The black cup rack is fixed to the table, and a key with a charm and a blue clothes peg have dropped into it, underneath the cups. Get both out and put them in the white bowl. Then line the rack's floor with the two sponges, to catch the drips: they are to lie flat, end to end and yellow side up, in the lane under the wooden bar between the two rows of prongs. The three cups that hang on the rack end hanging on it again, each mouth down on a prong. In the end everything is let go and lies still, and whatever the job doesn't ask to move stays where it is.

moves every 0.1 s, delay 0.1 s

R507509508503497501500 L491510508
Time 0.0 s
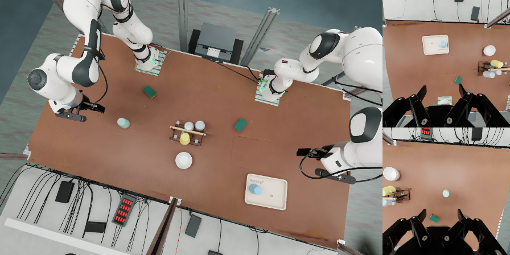C578 R375719317500600500402499520090e405654432 L635692255496600500402496520089e661655366

R514519515505493502500 L482519515
R519524520507491502500 L477524520
R522527525508489503500 L473528526
R522527529509488504500 L472528531
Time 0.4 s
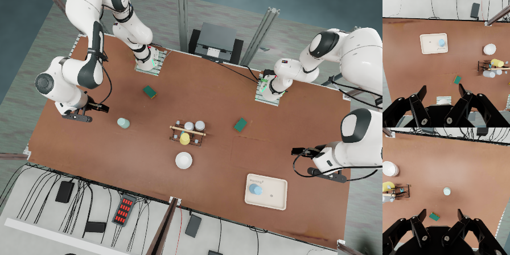C578 R380725319500600505401499516090e406654432 L630698257496600502402496521089e661654367

R522527532509487505500 L473528533
R516519529507489505500 L481521529497499500500
R516518531506489505500 L481522529497499500500
R516518532506489505500 L480523528497499500500
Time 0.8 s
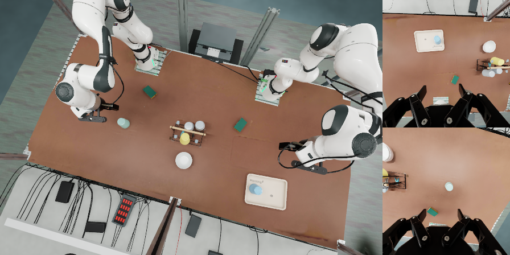C578 R387734325497599514400496505090e407654432 L622706264497600502402496521089e661653373

R519521535507487505500 L477527530497499500500
R515516529506489504500 L481522525497500500500
R515518529506489504500 L480523526
R515519530506488505500 L479523527497499500500
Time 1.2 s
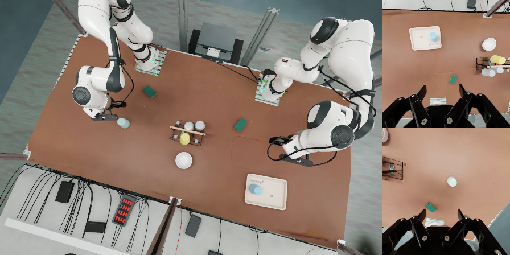C578 R393742331493597521400494495090e409653434 L615714270497600502402497522089e662652379

R517523532507487505500 L476526529497499500500
R514517528505489505500 L481520525497499501500
R514518527505489505500 L480521525497499501500
R514519527505488504500 L479522526497499501500
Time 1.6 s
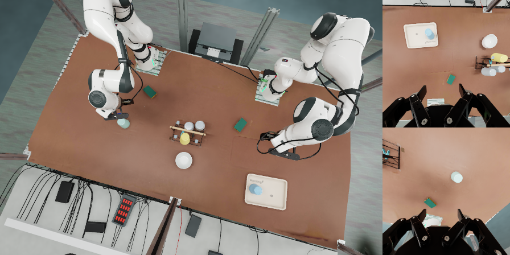C578 R399749338489595529401493485090e410653434 L608721277498600501402498522089e662652382

R516522529506487504500 L476525528497499501500
R512517524504489504500 L480520524
R513518524505489504500 L479521525
R514520525505488504500 L478522526498499502500
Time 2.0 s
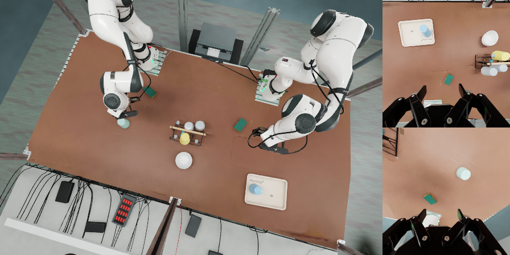C578 R405757345484592535403493476090e411653434 L602729283499600500403499522089e662652385

R516524527506486504500 L475525528498499502500
R512520521505488504500 L479519525498499502500
R513521521505488504500 L477520526498499503500
R514523520506488504500 L476521527498499503500
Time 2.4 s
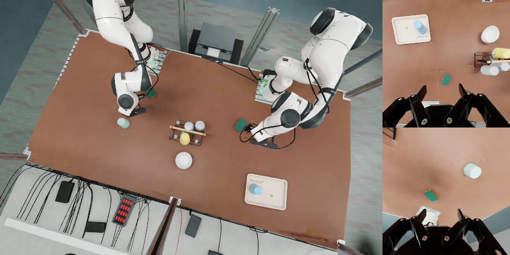C578 R411763353478589539406492466090e413653434 L595737288500600500403500523089e661652386

R517528522507487504500 L473524529498498503500
R513524516506489504500 L479519525499498503500
R514526516506488504500 L478520525499499503500
R514527517507488504500 L477521525499499503500
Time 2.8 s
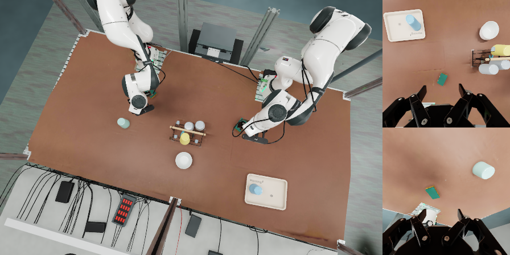C578 R417770359472586543411493456090e414654432 L588745295500600499403500523089e660652387

R517529520507487504500 L473524527499499503500
R513524516506489503500 L477520523499498502500
R514525516506489503500 L475522523
R514526517506489504500 L473524522
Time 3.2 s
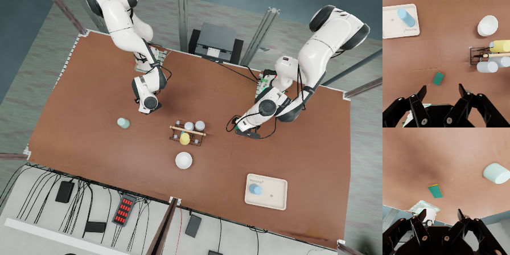C578 R423778365466582547416496446090e416655428 L582751302500600498403501523089e660652388

R516530520507488504500 L469529524
R513525516505490504500 L474524519
R510528517505490504500 L473526520
R507531517504491504500 L472526520500499502500
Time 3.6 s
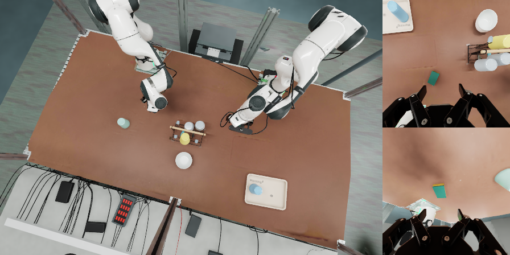C578 R427785371461578549421499439090e418657423 L576757308500600497403501523089e658652387

R507536520504491504500 L469529523
R505530516503493504500 L475524520
R499532516502495504500 L474525520499499501500
R494534515501496503500 L473526518498499501500
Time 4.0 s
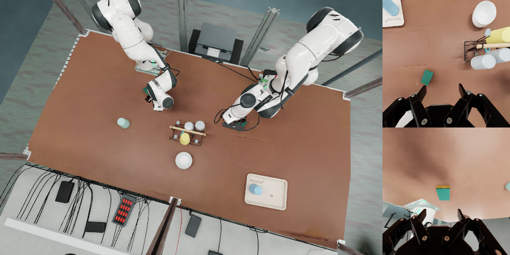C578 R431795377455574551427502432090e420660417 L568766315499600498403500523089e654653384

R490538517500496503500 L470529520497500501500
R490531514500497503500 L476524515497500501500
R489528513499498503500 L475525514495500501491
R488525510498498502500 L473525513493500501491
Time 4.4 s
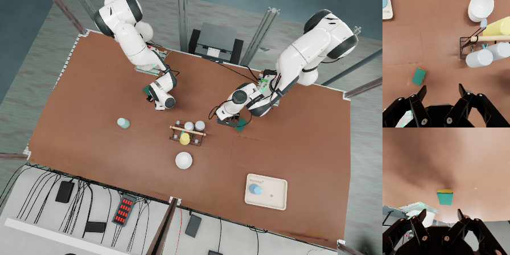C578 R429805382453572551429503430090e421662412 L560773321498600497402499522089e651653381

R486525509498499502500 L469528515492500501491
R487519507498499502500 L474523514494500501500
R489512504 L472524514493500501488
R492506500498499502500 L469524511491500502488
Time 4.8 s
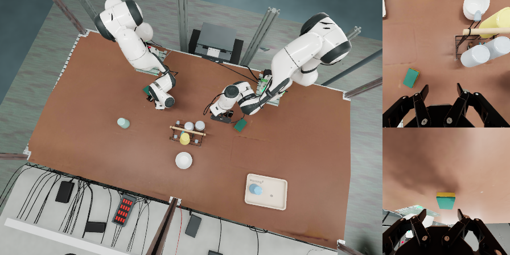C578 R427811385452571551429503429090e421664409 L553781326498600491402500522080e646655377

R494503498497499502500 L464525512489500503488
R495502498497500502500 L468521512492500503500
R496501499 L464521512491501503483
R496501500 L461521509488501504484
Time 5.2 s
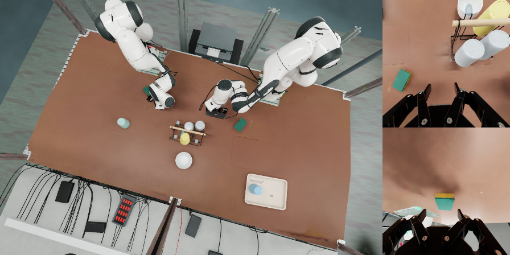C578 R426812385451572550429502429090e421665408 L546787330497598483402501522068e641657373

R497500500 L456523509486500504484
L462519508490500504500
L460521507488500504484
L458521503485500505484
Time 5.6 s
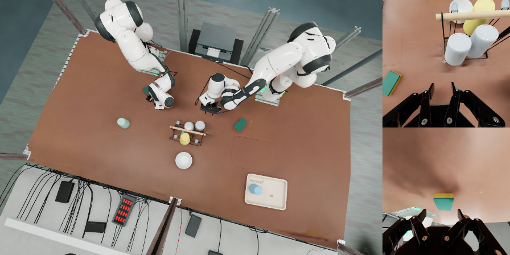C578 R425813385451572550429500429090e421665408 L536794335494595470403501522051e633661370

L458520502484500505484
L458523503481501505489
L459523499478501505491
L464521493475501506487
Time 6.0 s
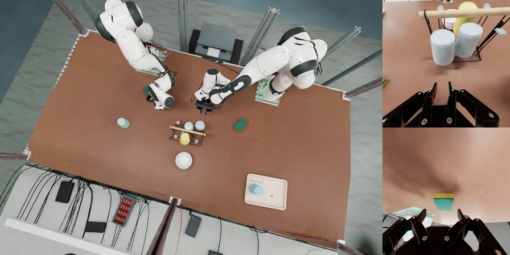C578 R425813385451572550429500429090e421665408 L527801337489588455403500523031e623666369

L468519489473501507500
L474515484473501508500
L479512481473502508500
L482509476473502508500
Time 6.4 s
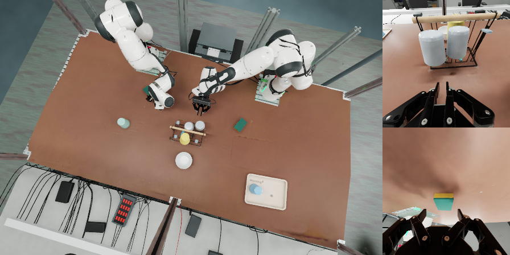C578 R425813385451572550429500429090e421665408 L520807335483573433403500525022e612674372

L483507473472502508500
L483506471474501507500
L483506473478500507500
L483505476482500506500
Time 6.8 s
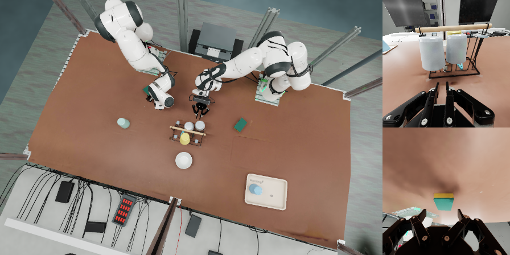C578 R425813385451572550429500429090e421665408 L518810328479552417403501526022e604681376

L484502480486500505500
L486499483488501504500
L487497485490501504500
L488496487491501504500
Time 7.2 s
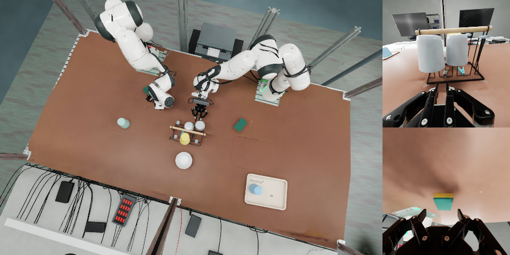C578 R425812385451572549429500429090e421665408 L517813323478541411403501524022e599687377

L488496488492500504500
L488497489492500504500
L488498489492501503500
L489498492493501503500
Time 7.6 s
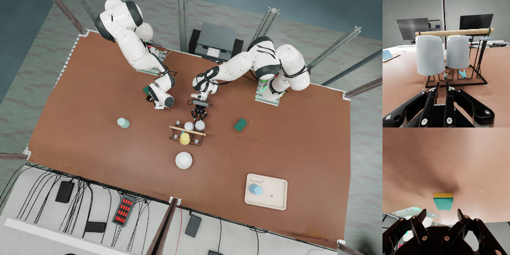C578 R425812385451572549429500429090e421664408 L516813320479535409403501523022e597690378

L491498494495501503500
L491497497496502502500
L491495498496502502500
L492494498497502502500
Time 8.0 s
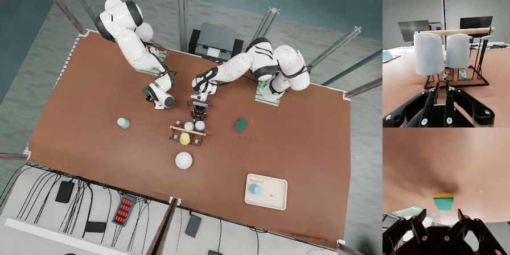C578 R425812385451572549429500429090e421664408 L515814318479532408403501523022e596692378

L492494498497502502500
L494496499497501502500
L496498499
L498500500
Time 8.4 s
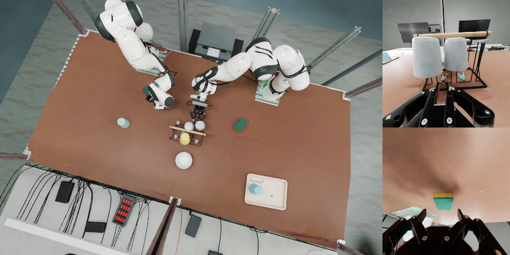C578 R425812385451572549429500429090e421664408 L513812318477530407403500524022e596693378

hold
hold
hold
hold
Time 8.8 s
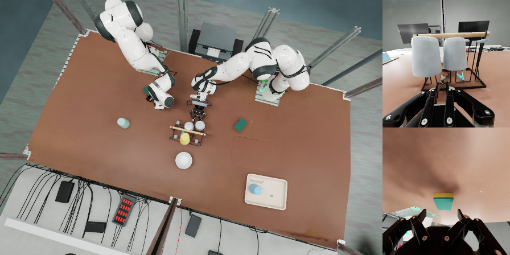C578 R425812385451572549429500429090e421664408 L513813318477529407403500524022e595694379

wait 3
R496510504 L499499493
R491520507 L497499486501498500500
R486529509 L496499480501497500500
R483536510 L495500477502496499500
R487531507 L495503477503497498500
R494525504 L495506479503498498500
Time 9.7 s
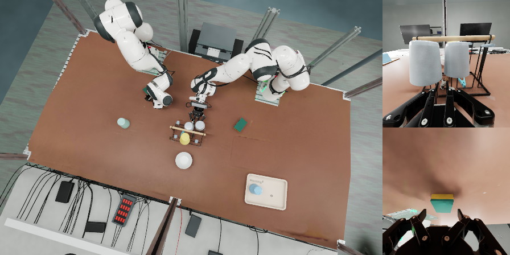C578 R421817388451572548430500429090e421665407 L512810313479527406402498522022e595694377

R499517500 L495508482503499497500
R501513498 L495508484503500497500
R501511497 L494508486503500497500
R500511496 L494508486503501497500
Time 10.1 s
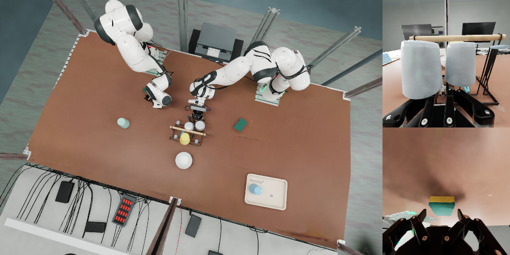C578 R420820389451572549430501429090e420666405 L511811307481527406402498520022e595695375

R501510497 L496510487502501497500
R501508497 L497514489502501497500
R501506497 L498516493502501497500
R501503497 L499518496503500497500
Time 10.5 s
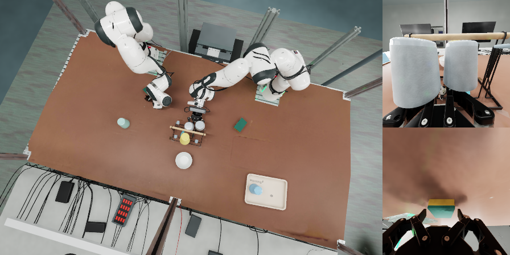C578 R420822389451572549429500429090e420668403 L510812305480527406402498520022e594697374

R500500498 L499516497503500497500e498509489
R500498499 L499515498503500498500e498508489
R499497500 L499515498503500498500
R499497501 L499512498
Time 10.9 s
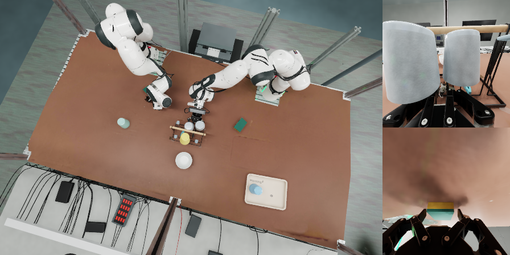C578 R421823388451572550429500430090e420669402 L510815304480528406402499520022e593699373

R499497501 L500509499
R499497501 L500507500
R499497501 L500506500
R499497501 L500505500
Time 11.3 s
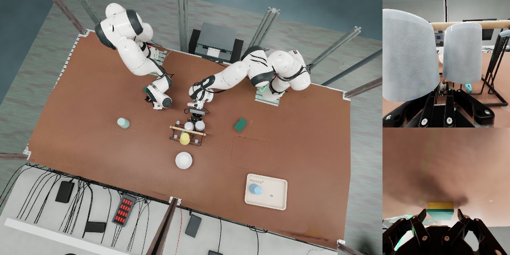C578 R421823388451572550429500430090e420669402 L510816304480528406402499520022e593700372

R499497501 L500505500
R499497501 L500504500
R499497501 L500504500
R499497501 L500503500
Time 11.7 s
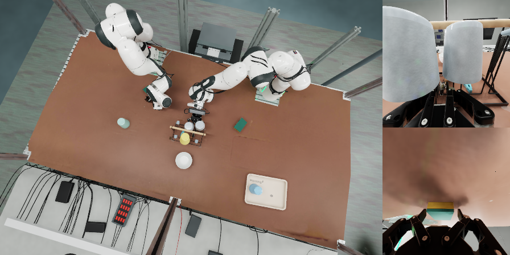C578 R421823388451572550429500430090e420669402 L510817304481529406402499520022e593700371

R500497501 L500503500
R500497500 L500502500
R500497500
R500498500
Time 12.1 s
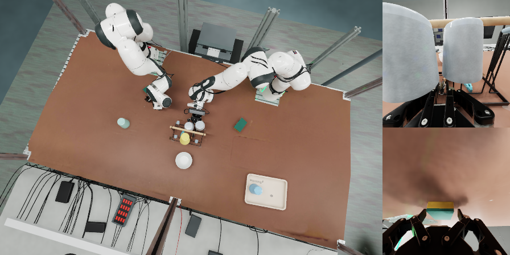C578 R420823388451572550429500430090e420669402 L510818304481530406402500520022e593700371

hold
hold
R500499502
R500500502
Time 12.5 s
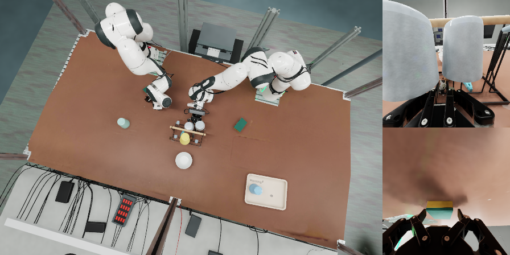C578 R420822388451572549429500430090e420669402 L510818304481530407402500520022e593701371

R500500502
hold
hold
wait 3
R501500500500500499460 L500500500500500500477
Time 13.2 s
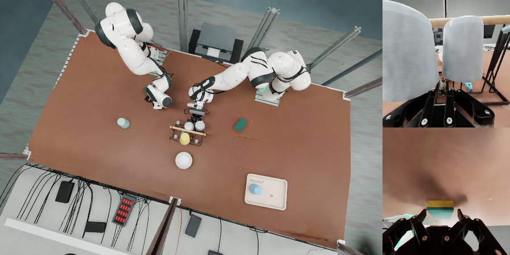C578 R420822388451572549429500429090e420668402 L510818304481530407402500520022e593701371

R501500500500500499460 L500500501500500500477
R501500500500500499460 L500500501500500500477
R501501500500500499460 L503500502500500500485
R501501500500500499473 L504501502500500500487
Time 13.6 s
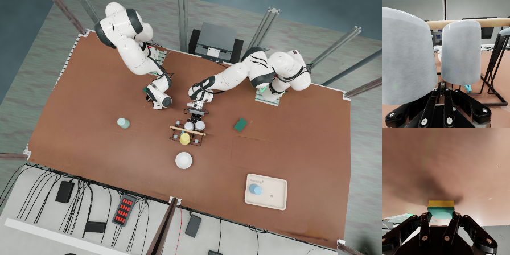C578 R420822388451572549429500429054e420668403 L509817304481530406402500520012e593700371

R501501501500500499479 L504502502500500500488
R501501501500500499479 L504502502500500500489
R501501500500500499479 L504502502
L504502502
L504502502
L504502502
L504502502
L504502502
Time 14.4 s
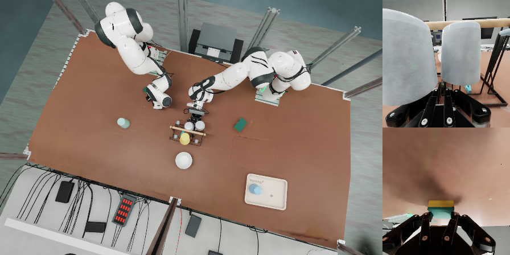C578 R420822389451572549430500429051e420668403 L509817303481530406402500520011e593700371

L504502502
L504502502
L504502502
L504502502
L504502502
L504502502
L504502502
R500487494498499497490 L505497505
R501473488496498494490 L505491507
R501473489496499494490 L505491507
R502467485493498490490 L507489512501500500490
R503465481491497487490 L509488517503500499492
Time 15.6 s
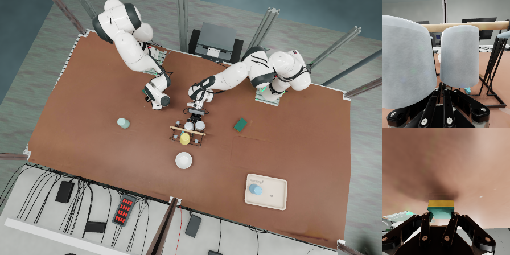C578 R420818385453575546431501428051e419665407 L508816303480529406402500520007e593700371

R503470483491497487490 L511489518503500499494
R503472478489496485490 L514488525504500498494
R504477474488495483490 L517487529506500498494
R505483470487495480490 L520487533507500497494
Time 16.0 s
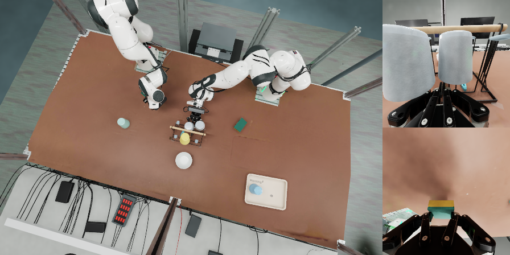C578 R421809376463586535435503424051e416657421 L508815307478532408403499522006e594697372

R504488467486495479490 L521488535508500497494
R503491466486495479490 L523489536508500497494
R502494465486494479490 L524490535508500497494
R503495464486494479490 L525490536510500496494
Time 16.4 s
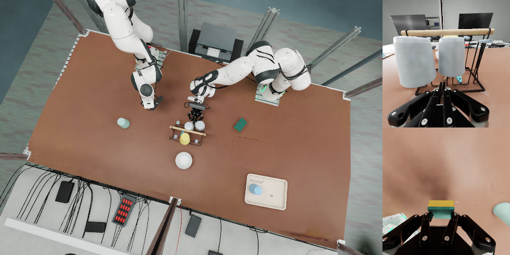C578 R422806365482597519442505419051e414654431 L509813316477538411403499525005e597692373

R503496464486494479490 L526490538512500495494
R503496463486494480490 L526485541518499495494
R503496463487494480490 L528480538521498494494e537457493
R504496462487494480490 L532478534525498493494
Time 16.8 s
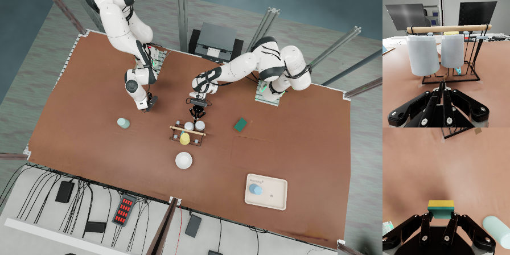C578 R423804354504600502449504414051e413653433 L513812325478551417403499525005e602685373

R505497461487494480490 L537475526525497493494
R506500460487494480490 L548475514525497492494
R507502456488494479490 L556476506525498492494
R508504455489494480490 L562479498523499493494
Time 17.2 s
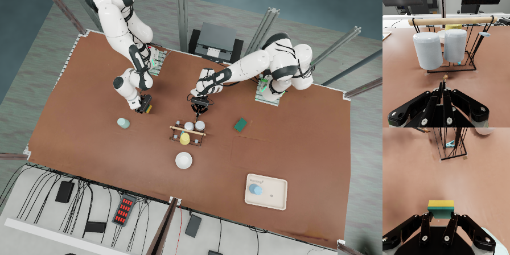C578 R423801345524596486455499410051e412654432 L518808333482573434403499524005e612675369

R510506455491494481490 L566480493520499493494
R512508458493495481490 L565483492518499494494
R514508459493495481490 L564484493517500494494
R514507459493495481490 L563485494517500494494
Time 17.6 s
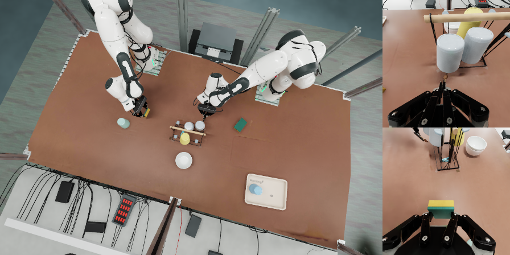C578 R422800337538590478460494408051e410655428 L530804329486586450403499525005e624667366

R514506459493495481490 L561485494516500494494
R513511460493495482490 L558484489515502494494
R512516461493496482490 L555484485514503494494
R511521462493496482490 L553484482514504494494
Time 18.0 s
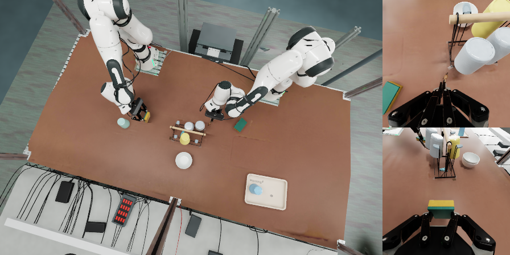C578 R423800328553580472465491407051e406658420 L545800323490595469404498527005e635661366

R510520469496497486490 L541488490509503495494
R509524474498499489490 L530488486506505496494
R509527478499500492490 L521489482505508496494
R511529481499500493490 L516488476506510496494
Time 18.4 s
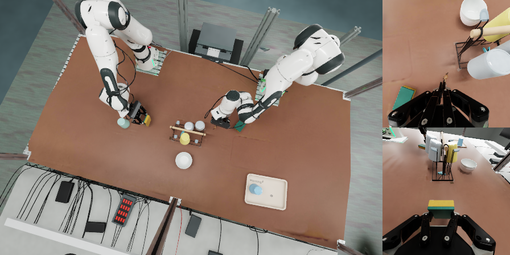C578 R423803324561574470467489406051e401662413 L553796315491597478405498531005e641658366

R510524484500500493490 L514490480505507496494
R509519485500500494490 L508490476503508496494
R508513485500500494490 L502491475503509496494
R508508485500501495490 L497491472503511496494
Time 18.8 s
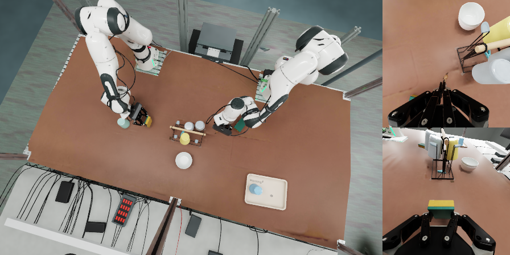C578 R424809322562572470468489406051e400665408 L556792303489597480409498542005e643658365

R508506486500501495490 L496495479504508497494
R508506487500501495490 L494498476504509497494
R507508490500501495490 L493500474505510497495
R505509493501500497490 L492499469505511497494
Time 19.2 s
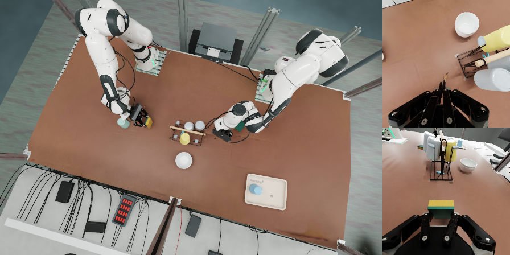C578 R425809321563571469467489406051e399666407 L555787294488597479414500551005e644659362

R502507497 L493500477505508497494
R501504499 L492500475505509498495
L490499475505510498495
R501499502 L488497470505512498495
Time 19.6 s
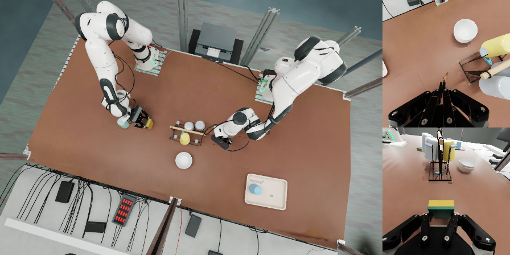C578 R426811318566569469466491406051e398668403 L553785282486597480420501560005e643661356

R501498503 L490498478505509498495
R500498503 L485500478505509499495
R500499503e496498504 L480501478505511500495
R499499503e495498504 L476501475504513501495
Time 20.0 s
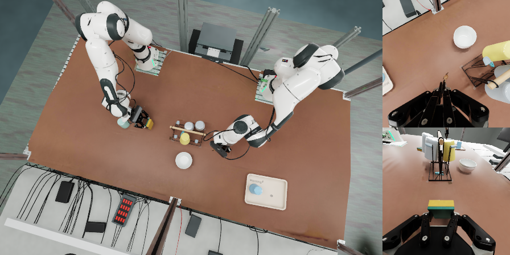C578 R426811318566569469466490406051e398668403 L550782270484597480428502570005e642665349

R499499503 L469503474503513503495
R498499504 L463506475502513504495
R498499504 L462508480502512504495
R498500505 L456511485501512506495
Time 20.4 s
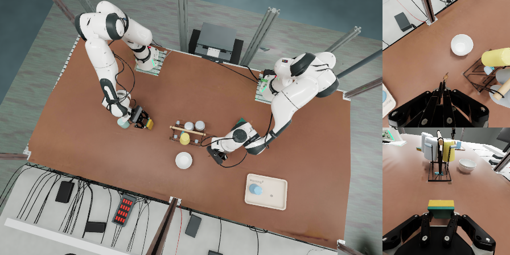C578 R426811318565569469466490406051e397668403 L543781259478596480438502579005e640670342

R499500505 L452512488500512508495
R499500504 L456512491499510508495
R500499503 L454514494498510508495e484527480
R500499502 L452515496498510508495e483528481
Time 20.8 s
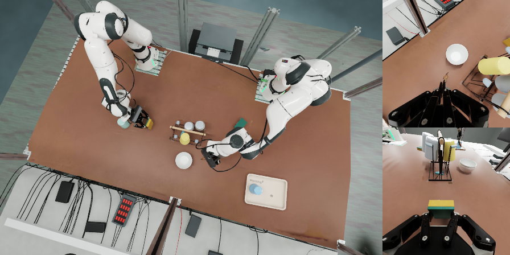C578 R426811318565569469467490406051e397668404 L533782254469593481446500584005e638676336

R500499502 L457514499498508507495
R501499501 L453515500498508508495
R501498501 L451515500497509508495
R501498501 L456514500498508507495
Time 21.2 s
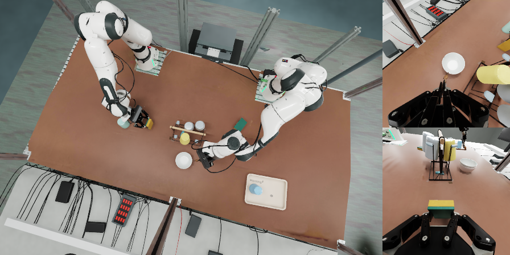C578 R426811319565569470467490406051e397668404 L521785251459589480454499589005e634683331

R501498501 L453515500498508508495
L450516499497509509495
L455514500498508508495
L457521502498507507495
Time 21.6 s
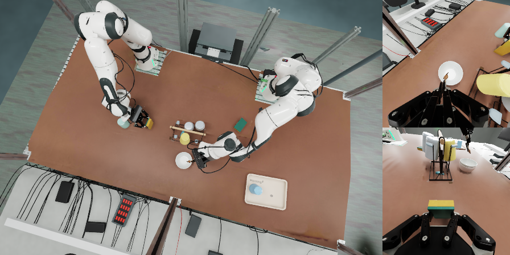C578 R426811319565569470467491406051e397668404 L510787250450584479461500592005e631691327

L459526503498507506495
Re495501501 L467522505499505504495
Re495501501 L474524508500504503495
L480525510
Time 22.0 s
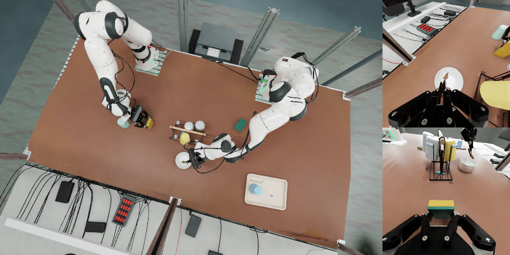C578 R426811319565570470467491406051e397668404 L500793249443579479467501594005e626701323

L486519510
R498501499 L488520511
L490519511
L490519511
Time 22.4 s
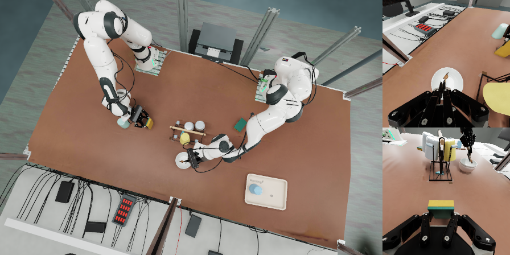C578 R426811319565570470467491406051e396668405 L497798249441578480468500595005e625705322

L491516510
L492515509
L492514509
L492514509
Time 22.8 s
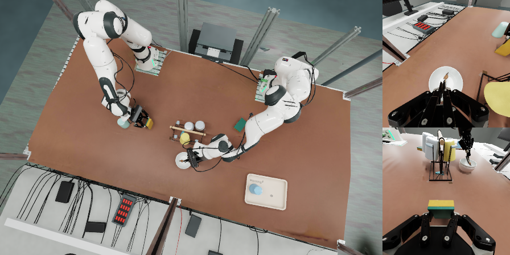C578 R426810319565570470466491406051e396668405 L497801250441578480468500595005e624707322

L492515509
L492516510
L492514509
L493512509
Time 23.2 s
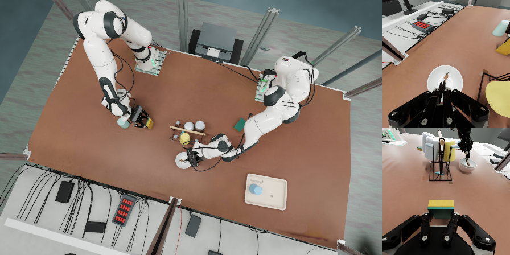C578 R426810319565570470467491406051e396668405 L497804251441578480468500595005e623708322

L493509508
L493507507
L493506507
L493506508
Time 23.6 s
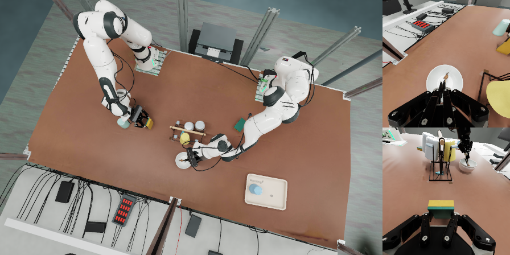C578 R426810319565570470467491406051e396668405 L496805251441578480468500595005e623709322

L494506507
L497505505
L499503502
L502501500
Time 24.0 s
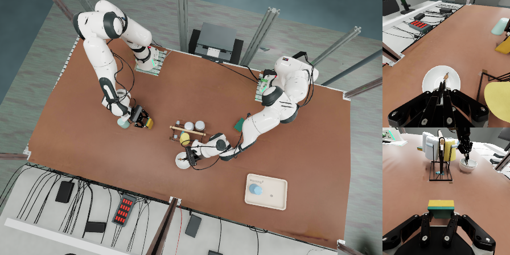C578 R426811319565570470466491406051e396668404 L494806253441578481470500595005e622710322

L503500499
L502499500
hold
hold
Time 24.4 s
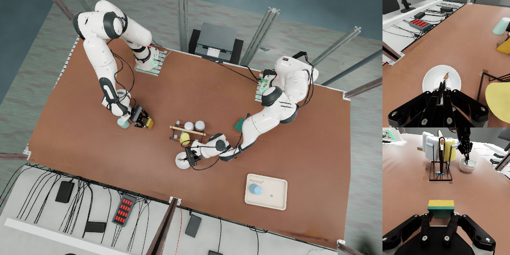C578 R426811319565570470466491406051e396668404 L494806253441579481469500595005e621711322

hold
hold
hold
hold
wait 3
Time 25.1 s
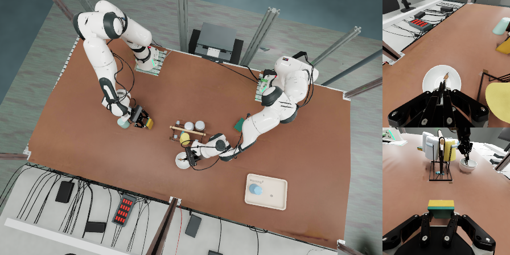C578 R426811319565570470467491406051e395668404 L495806253441579481469500595005e621711322

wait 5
R500499501500500500539 L501500501500500500531
R500499501500500500539 L501500501500500500531
R500499501500500500539 L501500501500500500531
R500499501500500500528 L501500501500500500519
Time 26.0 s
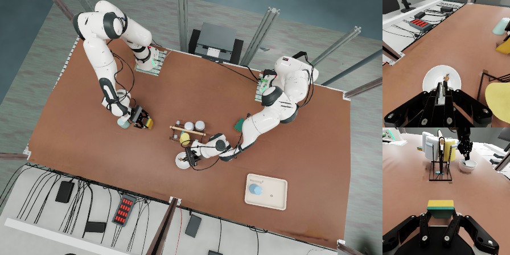C578 R426811319565570470467491406061e395668404 L494806253441579481469500595016e621710322

R500499501500500500516 L501501501500500500505
hold
hold
hold
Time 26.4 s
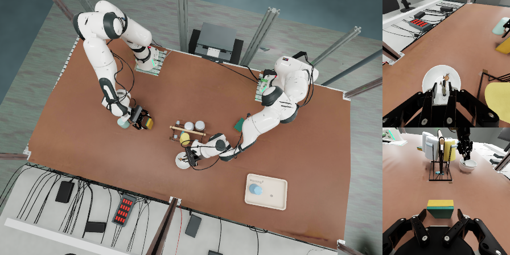C578 R426811319565570470467491406089e395668404 L495806253441579481469500595036e621710322

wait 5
R488499503503502503500 L505486496
R476499505507504506500 L510473493
R465498508510507510500 L518462492501499498500
R461495508512509511500 L525457493503499497500
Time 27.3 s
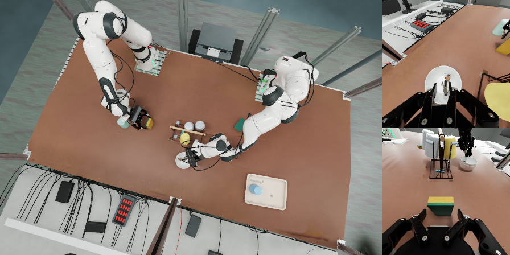C578 R423812320563572472467492406089e395668404 L496803251441578480468500595036e623708322

R462492508512510512500 L529457496504498495500
R473491513512511513490 L536465502506496492513
R484493517511512513490 L541474508508494489513
R493494521511512513491 L543481512509493488512
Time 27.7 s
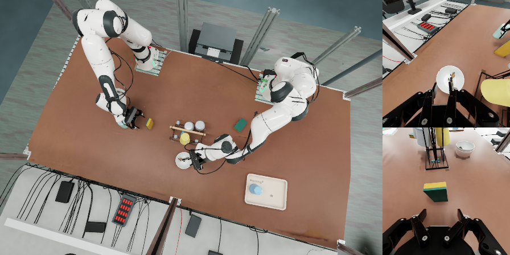C578 R412812321553581476460499408085e396666407 L504791248446582480465500594041e629698324

R500494526511513513489 L545484513509493488511
R502494527511514513489 L546486512510492487509
R503493527509514513489 L544488511509492488510
R503493527509514513490 L544487512510491488510
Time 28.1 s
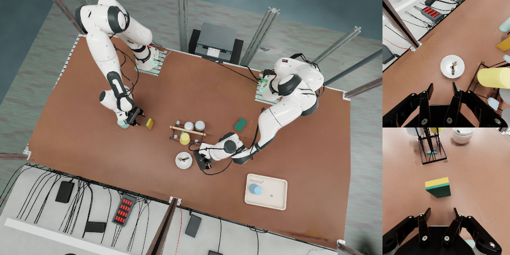C578 R411813326541589480450504413069e401664409 L518786250460590482458499591057e633688328

R503492528509514513490 L543487513510491488509
R502492526508514512490 L539487514510492489509
R503492526508515512488 L538488516510492488509
R503492527508515512489 L539488518511492488508
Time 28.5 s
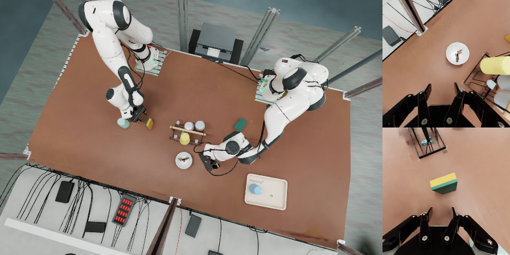C578 R413814333529595486440506420059e406661413 L533783251475596486450500586067e636681332

R503492524507514511489 L533490518511493490508
R504491525507515512489 L532492521511493490507
R505491525507516512489 L532493524512493489506
R506491522505515510489 L527495524511494491506
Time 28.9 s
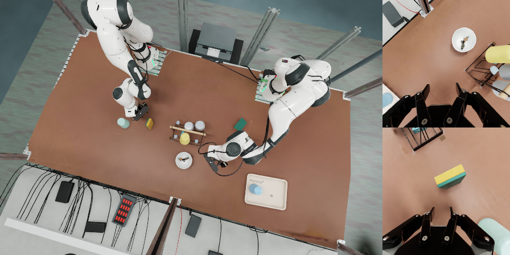C578 R414814340516599494430506429042e410659416 L546781255491599493443501582077e638677335

R511491521505516509491 L526496527512494490505
R514490522505517509491 L526498530513494490505
R513490519505516508491 L520499529513495491505
R520490517503517506494 L518501532513495492500
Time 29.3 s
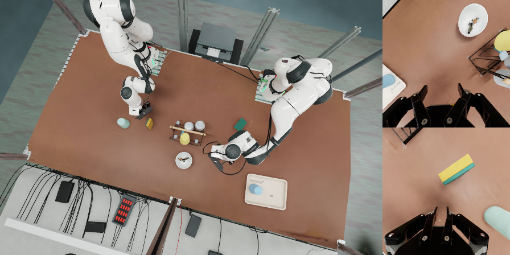C578 R416814345506600499422503438028e412658418 L557781260504600501437502578085e638675337

R526489514502519505495 L518502535514495491500
R525490512501518504495 L514502533513495492500
R531490508499519503500 L513504536514496492500
R534489504497519501500 L511506539515496492500
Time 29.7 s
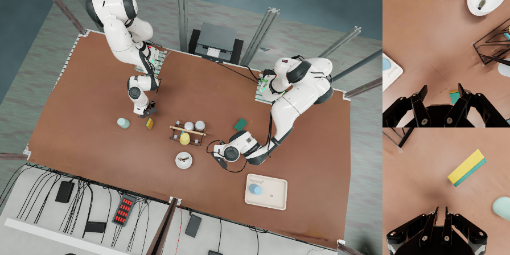C578 R423814348499600503412501452023e415658419 L568782268517598512433503574085e639675337

R534489502496519500500 L509508539514496493500
R537489500495519500500 L508511541515496493500
R539489498494520500500 L508514543515496493500
R540490496494519499500 L506515543516496493500
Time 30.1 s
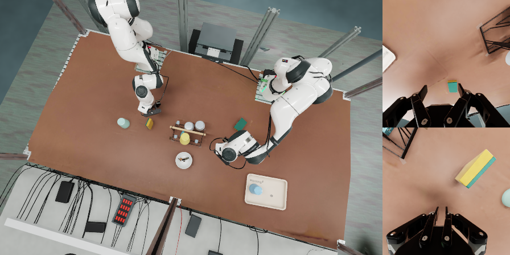C578 R433814350498600502405499470023e418658420 L577784279529593524429504571085e638675337

R542490495494519499500 L506518544516496493500
R542490494493519499500 L506519544516496493500
R542491493493519499500 L505519543516496493500
R542492492493519499500 L505522542515496494500
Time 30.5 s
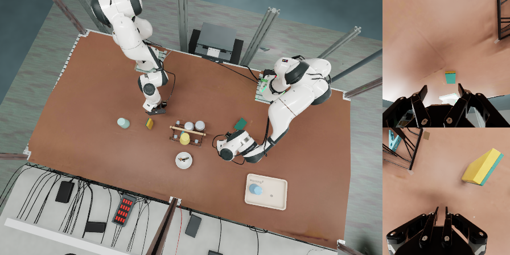C578 R443813350498600499401498485023e421658421 L584788289537586535427504568085e637676336

R542494492493518499500 L505525542514496495500
R543495491493518499500 L505527542514496495500
R532497491495514499500 L499520532511497498500
R532499489493513499500 L498524530510497500500
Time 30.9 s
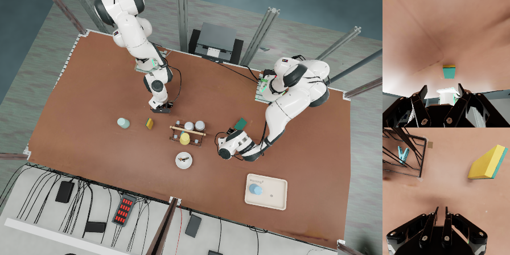C578 R454811350498600494400498503023e424658422 L591794299545578545425505566085e636678334

R533500486492514500500 L498528529508498501500
R539502485490516501500 L499534531507498501500e491509497
R532503488492512500500 L494529524506498503500
R538503486489512501500 L492530522505498504500
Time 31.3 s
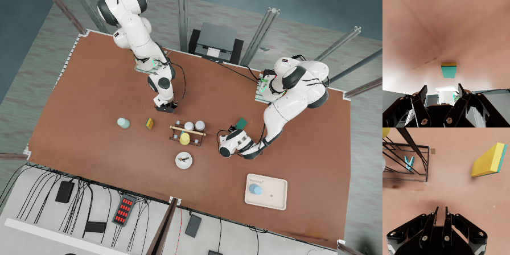C578 R462810348496599488401498515023e427658422 L597801306548573549425506565085e636680333

R541503483486513502500 L491531520504498505500
R539502483486512502500 L489528518503498505500
R545502483484511503500 L487521514503498505500
R549502481482511504500 L484514510503498505500
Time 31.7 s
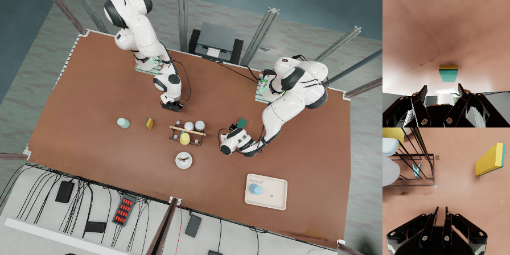C578 R472810346491597478404497526023e433660422 L600808311549571551424505565085e636680333

R540502482485510504500 L481508507503498505500
R542502480483510505500e541518502 L480506505503498505500
R544501478481510506500e544521504 L480506505503499505500
R534501480484508504500 L480506505503499505500
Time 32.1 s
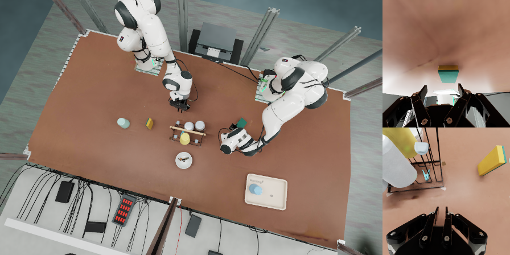C578 R483810344484593466406497535023e443663424 L601810312549571551424505565085e636681332

R533501479482506505500 L483506504503499504500
R531502477479504506500 L487505501503500503500
R525501474475501507500 L492503498502501503500
R522502474474498508500 L496502496
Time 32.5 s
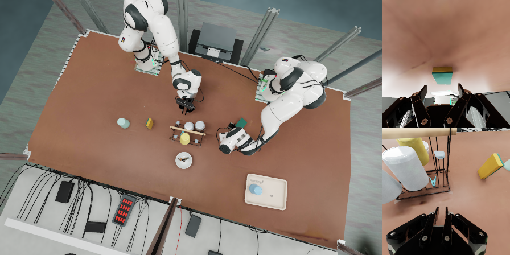C578 R491810339476584452409497541023e452667425 L597811314546572553423502564085e634681333

R516504472474495508500 L499500497
R511504470474493508500
R507505466476493507500
R506506466479494506500 L501498501
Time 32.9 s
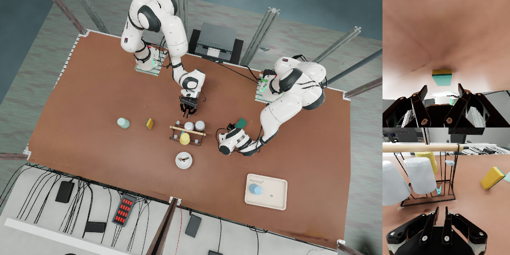C578 R493811332471565430407498537023e464675430 L596812313544572553423500564085e634682332

R506505468482495504500 L501498501
R508503475486496502500 L501498501
R509502480489497501500 L501498501
R509501483491497500500 L501498501
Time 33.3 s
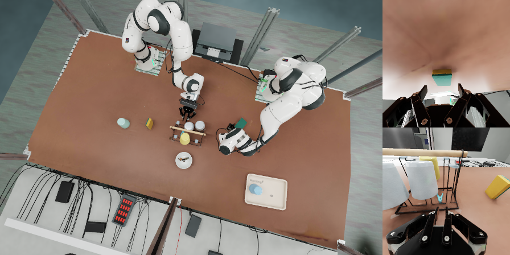C578 R491813325470553421406497534023e472683432 L596812313544572553423500564085e634682332

R509499485492497499500 L501499501
R508499487493497499500 L501499501
R507500488493498499500 L501499501
R507500489493498499500 L501499501
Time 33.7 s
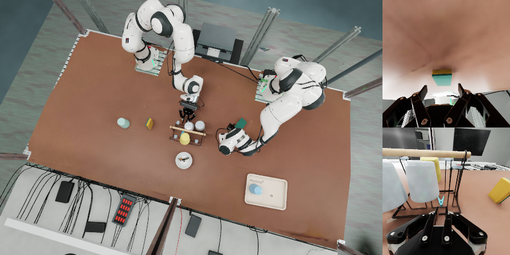C578 R491814320471548417405497532023e475687431 L596812313544572553423500564085e634682332

R508501489493498499500 L501499501
R509500491494498499500 L501499501
R509499493495498498500 L501499501
R510498496496498498500 L501499501
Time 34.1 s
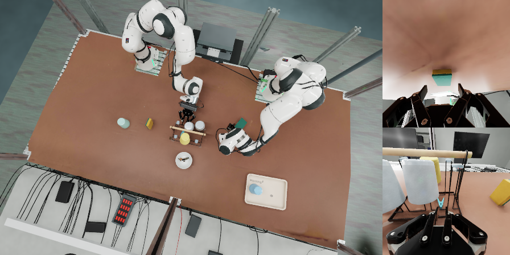C578 R490815318470545416405497531023e477689431 L596812313544572553423500564085e634682332

R510497497496498498500 L501499501
R510497498497498498500 L501499501
R509497499497498498500 L501499501
R508499499497499498500 L501499501
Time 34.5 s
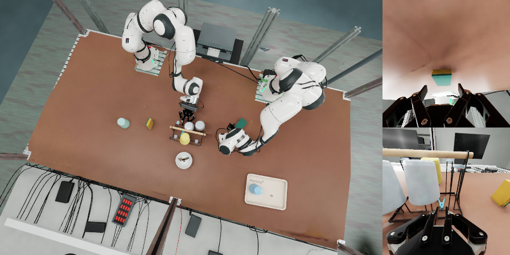C578 R491815317471544415405497531023e477690431 L596812313544572553424500564085e634682332

R505500500 L501499501
R503502500 L502499501
L502499501
L502499501
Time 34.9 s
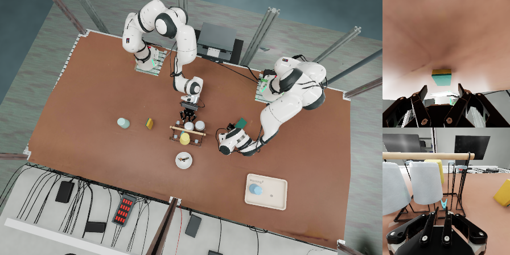C578 R493814317473542413405499530023e479691433 L596812313544572553423500564085e634682332

hold
hold
hold
hold
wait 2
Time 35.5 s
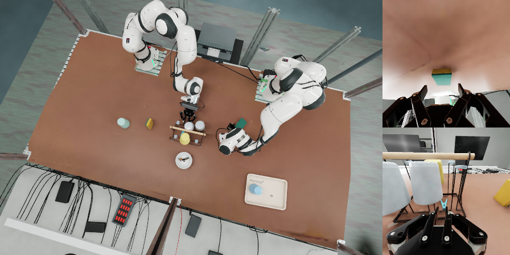C578 R493814317473541413405499530023e479692433 L596812313545572553424500564085e634682332

hold
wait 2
R497502495 L503507503
R495504491 L507513507
R494506486501502500500 L510519511
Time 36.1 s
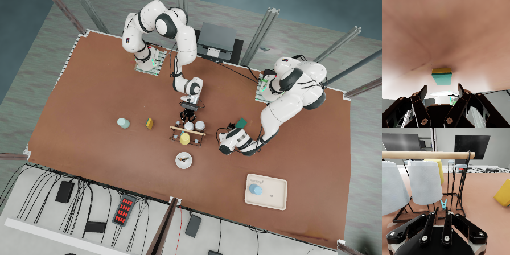C578 R492815316472542414405500530023e479692433 L597812314545572553424500565085e634682332

R495507483 L511524511
R497507486 L507520507
R499509489 L507519505
R500510492 L506518503
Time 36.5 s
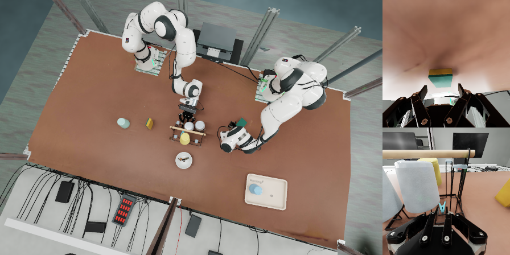C578 R490815312471543415405501533023e478693430 L600816318545571554423499564085e635682332

R501509493 L505519502
R501508494 L504516500
R500508493 L503513498
R499509492 L501511495
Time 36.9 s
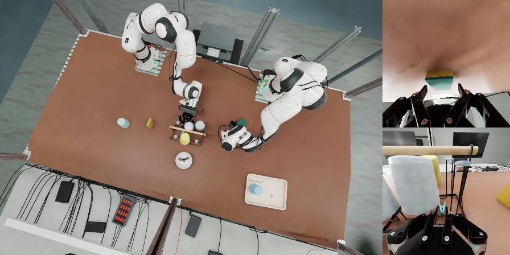C578 R490817311471543415405501532023e479694429 L602819320544571555423499564085e635682332

R499509492e507514499 L500509494
R498510491e507515499 L500509493
R497510490 L500509493
R497509491 L500508494
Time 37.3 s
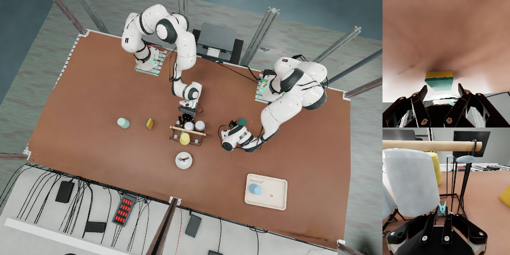C578 R490818309471544415405500532023e480696428 L602819320544571555423498564085e635682332

R498507493 L501507496
R498505495 L501506498
R499504497 L500504499
R499503497 L499503500
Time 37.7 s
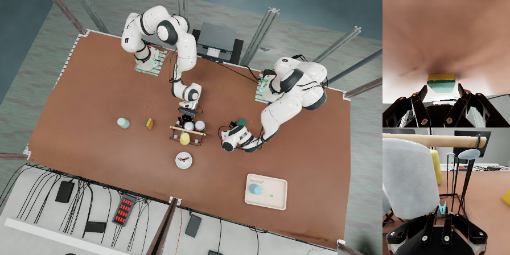C578 R489820308471543415405500532023e480698427 L602821319544572553423499564085e635682331

R499503498
R499503498
R499502499 L499499498
L499499498
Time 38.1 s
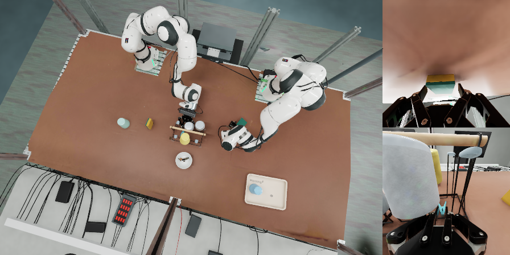C578 R489820307471543414405499531023e481699427 L602821320545572553424500564085e635683331

L499499497
L499499498
L499499498
hold
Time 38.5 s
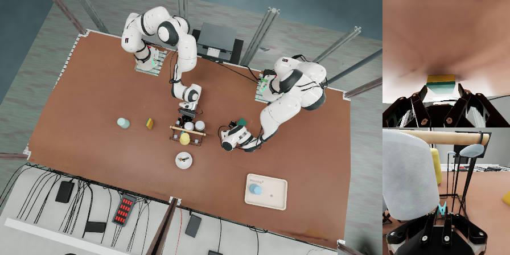C578 R489820307471543414405499531023e481699427 L602821319545572553423500564085e635683331

hold
hold
hold
hold
hold
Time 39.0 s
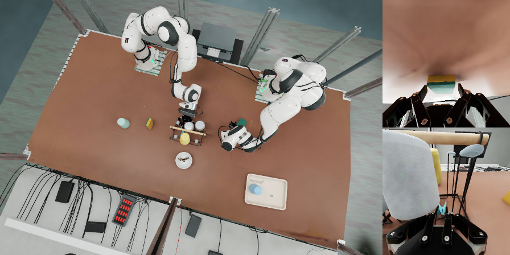C578 R489820307471542414405499531023e481699427 L602821319544572553423500564085e635683331

hold
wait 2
R498500501500501500477 L500499501501499499460
R498500501500501500477 L500499501501499499460
R499500501500501500478 L500499501501500499460
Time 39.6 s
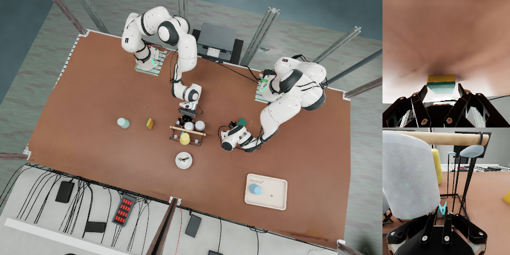C578 R489820307471542414405500531022e481699428 L602821319544572553423500564085e635683331

R499500501500500500488 L500500501500500500460
R499500501500500500488 L500500501500500500477
R499500501500500500488 L500500501500499500479
L500500501500499500479
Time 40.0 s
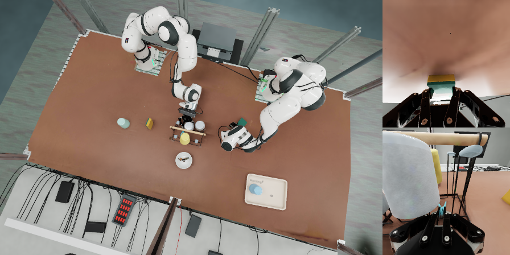C578 R489820307471542414405500532013e481699428 L602821319545572553423500564051e635682331

L500500500500499500479
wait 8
R500495502 L497487498499502505490
R501489503 L495473496498504509490
R501483506 L493464492496507516490
R503478509 L491458490494510521490
R505476515501499499490 L494461492492511525490
R506475521502498499490 L497467495491512526490
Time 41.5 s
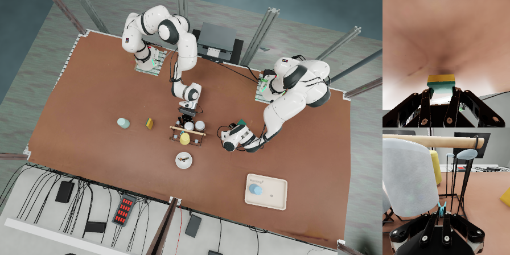C578 R489819309471542414405500532013e481698429 L598814314538579548428493569051e638677335

R506477526503497499490 L499474497491512526490
R508481533504496499490 L500480498492512525490
R509482534504495500490 L500485497492512525490
R508481532504494500490 L499488496491512525490
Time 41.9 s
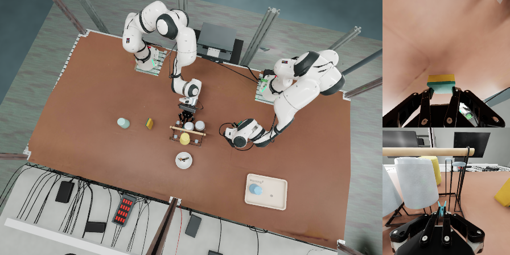C578 R490816316473544415405500531012e479693434 L594807310522590539439482577051e645667345

R506479530508494499490 L498489495491513525490
R503476530513494497490 L499490495490513524490
R500474530519494495490 L499490494490513524490
R497472529524494494490 L499491494490512523490
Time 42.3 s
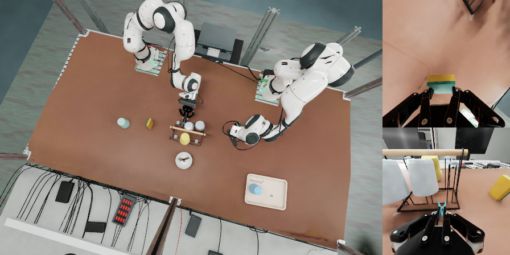C578 R491815325475549416404500528012e477687438 L591806307504595532452474584051e650662351

R490470528527494494490 L499492493489512523490
R484470527528495493490 L500493492489512523490
R473472523527496493490 L501493492489512521490
R465473520526496493490 L502494492489511519490
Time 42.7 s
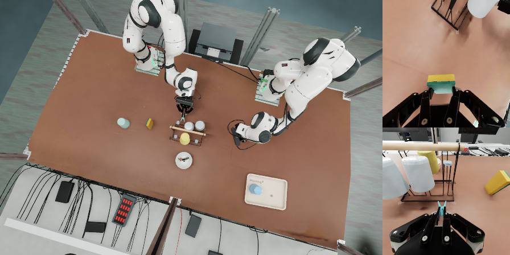C578 R488811334482571432403498524012e462672434 L587804304480595526471469591051e653659355

R468476514520496494490 L503494494490509515490
R466477512519496494490 L503495495490509514490
R465478511518496494490 L502495495490509514490
R467479510517495495490 L503495495491508513490
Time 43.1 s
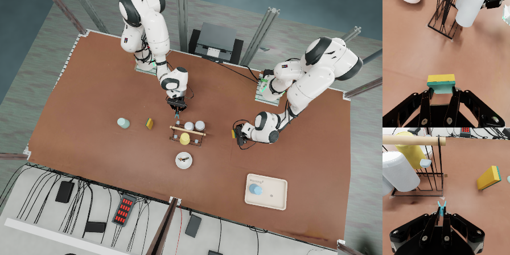C578 R476808340486585449403498523012e446663429 L585803301464591522484471594051e655659356

R465477508517495494490 L503496494491508513490
R464475506517494494490 L503497493491508514490
R466474503516494493490 L502499494491508514490
R467471492514491494490 L501502495492508514490
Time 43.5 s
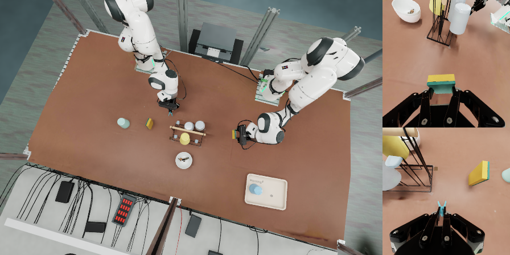C578 R463806343490594467402497521012e433658427 L584801298452585520496475597051e657659355

R468469483512489495490 L500505495493508514490
R469467475511487496490 L498506495493508514490
R477467464506485496490 L496508495494508515490
R485467453503484497490 L494509494495508515490
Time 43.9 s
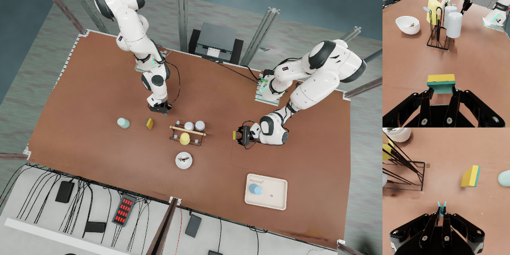C578 R451803341495598481401498513012e424656428 L584802296442580518506482598051e659660352

R491468446500484498490 L492510492495507516490
R497473454499487499490 L492508493496505513490
R498476450498487499490 L493512494497504510490
R497479447498486500490 L494516496498503507490
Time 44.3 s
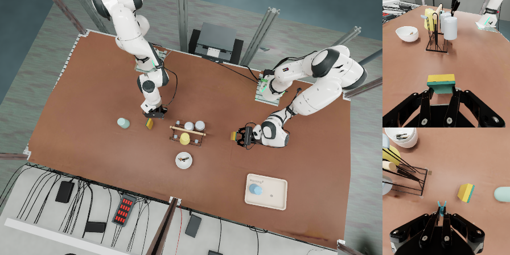C578 R447796332500598483400500501012e422656427 L583805295434573519514487598051e663663345

R494480440498485500490 L494519497497502506490e507516476
R495483446498488501490 L496516497497501504490e504513481
R494483444498487501490 L499513497497501502490
R495483442498486500490 L500508497
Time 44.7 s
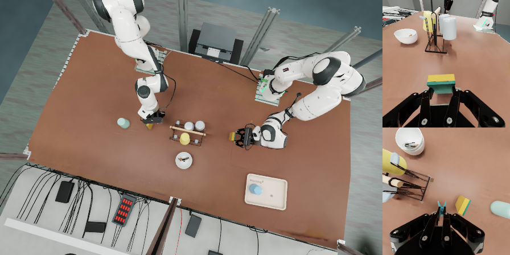C578 R444793321502598482401500490012e423657424 L581808295430569521517488598051e665667339

R494481438498484500490 L500505497497500500490
R495483446498487500490 L501504497497500499490
R496483444498487500490 L501504498497500499490
R498483442498486499490 L501503499
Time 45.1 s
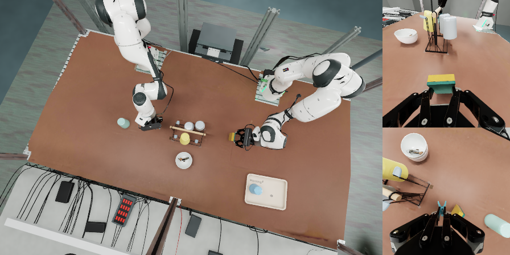C578 R442790310504598482402500479012e425660419 L581809294430568520517488598051e666668338

R499481437497484499490 L501502500
R499484446497487499490 L501502501
R504486444496486498490 L502501501
R510487442495485497490 L502501501
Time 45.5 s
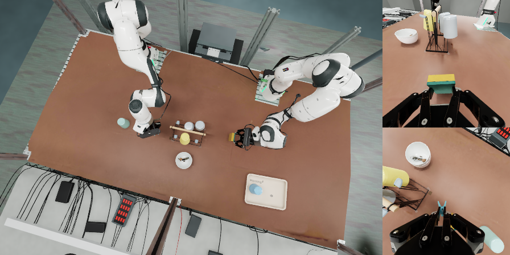C578 R440787299506598481405500468012e427663413 L581810293430569519517490598051e665668338

R513487440495484496490 L502501502
R519489438493483495490 L501501502
R523491437492483494490 L501500502
R524493442492484494490
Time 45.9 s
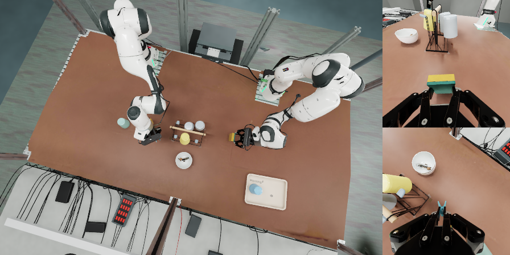C578 R443786289511597479410501457012e428666407 L581810293430569519517490598051e665668337

R529495445491485494490
R534496447490485493490
R531495453490487493490
R533495453489488493490
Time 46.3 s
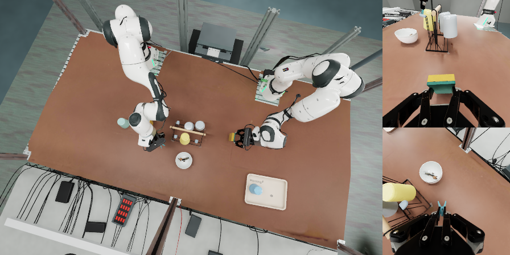C578 R451787279519595476416503446012e429672400 L581810294430569519517490598051e665668337

R534496452488488492490
R530494456489489492490e492522476
R532495454488489492490
R533495453487489491490
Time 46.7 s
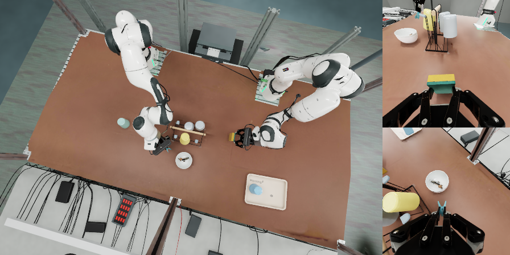C578 R463790271528592471423504436012e429678394 L581810294430569519517490598051e665668337

R529493455488490492490
R531493454488490492490
R534493452487489491490
R530492454488490491490
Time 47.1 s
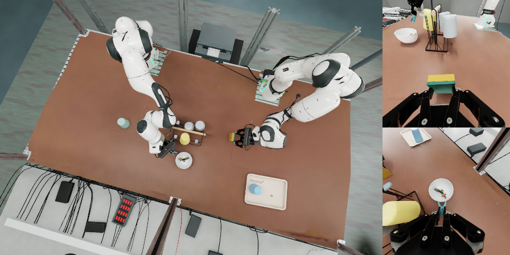C578 R471792266535588468428503430012e429683390 L581810294430569519517490598051e665668337

R528498457488492492490
R524504459489493492490
R517500464490495494490
R511503469492496495490
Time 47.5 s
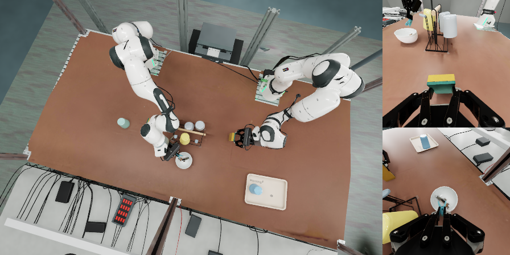C578 R482796260543583466435502424012e429690384 L581810294430569519517490598051e665668337

R506503473493498496490
R503497475493498496490
R502497477493499496490
R501496478493499496490
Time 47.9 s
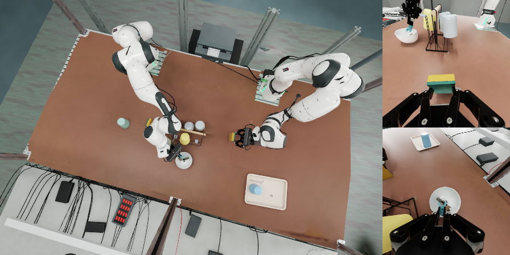C578 R485802259545583466437502423012e430695382 L582810294430569519517490598051e666668337

R500496479494499496490
R499493478494499496490
R499492478494499496490
R499491477494499496490
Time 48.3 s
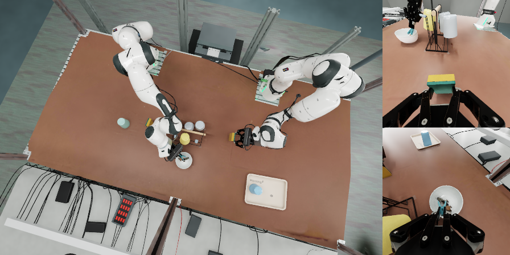C578 R486806259545582465437502423012e430697381 L581810294430569519517490598051e666668337

R499491478494499497490
R499492478494499497490
R500493478494499497490
R500491478494499497490
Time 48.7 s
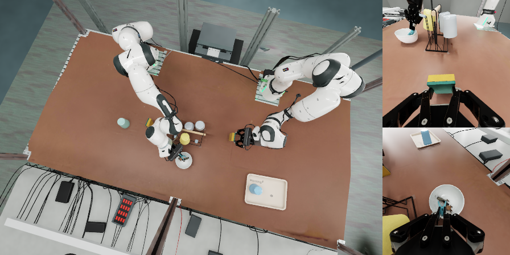C578 R486808260545582466437502422012e430699380 L582810294430569519517490598051e665668338

R499489477494499497490
R498487477494499497490
R498486478494499497490
R498486478494499497490
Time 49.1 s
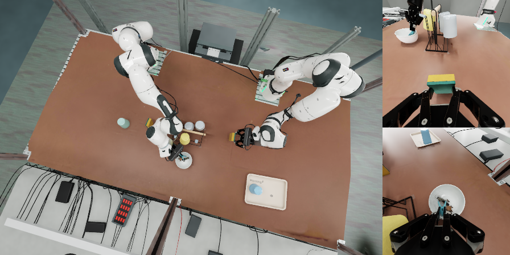C578 R487809259545582465437502422012e430700380 L582810294430569519517490598051e665668338

R498486478494499497490
R498487480495499497490
R498490485496500497490
R499494491
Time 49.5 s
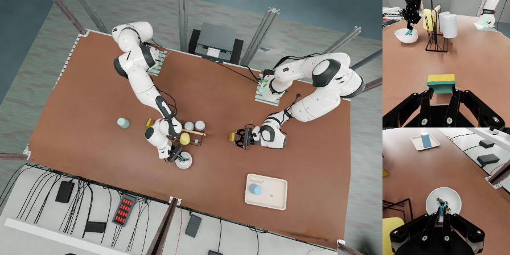C578 R486807255547580463438500422012e429701379 L582810294430569519517490598051e665668338

R501497496
R502500500
R502500502
R501500502
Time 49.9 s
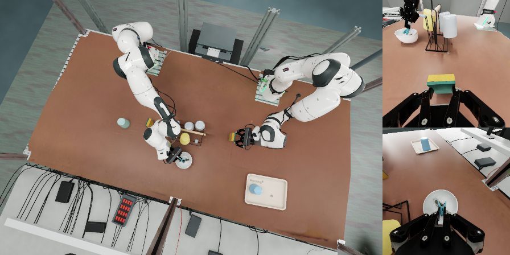C578 R486806253548578461437500422012e428702378 L582810294430569519517490598051e665668338

R500500502
R500500502
R500500502
R499500502
R499500502
R498500502
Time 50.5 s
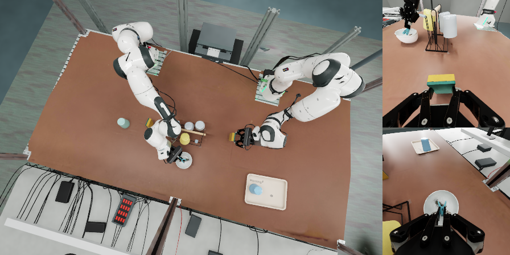C578 R486805253548578461437500422012e428702378 L582810294430569519517490598051e665668338

R498501502
R498501502
R498501502
R498501502
R498500502
R499500502
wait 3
R499498501
R499498501501500500524 L499500500500500500538
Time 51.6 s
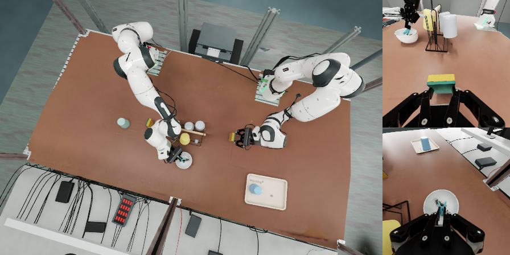C578 R486806254548579461437500422012e428702378 L582810294430569519517490598051e665668338

R499498501501500500524 L499500500500500500538
R500498501501500500524 L499500500500500500538
R501498501501500500514 L500500500500500500529
R501498502 L500500500500500500515
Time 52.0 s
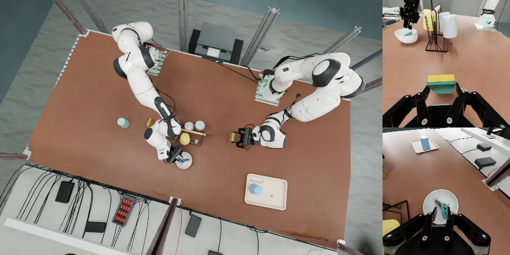C578 R486806254548579461437499422035e428702378 L581810294430569519517490598080e665668338

R501499502
hold
hold
hold
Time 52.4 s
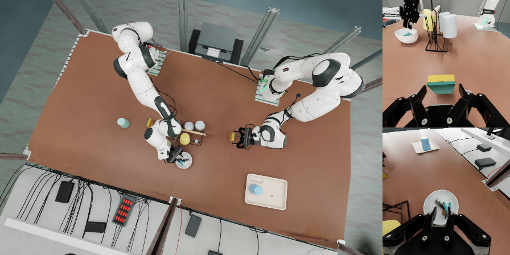C578 R486805254548579461438499422036e429701378 L581810294430569519517490598089e665668338

hold
hold
hold
hold
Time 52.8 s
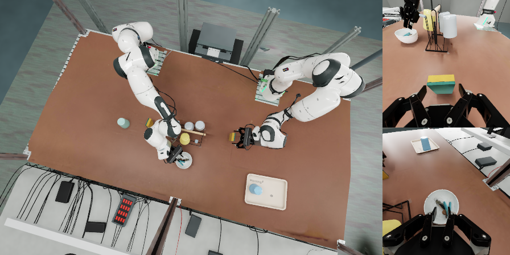C578 R486806254548579462437500422036e429701379 L581810294430569519517490598089e666668338

R494487499 L509489497
R489473498 L518477495
R477458502503502501500 L529461492501499498500
R467448508507505503500 L539449492502497495500
R462456517512509505500 L534455496506494488500
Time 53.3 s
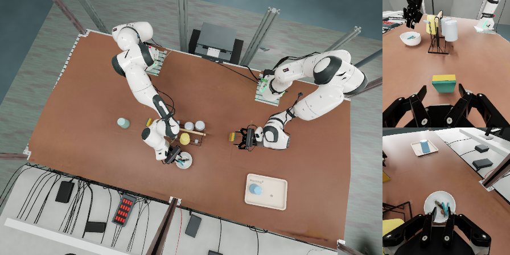C578 R483798253548579462436502423036e428697380 L584804291428568518515490598089e666665342

R461469525516512507500 L526465501509491482500
R464485530518514508505 L514477505511490479500
R468497530519514508505 L506485506512489478500
R470502529519514509507 L501490506512488479500
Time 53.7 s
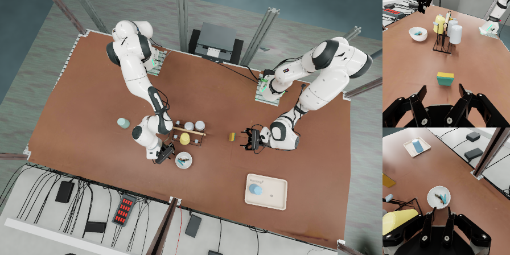C578 R471787259540587470426512434039e427686387 L591793289437576518503480598089e662658356

R470503526519514509500 L499492503512488479500
R470502524519514509500 L498493499511487480500
R470500523518513509500 L497492495511487480500
R470499522518513509500 L496492492511487480500
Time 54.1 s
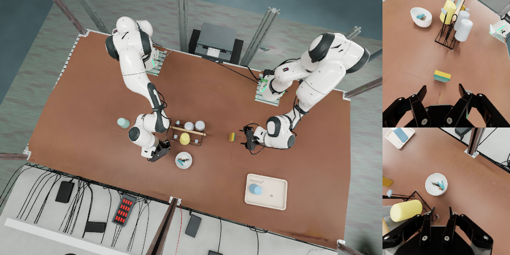C578 R461787269531594485415520450043e428682390 L590791292452585521484468594089e659656361

R471498519518513509500 L496492491512487481500
R472498517518513509506 L495493490512487481500
R472498515518513509506 L494496489512487481500
R472499514517513509507 L492500487513487481500
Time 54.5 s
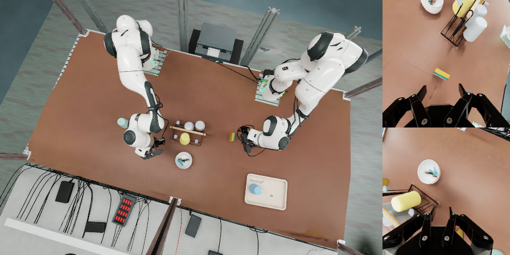C578 R452785279524597502408524470046e427681391 L589788292467591525464464586089e657656361

R471500512517512509500 L491503486513486482500
R471502511517512510500 L490506484514486482494
R470504509518512510500 L491508482514486482494
R469507507518512510500 L491509481514487481491
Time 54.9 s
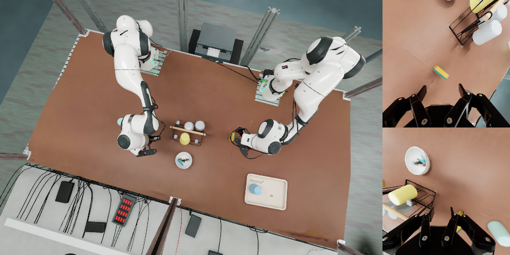C578 R444782287521596516404523487050e426681390 L588786292479593531447463576089e656658357

R468509506518512510500 L491510480513487481500
R467510506518512510506 L491511479513487480494
R467510506518512510506 L492512479513487480500
R467510507518512510508 L492514478512487479494
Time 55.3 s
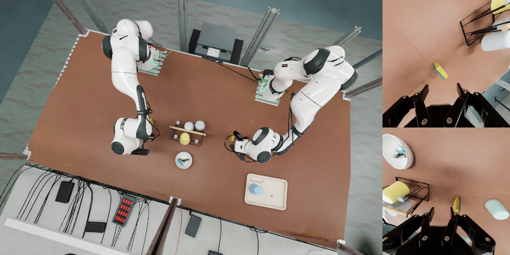C578 R435780296520591536402517510053e423685386 L585785291492590543428465560078e654665345

R467511507518512510500 L493515476512487479500
R469518511517511509500 L493517476512487479493
R473525513516510509500 L494518476511488480500
R480527509512507507500 L496518477508491484500
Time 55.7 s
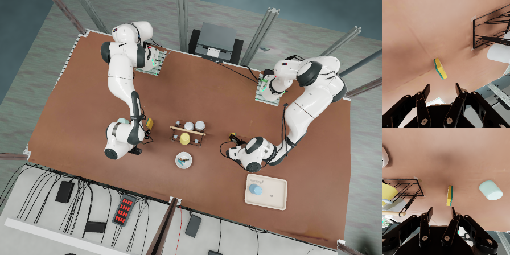C578 R425780304520584551404506527058e419691382 L583786289501584554415472545072e649673335

R490530505507504505500 L498518478507492485500
R497530501503501503500 L500516480506493486500
R501529501 L501515481505494487500
R502528501500499502500 L501515481503495488500
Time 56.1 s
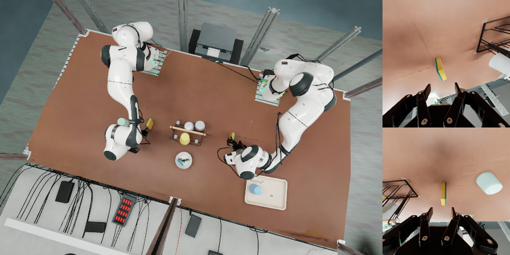C578 R421784308521580557406500534058e418695380 L581787287505579561409478535070e645681328

R502527500 L502515483502496489500
R502523497e499506497 L501516483504495487492
R502518495e498506497 L501517482505494485492
R501514494 L500518481506493484492
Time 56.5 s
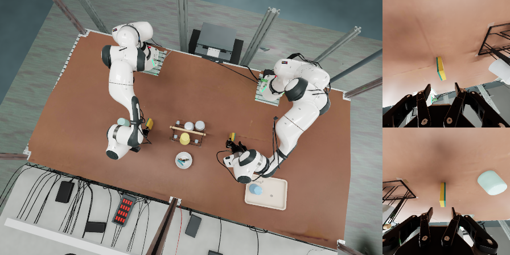C578 R422788310521578559406499534058e418695380 L580787286507575565406484529070e642687324

R500512493498498501500 L498520480506492483500
R499511493498498501500 L498522481507492483500
R498511493498498501500 L498521483505494487500
R499510494 L499520485502496491500
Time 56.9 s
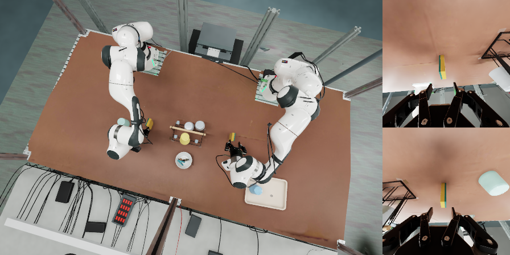C578 R422790310520579558406499534058e418695380 L580788283512568572402496520062e637698319

R499508495 L500517488500498494500
R499506497 L502513491499499495500
R499505498 L504511492499500496500
R499503498 L504511493499500496500
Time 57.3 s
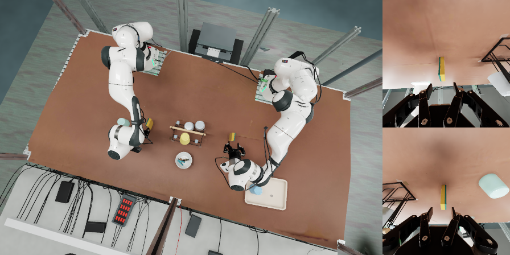C578 R422791309520580557406499534058e417695379 L578790282512566574402498518062e635704317

R499502498 L504511494499500496500
R499501498 L502510495
R499499497 L502507496
R500499497 L502503497
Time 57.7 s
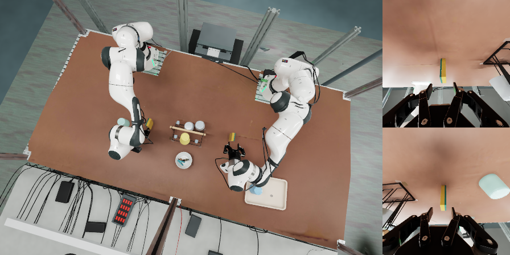C578 R422792309519579558406499533058e418696379 L579792281514566574401501517062e634707317

R500499498 L502499498
L502497499
L501497500
L501498501
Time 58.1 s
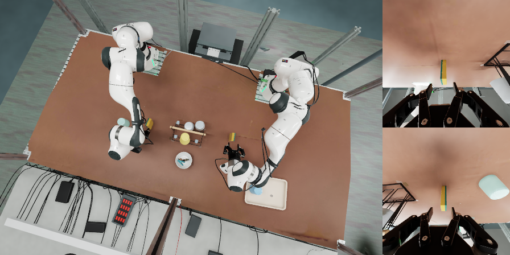C578 R422792309519580557406499533058e418696379 L579793280515566573402502518062e633709316

L501498502
L501499502
L501499502
L501499502
L501499502
L501499502
L501499502
L501499502
L501499502
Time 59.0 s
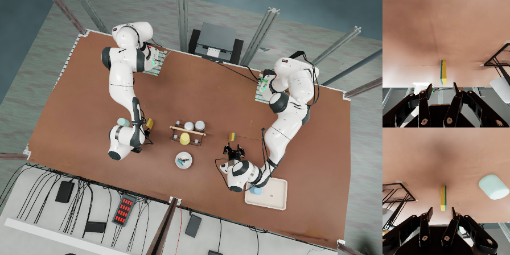C578 R422792309519580558406499533058e418696379 L579793280515566573402502518062e633709316

hold
hold
hold
hold
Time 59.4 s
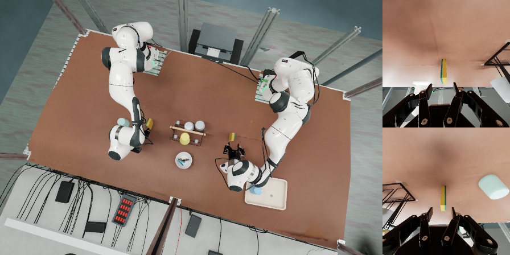C578 R422792309519580558406499533058e418696379 L579792280515566573402503518062e633708316

hold
L500501498
L500501498
R501506505 L501507505
R503513510 L502514511500500502500
R504518514 L502518517
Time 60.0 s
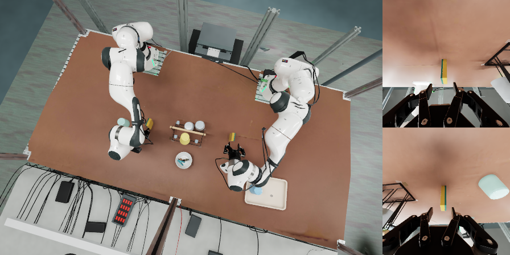C578 R422792309519579558406499533058e418696379 L580793281515566573402503518062e634707317

R505522515 L503517519
R505520515499500499500 L503513518
R504514512 L501506513
R504510511 L500504511501500503500
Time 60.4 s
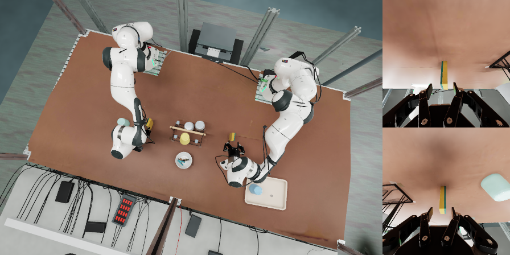C578 R423797312519579559406497534058e418696379 L581799285516566573402503518062e635704317

R504508510498500498500 L499503509501500503500
R504507510498500497500 L498504508501500503500
R505507511498499497500 L497505508501500503500
R506507511498499497500 L496505508501499503500
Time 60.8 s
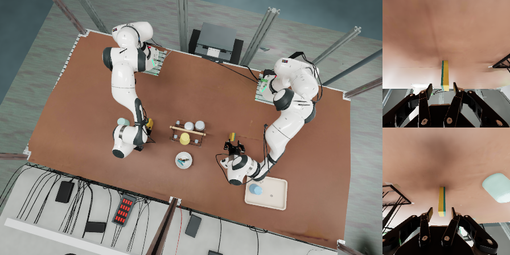C578 R423800313519578559406497534058e419696379 L582800287516566573402503519062e636702318

R506507511497499497500 L496505508501499504500
R506504509497499497500 L496503506501499504500
R506501509497499497500 L495500505501499504500
R505499508498499496500 L494498503501499503500
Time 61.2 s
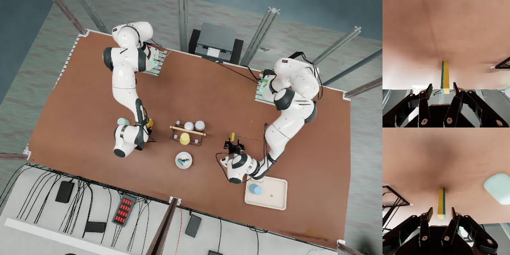C578 R423802314518578559406496534058e419696379 L583802289516566573402503519062e636701318

R505497507497499496500 L493498502501499503500
R504497507497500496500 L493498501501499503500
R504497507497500497500 L493498501501499503500
R505497509499500497500 L494498501501499503500
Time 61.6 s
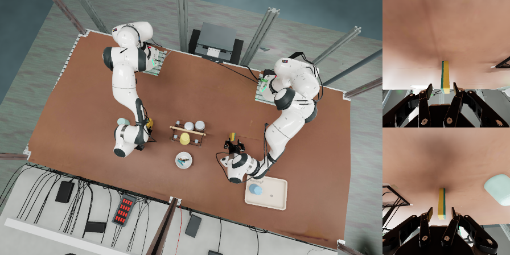C578 R423802314518579558406498533058e420695380 L583802290516566573402503519062e636700318

R505500511 L494498501501499503500
R503504510 L496499501
R502507508 L498499501
R501507504
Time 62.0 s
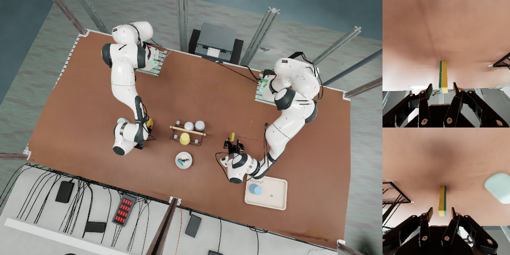C578 R424800316519580557405500532058e420692381 L582802290514566574402500519062e636700318

R501505501
R501502498
R500500496
R500500496
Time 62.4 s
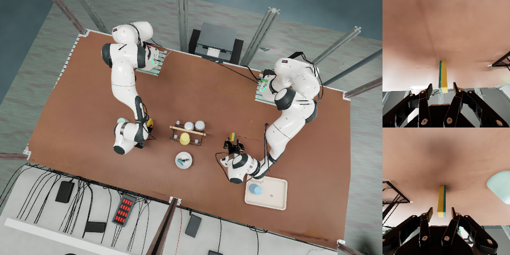C578 R424802317520579558406500533058e420692381 L581802290514566574402500518062e637700318

R500500496
R499500496
R499500496
R499500496
R499501497
R499502498
R499502499
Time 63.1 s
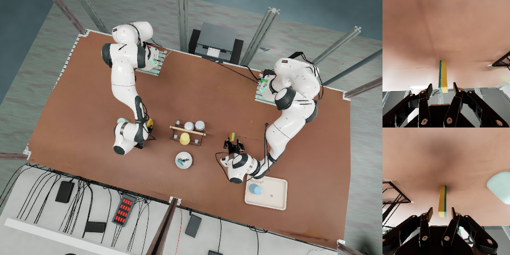C578 R424801316520579557406500533058e420692381 L581802290514566574402500519062e637700318

R499502500
hold
hold
hold
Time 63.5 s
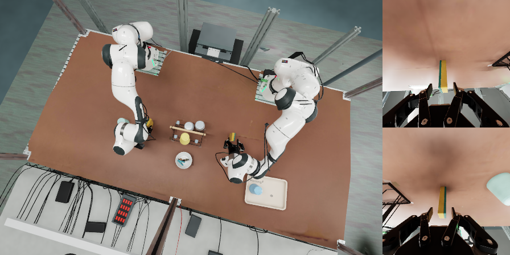C578 R424802316520579558406500533058e420693381 L581802290514566574402500519062e637700318

R501498501
hold
hold
hold
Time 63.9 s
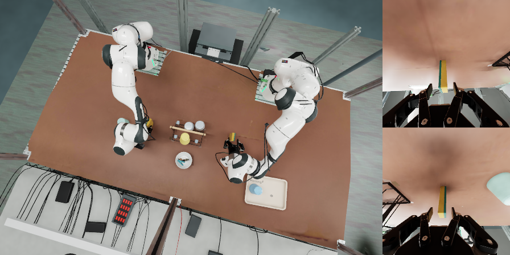C578 R424802316520579558406500533058e420693381 L581802290514566574402500519062e637700318

hold
R500500501500501500495 L499501497500500499491
R500500501500501500495 L498502494500500499491
R500500501500501500487 L498502494500500499483
R500500501500500500492 L498502494500500499491
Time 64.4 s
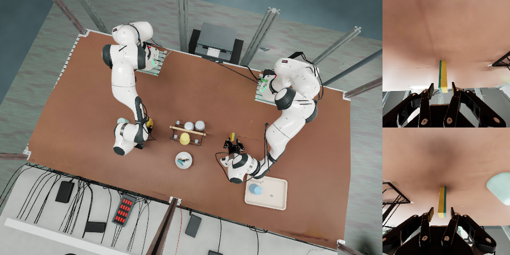C578 R424802316520579558406500533053e420693381 L581802290514566574402500519053e637700318

R500500501500500500460 L498502494500500499460
R501500501500500500460 L498502494500500499460
R501500501500500500460 L498502494500500499460
R501500501500500500472 L499503496501500499472
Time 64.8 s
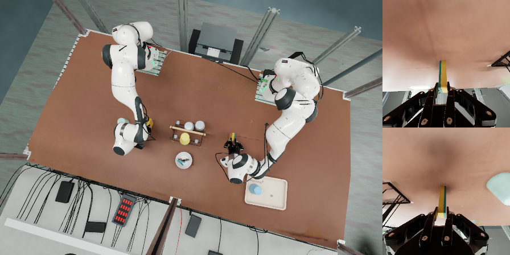C578 R424802316520579558406500533021e420693381 L581802289513566574402499518021e637700318

R501500501500500500486 L500503498501500499485
R501500501500500500486 L500502499501500499485
R500500501500500500486 L500501500500500499485
hold
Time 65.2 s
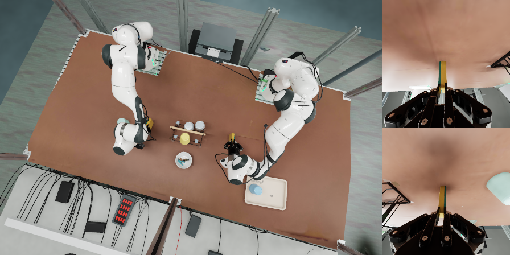C578 R424802316520579558406500533014e420693381 L581802288513566574402499518014e636702318

hold
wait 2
R501488500498499499490 L500487500499501501490
R502476499497497498490 L499474500498503503490
R505473497492492494490 L495471499496507510490
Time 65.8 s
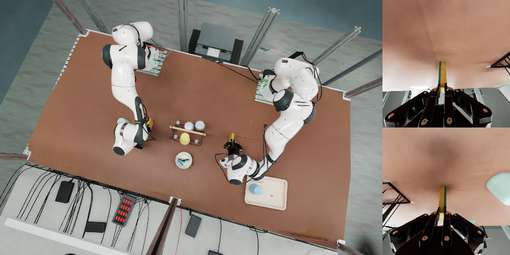C578 R424801316521579558406500533014e420693381 L580802288514566574402500518014e636702318

R507473496488487490490 L491470498494511516490
R508480496485483487490 L490477499492514520490
R508488497484481486490 L490487500491516522490
R508495498483481486490 L493495502491516523490
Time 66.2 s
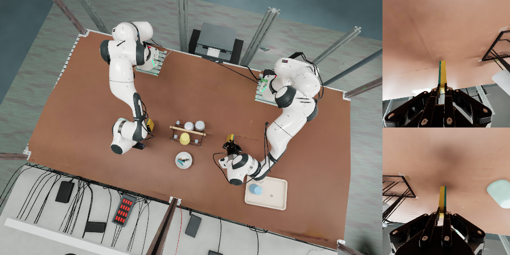C578 R426796313522582553404510525014e419689384 L577796286512570570404490526014e636698320

R508499498483481486490 L495500502491517522490
R508501498483481486490 L497503502491517522490
R509500498483481485490 L497503501490517522490
R509500497483481485490 L497503501490517522490
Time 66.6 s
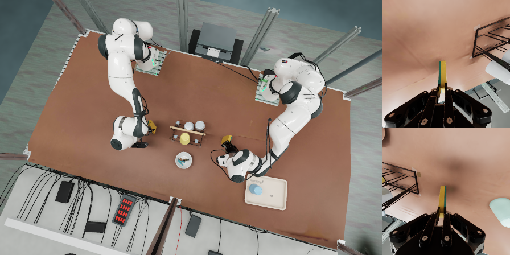C578 R429796311524587543403526502014e419683388 L571796284503578562414470542014e639692322

R508499496482482485490 L497502501489517522490
R508499496482482485490 L497501501489517522490
R508499496482482485490 L496501501489517522490
R508499496482481485490 L496501502489517522490
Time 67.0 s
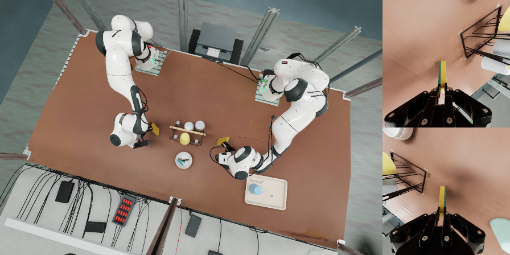C578 R431798308529589535409537483014e418680390 L567798282495583556428458555014e642688323

R508499496482481485490 L495501503489517522490
R509499496482481485490 L494500504490517522490
R509498495482481485490 L493500504490517522490
R508498495482481486490 L492499504490516523490
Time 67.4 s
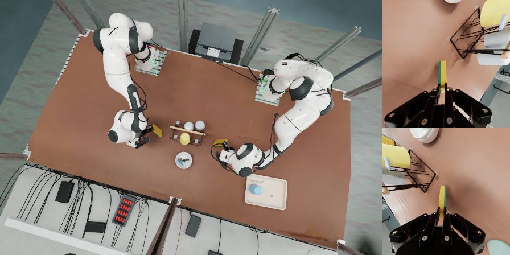C578 R434799306537589527420545461015e416678392 L564800280486586550448451570014e646685324

R508498494482481486490 L490498504491516523490
R508498494482481486490 L490498504491515523490
R508498494482481486490 L490498504491515523490
R508499494481481486490 L489499504491515524490
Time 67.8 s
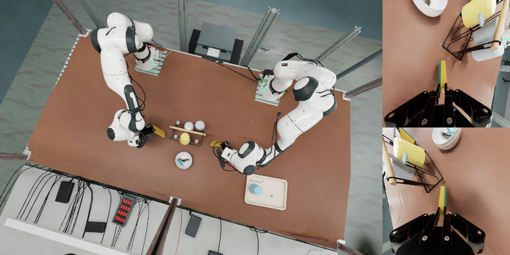C578 R437800304547586520438548438015e413677392 L559801278474586545474449582014e650684323

R508500493481482486490 L488499504491515524490
R508502492481482486490 L486501503491515524490
R508503492482482486490 L484502502491515525490
R508504491482481487490 L483502502491515525490
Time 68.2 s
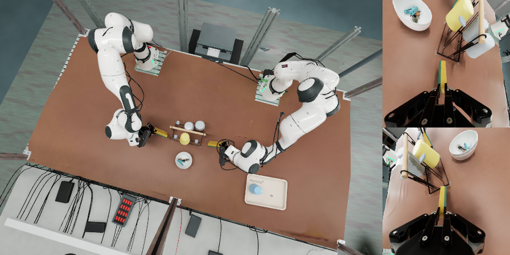C578 R440800303556581515457544421014e409678391 L556802277463583542498454589014e655685322

R508507489482481487490 L482502502492515525490
R509508488482482486490 L482501501492515525490
R509508486481482486490 L481500501492515526490
R509507484481482485490 L479498499492514526490
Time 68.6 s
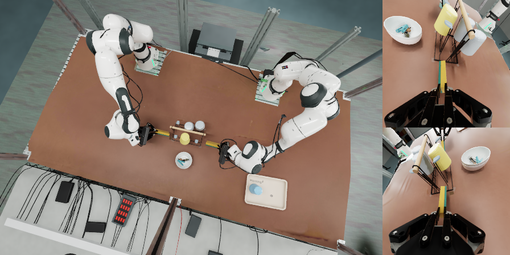C578 R443802302564576513477535409014e406679390 L553804276453577543522463590014e659690318

R509506482482481485490 L479497498492514526490
R507503484487486489490 L482495497494509520490
R506503484488487490490 L482493496494508519490
R506502485488488490490 L482492496494508518490e518525489
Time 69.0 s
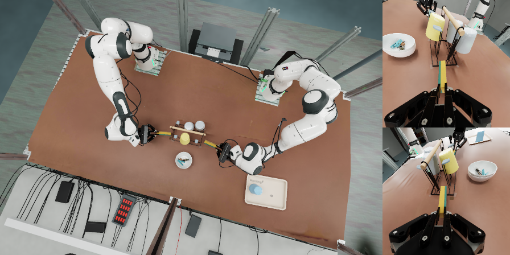C578 R445803300571570513495523403014e403683387 L550806276445570545540474588014e664697314

R507501486488487489490e484520488 L482491496494509519490e517526489
R507502487488488489490 L483492495493509519490
R506503487488488489490 L485494495493509518490
R504504488488488490490 L487495495493509517490
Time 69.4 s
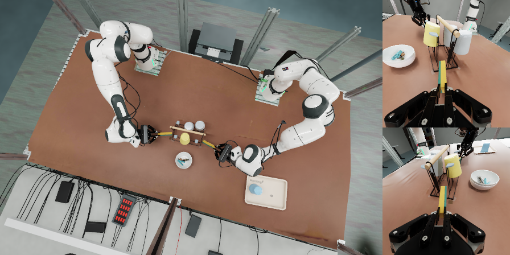C578 R447804298575565514507513401014e400687385 L546807275439564547550485585014e666703311

R502503489491491493490 L490493497495507513490
R501502490494493495490 L493492498496505509490
R501500492496495497490 L496490499497504506490
R500499493496496498490 L498488500497503504490
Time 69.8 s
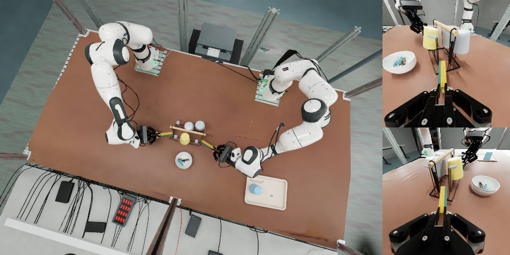C578 R448805297578561515514507401014e398690383 L543808274435559548555492583014e667708309

R500500494497497498490 L499488501498503504490
R499500495497497498490 L499488502498503503490
R498501496498498499490 L500491502498502503490
R498502497 L500495502
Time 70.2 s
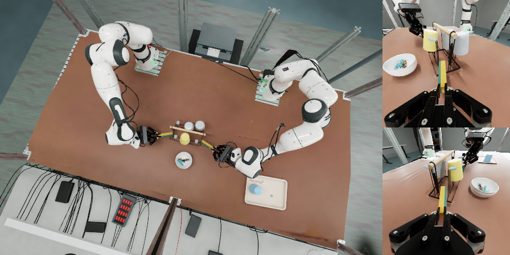C578 R448804296578560515515504401014e398691383 L543806274435558548556495582014e668709309

R498502499 L501499503
L501502504
L501502505
R499500502 L500501504
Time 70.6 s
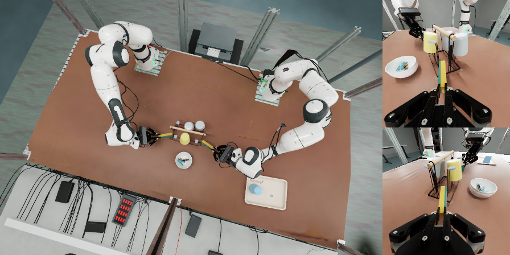C578 R448804295579560515516503401014e397692382 L543805273434558549557496582014e669709309

hold
hold
hold
L501501498
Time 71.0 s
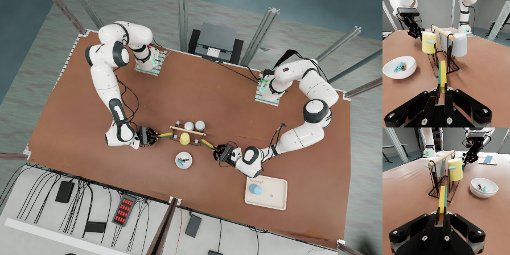C578 R448805295579560515517503401014e397692382 L543805275434557549558496582014e670710309

L501501498
hold
hold
hold
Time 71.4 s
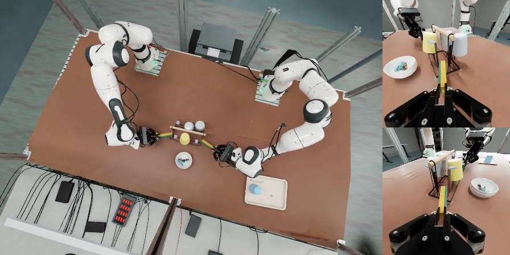C578 R448805295578560515517503401014e397692382 L543805274434557549557496582014e670710309

hold
L495500503
L490501506500499500490
L484501509
L480502511
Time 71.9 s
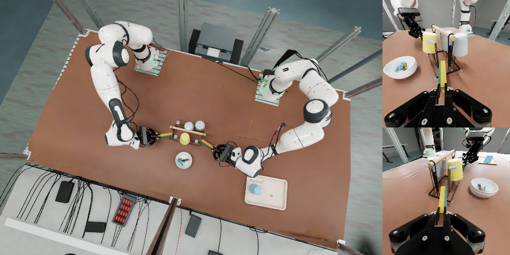C578 R448805295578560515517503401014e397692382 L542805275434557548557497582014e670710309

L478502512501498501490
L477502511502497501490
L477502511503497501490
L476502510504497501490
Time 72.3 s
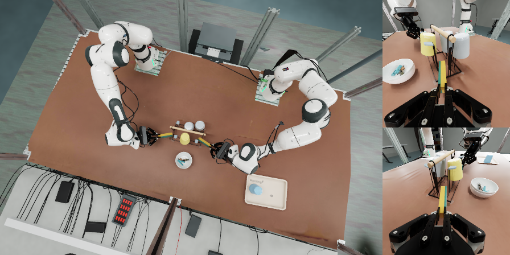C578 R448805295578560515516504401014e397692382 L537806278433558547557499582014e667710309

L475502510505496502490
L474503509506496502490
L473503510506496502490
L472503510506495503490
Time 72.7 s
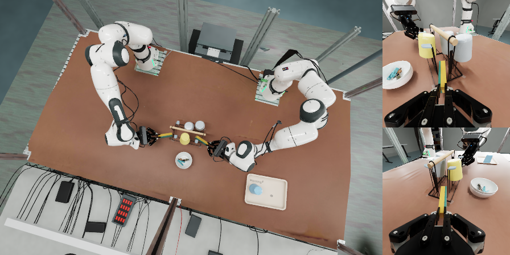C578 R448804295578560515516504401014e397692382 L533807282433558547556498583014e665710309

L477501506506496503490
L478500505506496503490
L480500504506496503490
L480500503506495503490
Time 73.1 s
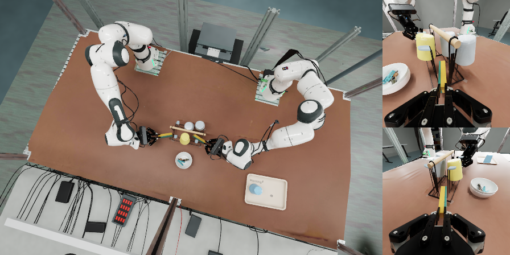C578 R448804295578560515516504401014e397692382 L528808285432557547556497583014e663712308

L482499502506496502490
L483500503506496502490
L483500504506496502490
L484500503506496502490
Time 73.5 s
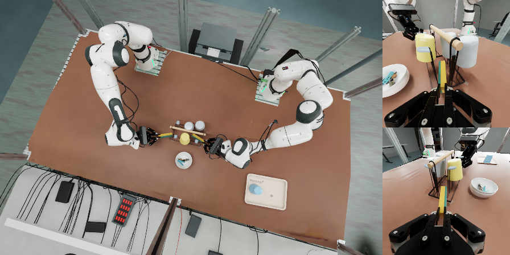C578 R448804295578560515516504401014e397692382 L526808286432556547555497584014e662713308

L484500504506496502490
L484500505506496502490
L485500504506496502490
L487500502506496502490
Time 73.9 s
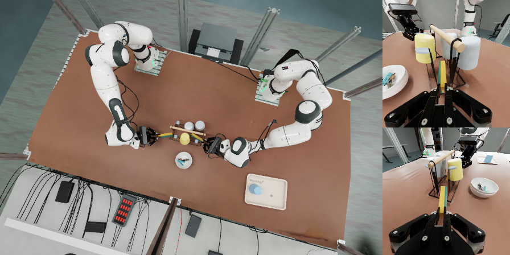C578 R448804296578560515516504401014e397692382 L525808287431556547554496584014e661713308

L489499501505497501490
L490499500505497501490
L490499500505497501490
L490499500505497502490
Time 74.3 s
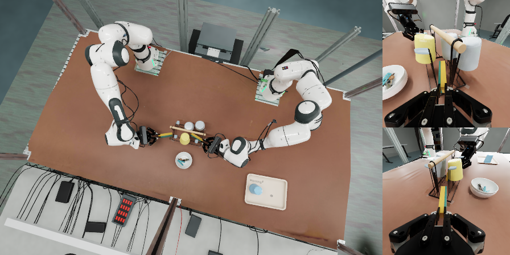C578 R448804296578560515516504401014e397692382 L524808288431555547554495584014e661714308

L491499499504498501490
L493500498502498501490
L495501496
L497501497
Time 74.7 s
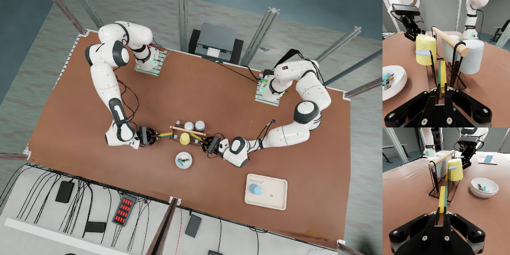C578 R448804296578560515516504401014e397692382 L522808288430553547552493585014e660714308

L499501497
hold
hold
hold
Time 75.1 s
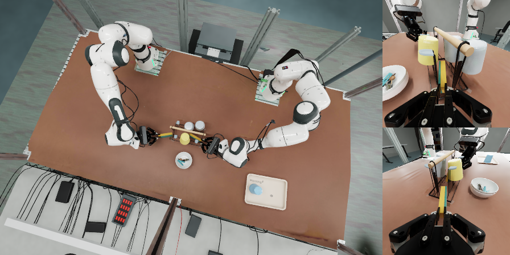C578 R448804296578560515516504401014e397692382 L521808287429552547551493586014e659715308

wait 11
R504501500 L500500502502501499490
R507502501 L499501504504500498490
R510502501 L497501504506500496490
R512502501 L496501504508500495490
R513502500500502500490 L496500502511500493490
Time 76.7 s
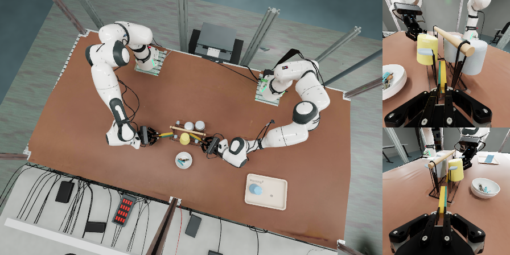C578 R449805296578561516517504402014e398692382 L521809289430552548551489585014e659715308

R513501500 L496500501512500492490
R513500500501503499490 L497500500513499492490
R514499500501503498490 L497500499514499492490
R515498499501504498490 L498500500514499491490
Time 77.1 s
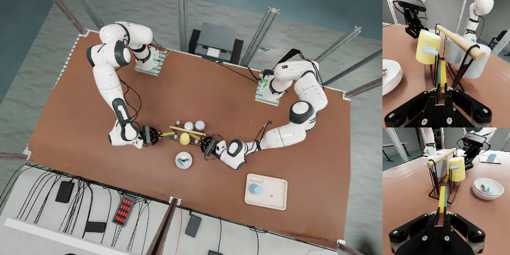C578 R452806297577562516518504402014e399692382 L520809290433552553550478584014e655716308

R516497498501504497490 L498500500515500491490
R518497497501505497490 L497501500514499491490
R518496497501505497490 L496501501515499492490
R518496496502505496490 L496502501514497492490
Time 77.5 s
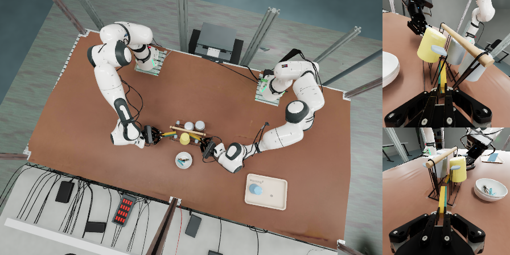C578 R455807298577562517518504402014e400692382 L520809290438551560546462580014e650717309

R518496497502505496490 L496503501514496492490
R518496496502505496490 L497503501514495491490
R518497496501505496490 L498503501513495490490
R519498495501505496490 L499502500513494490490
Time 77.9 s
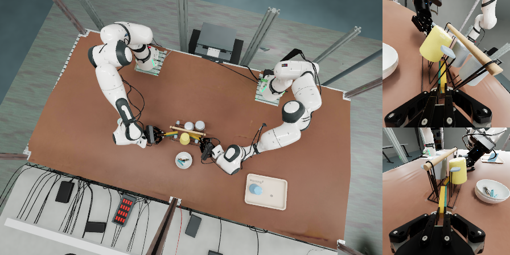C578 R458807298577561517517505402014e401692382 L520809291440550563540451577014e647718309

R519498495501506496490 L499502500513494490490
R519498495501506496490 L499502500513494490490
R519498496502505496490 L500503500513494490490
R518498496502505496490 L500503500513494490490
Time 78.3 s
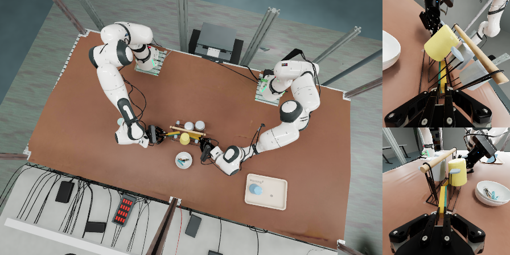C578 R462808299578560516516505401014e402692382 L519809291442548565529437572014e645719309

R518498495502505496490 L500503500514494489490
R518499494501505496490 L500503500515494489490
R519499494501505496490 L499504500516494489490
R519499495501505496490 L499505499517494489490
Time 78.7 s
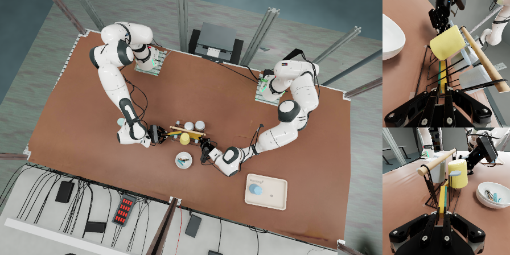C578 R464808299578560516516506401014e403692382 L520809292443547567519428567014e643719310

R519500495502506496490 L499507499517494488490
R518500495502506496490 L499507499518494488490
R516500495502505496490 L499507499518494488490
R515499495502505496490 L499507499518494488490
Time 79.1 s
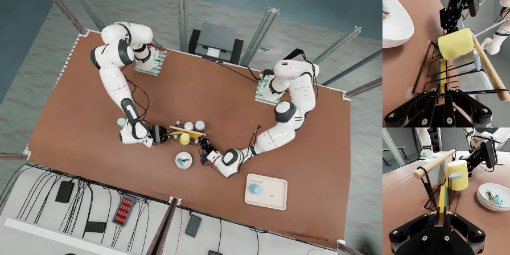C578 R468808300579559515514506401014e404692381 L520810292445543571504416554014e640723310

R514499495502505496490 L499507498518494488490
R514499494502505496490 L500507498518494489490
R513500495502505496490 L500507498518494489490
R513500495502505496490 L500507498517494489490
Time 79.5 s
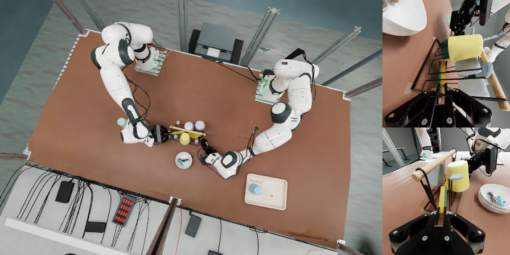C578 R470808300579559516514507401014e404692381 L520811293445538575491409540014e638728311

R513500495502505496490 L500508498517494489490
R512500494502505496490 L500506498512496492490
R510499494502505496490 L500505498508497495490
R509499493502505496490 L501504498505499497490
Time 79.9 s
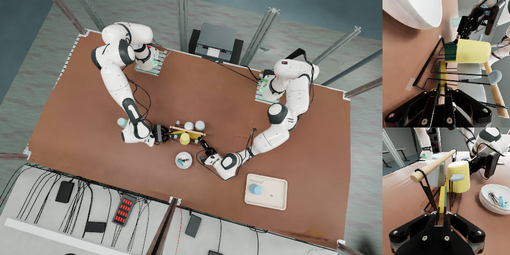C578 R471808301580558516514508401014e405692381 L519812293445533576480406527014e636732311

R508499493501504496490 L501503499503499498490
R508499492501504496490 L502503499503500499490
R507500493501503497490 L502503499
R505501495501503498490 L502503499
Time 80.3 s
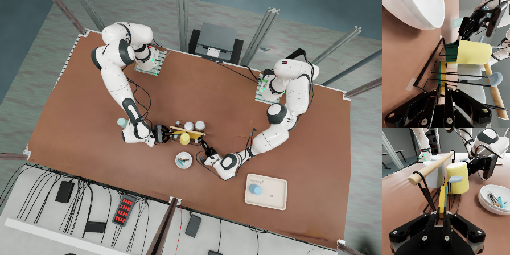C578 R472808300581557514512508401014e405692381 L519812292445533577479406525014e636733311

R502501496 L501503499
R500500496 L500503500
R499499497
R499499497
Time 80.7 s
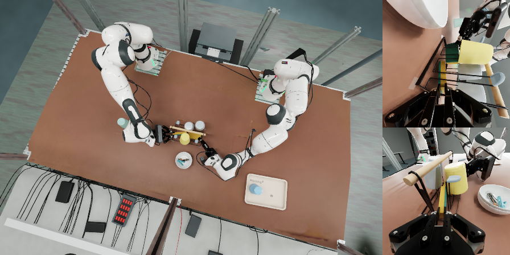C578 R473809300582556513510509401014e405692381 L520813292445531577479405523014e635735311

R500499498
R501499498
R501500499
hold
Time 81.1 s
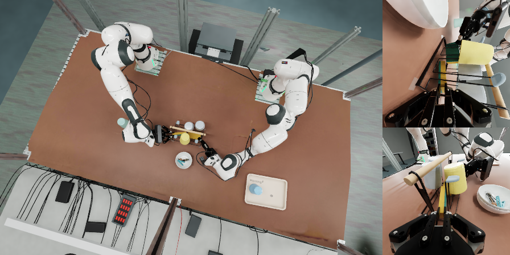C578 R473808299582556513509509401014e404692381 L520813292445531577479405523014e635735311

hold
hold
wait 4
L501499500500500500521
L501499500500500500521
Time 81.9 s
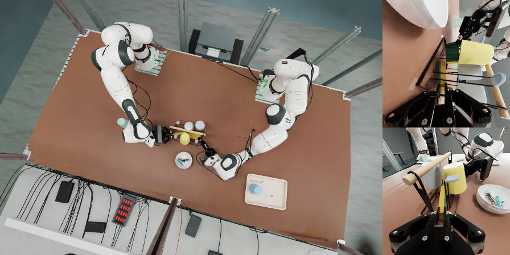C578 R473808299582556513509509401014e404693381 L520813292445531577479405523014e635735311

L501499500500500500521
L501499500500500500514
hold
hold
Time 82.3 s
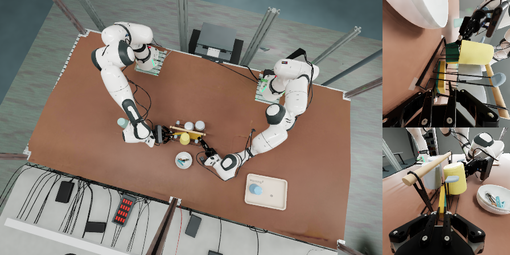C578 R473808299582556513509509401014e404693381 L520813292445531577479405523035e635735311

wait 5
R501500501502499500490 L505497495
R503501501504500501490 L509495489
R504502501506500501490 L514492483
R505504501507500502490 L517490478
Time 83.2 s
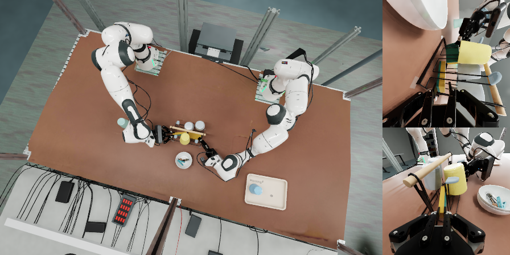C578 R474808299582555514509511401014e404693381 L521812291445531577479405523035e636735311

R504505501509500502490 L522484476499500499507
R502506501510499503490 L526479476499500499507
R502506500510499503490 L525478479499501499507
R502506500510499503490 L525478483499501498508
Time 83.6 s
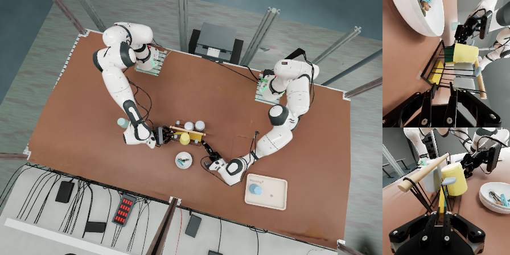C578 R475808300582554518508520402014e405695380 L527806284444530577480405522042e639733310

R502506499509499503490 L521481488499501498507
R502506499508499503490 L518485492499501498507
R501506498506499503490 L515488496
R501506498504499502490 L511494500
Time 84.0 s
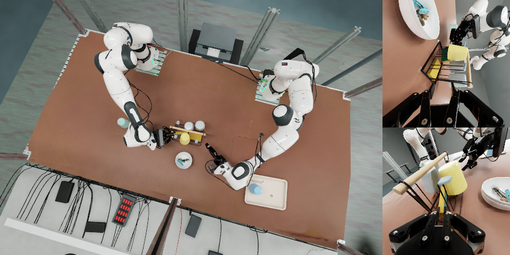C578 R475808300582553522508528404014e406697378 L532799279443530577479405523050e642730309

R502506498507499502490 L507499503
R502506499510499503490 L505502505
R503507499513499504490 L503504505
R503507499514500504490 L503504504
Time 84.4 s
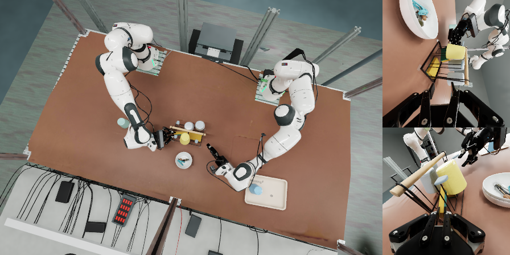C578 R476808301582551526507535407014e406699377 L535797278444531577479405523050e644728309

R503508499514501505490 L503503503
R503508498514502505490 L503503502
R502507498513503506490 L503502501
R501506498513503506490 L502502500
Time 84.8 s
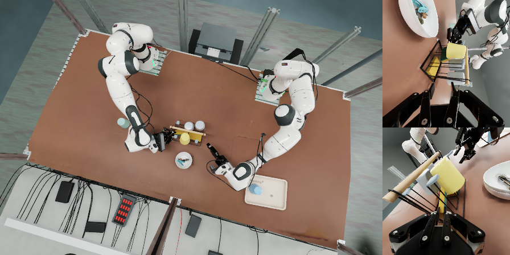C578 R476808301581549533504551414014e407704375 L535797279444531577479405522050e644728309

R501506498512504507490
R500505498512504507490
R500505498513504507490
R500505499513504507490 L500502500
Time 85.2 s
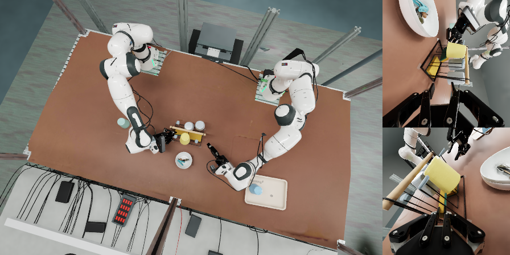C578 R477809301580548536497562422014e408707374 L535797279444531577479405523050e644727308

R499506499514504507490
R498506499514504507490
R498507500515504507490
R497507500516504506490
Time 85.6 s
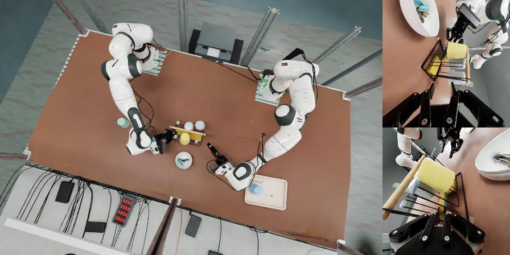C578 R478809302580547538490573433014e409710373 L536798279445531577478405523050e644727308

R497508499517504506490
R497508499518505506490
R497509498518505506490
R498509498519505505490
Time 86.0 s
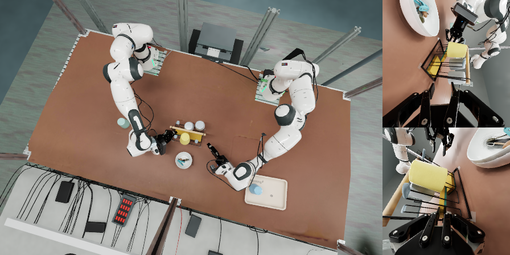C578 R477810302580543542483584448014e410714372 L536798279445532577478405523050e644727308

R498508497519505505490
R499508496518505505490
R499507496518505505490
R500506496518506504490
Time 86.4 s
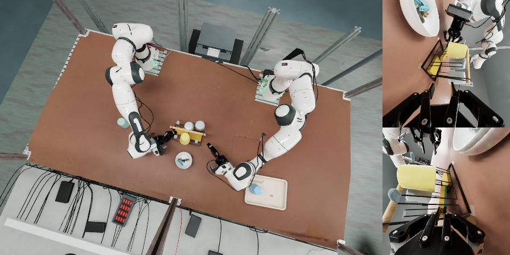C578 R477811303580539546477590464014e409721371 L536798279445532577478405523050e644727308

R500505495518506504490
R500504495517506503490
R501502494512505501490
R501501494507504499490
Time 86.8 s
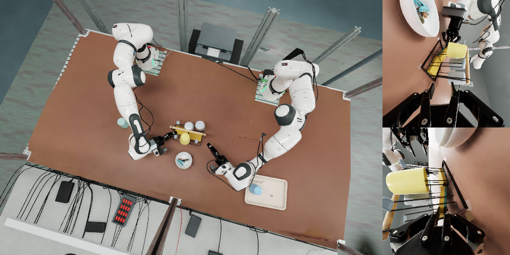C578 R477813303580534550469594484014e409728370 L535798279445532577478405523050e644727308

R501499494503503498490
R501498494501503498490
R501498494501503498490
R501497494501503498490
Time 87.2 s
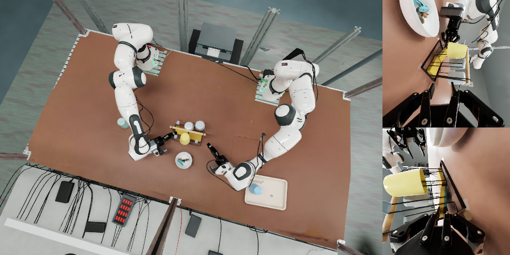C578 R477813303580533550469594488014e409731370 L535798279445532577478405523050e644727308

R501498495
R500499496
R500500498
hold
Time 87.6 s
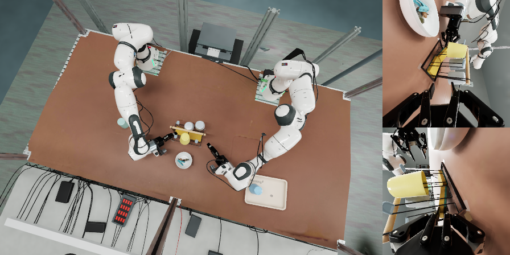C578 R477813302581531549470595489014e409731370 L535798279445532577478405523050e644727308

hold
hold
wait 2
R501499500500499500522
R501499500500499500522
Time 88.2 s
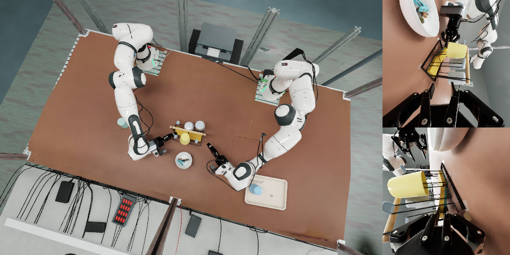C578 R477813302582531549470595489014e409732370 L535798279445532577478405523050e644727308

R501500500500500500522
R501501501500500501513
hold
hold
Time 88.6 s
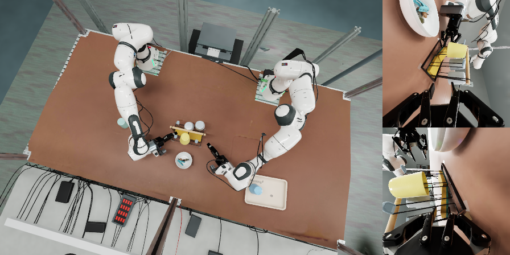C578 R477813302582531549470595489036e409732370 L535798279445532577478405523050e644727308

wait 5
R493499497
R486496493
R479493489
R473490486
R462479487500498500508
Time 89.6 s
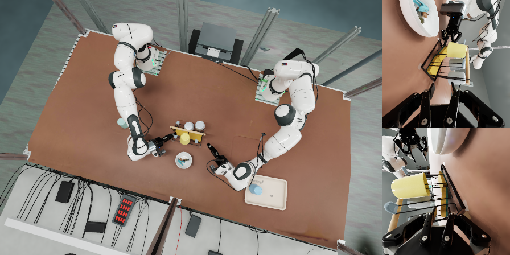C578 R476812301582531548470595490036e409732370 L535798279445532577478405523050e644727308

R454471489500498500508
R451467493499498501514
R451466497499497501507
R465476501499497502506e487491501
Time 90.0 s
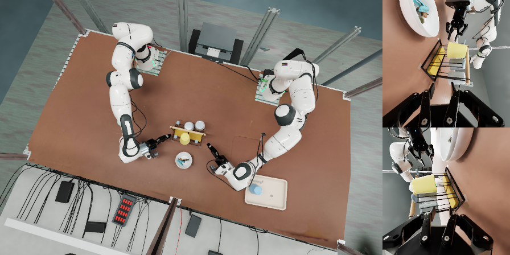C578 R466804296583530547471595491044e404734370 L535798279445532577478405523050e644727308

R478485504500496503500
R490494505500496503500
R495498507500496503500
R496499506500496503500
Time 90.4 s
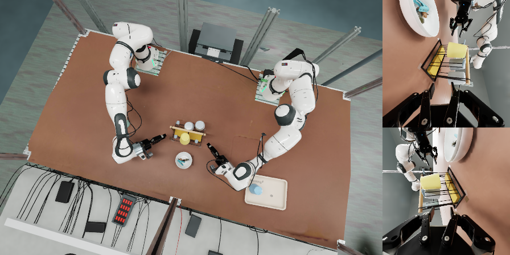C578 R459798295584529546472595490050e401732371 L535798279445532577478405523050e644727308

R495499506500497503500
R495498504499497502500
R495498502
R496498501
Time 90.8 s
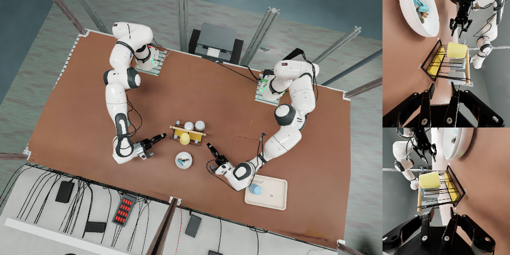C578 R458799296582531548471595490050e401732371 L535798279445532577478405523050e644727308

R498499500
hold
hold
hold
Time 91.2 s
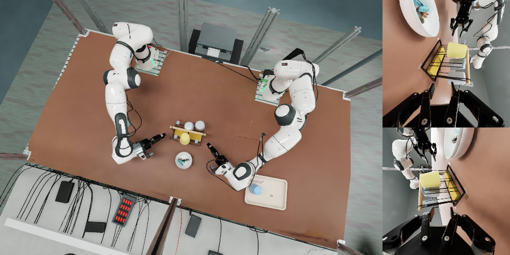C578 R457798296581531549470595489050e401732371 L535798279445532577478405523050e644727308

hold
hold
hold
hold
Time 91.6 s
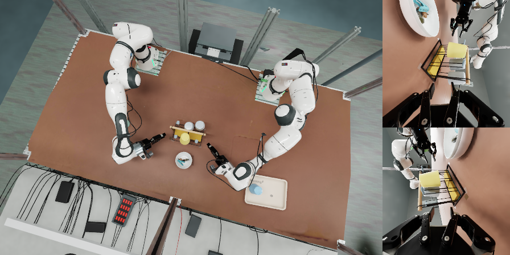C578 R457798297581532549470595489050e401732371 L535798279445532577478405523050e644727308

hold
hold
hold
hold
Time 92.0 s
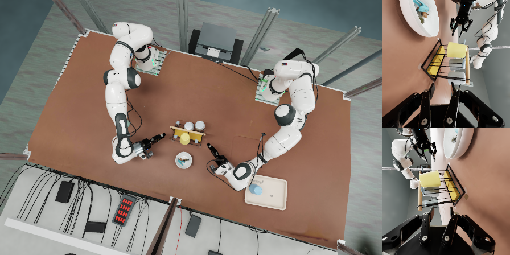C578 R457798297581532549470595489050e401732371 L535798279445532577478405523050e644727308

hold
hold
hold
hold
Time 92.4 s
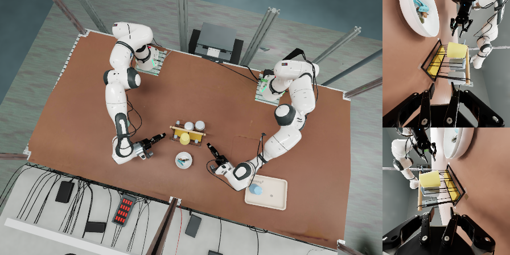C578 R457798297581532549470595489050e401732371 L535798279445532577478405523050e644727308

done
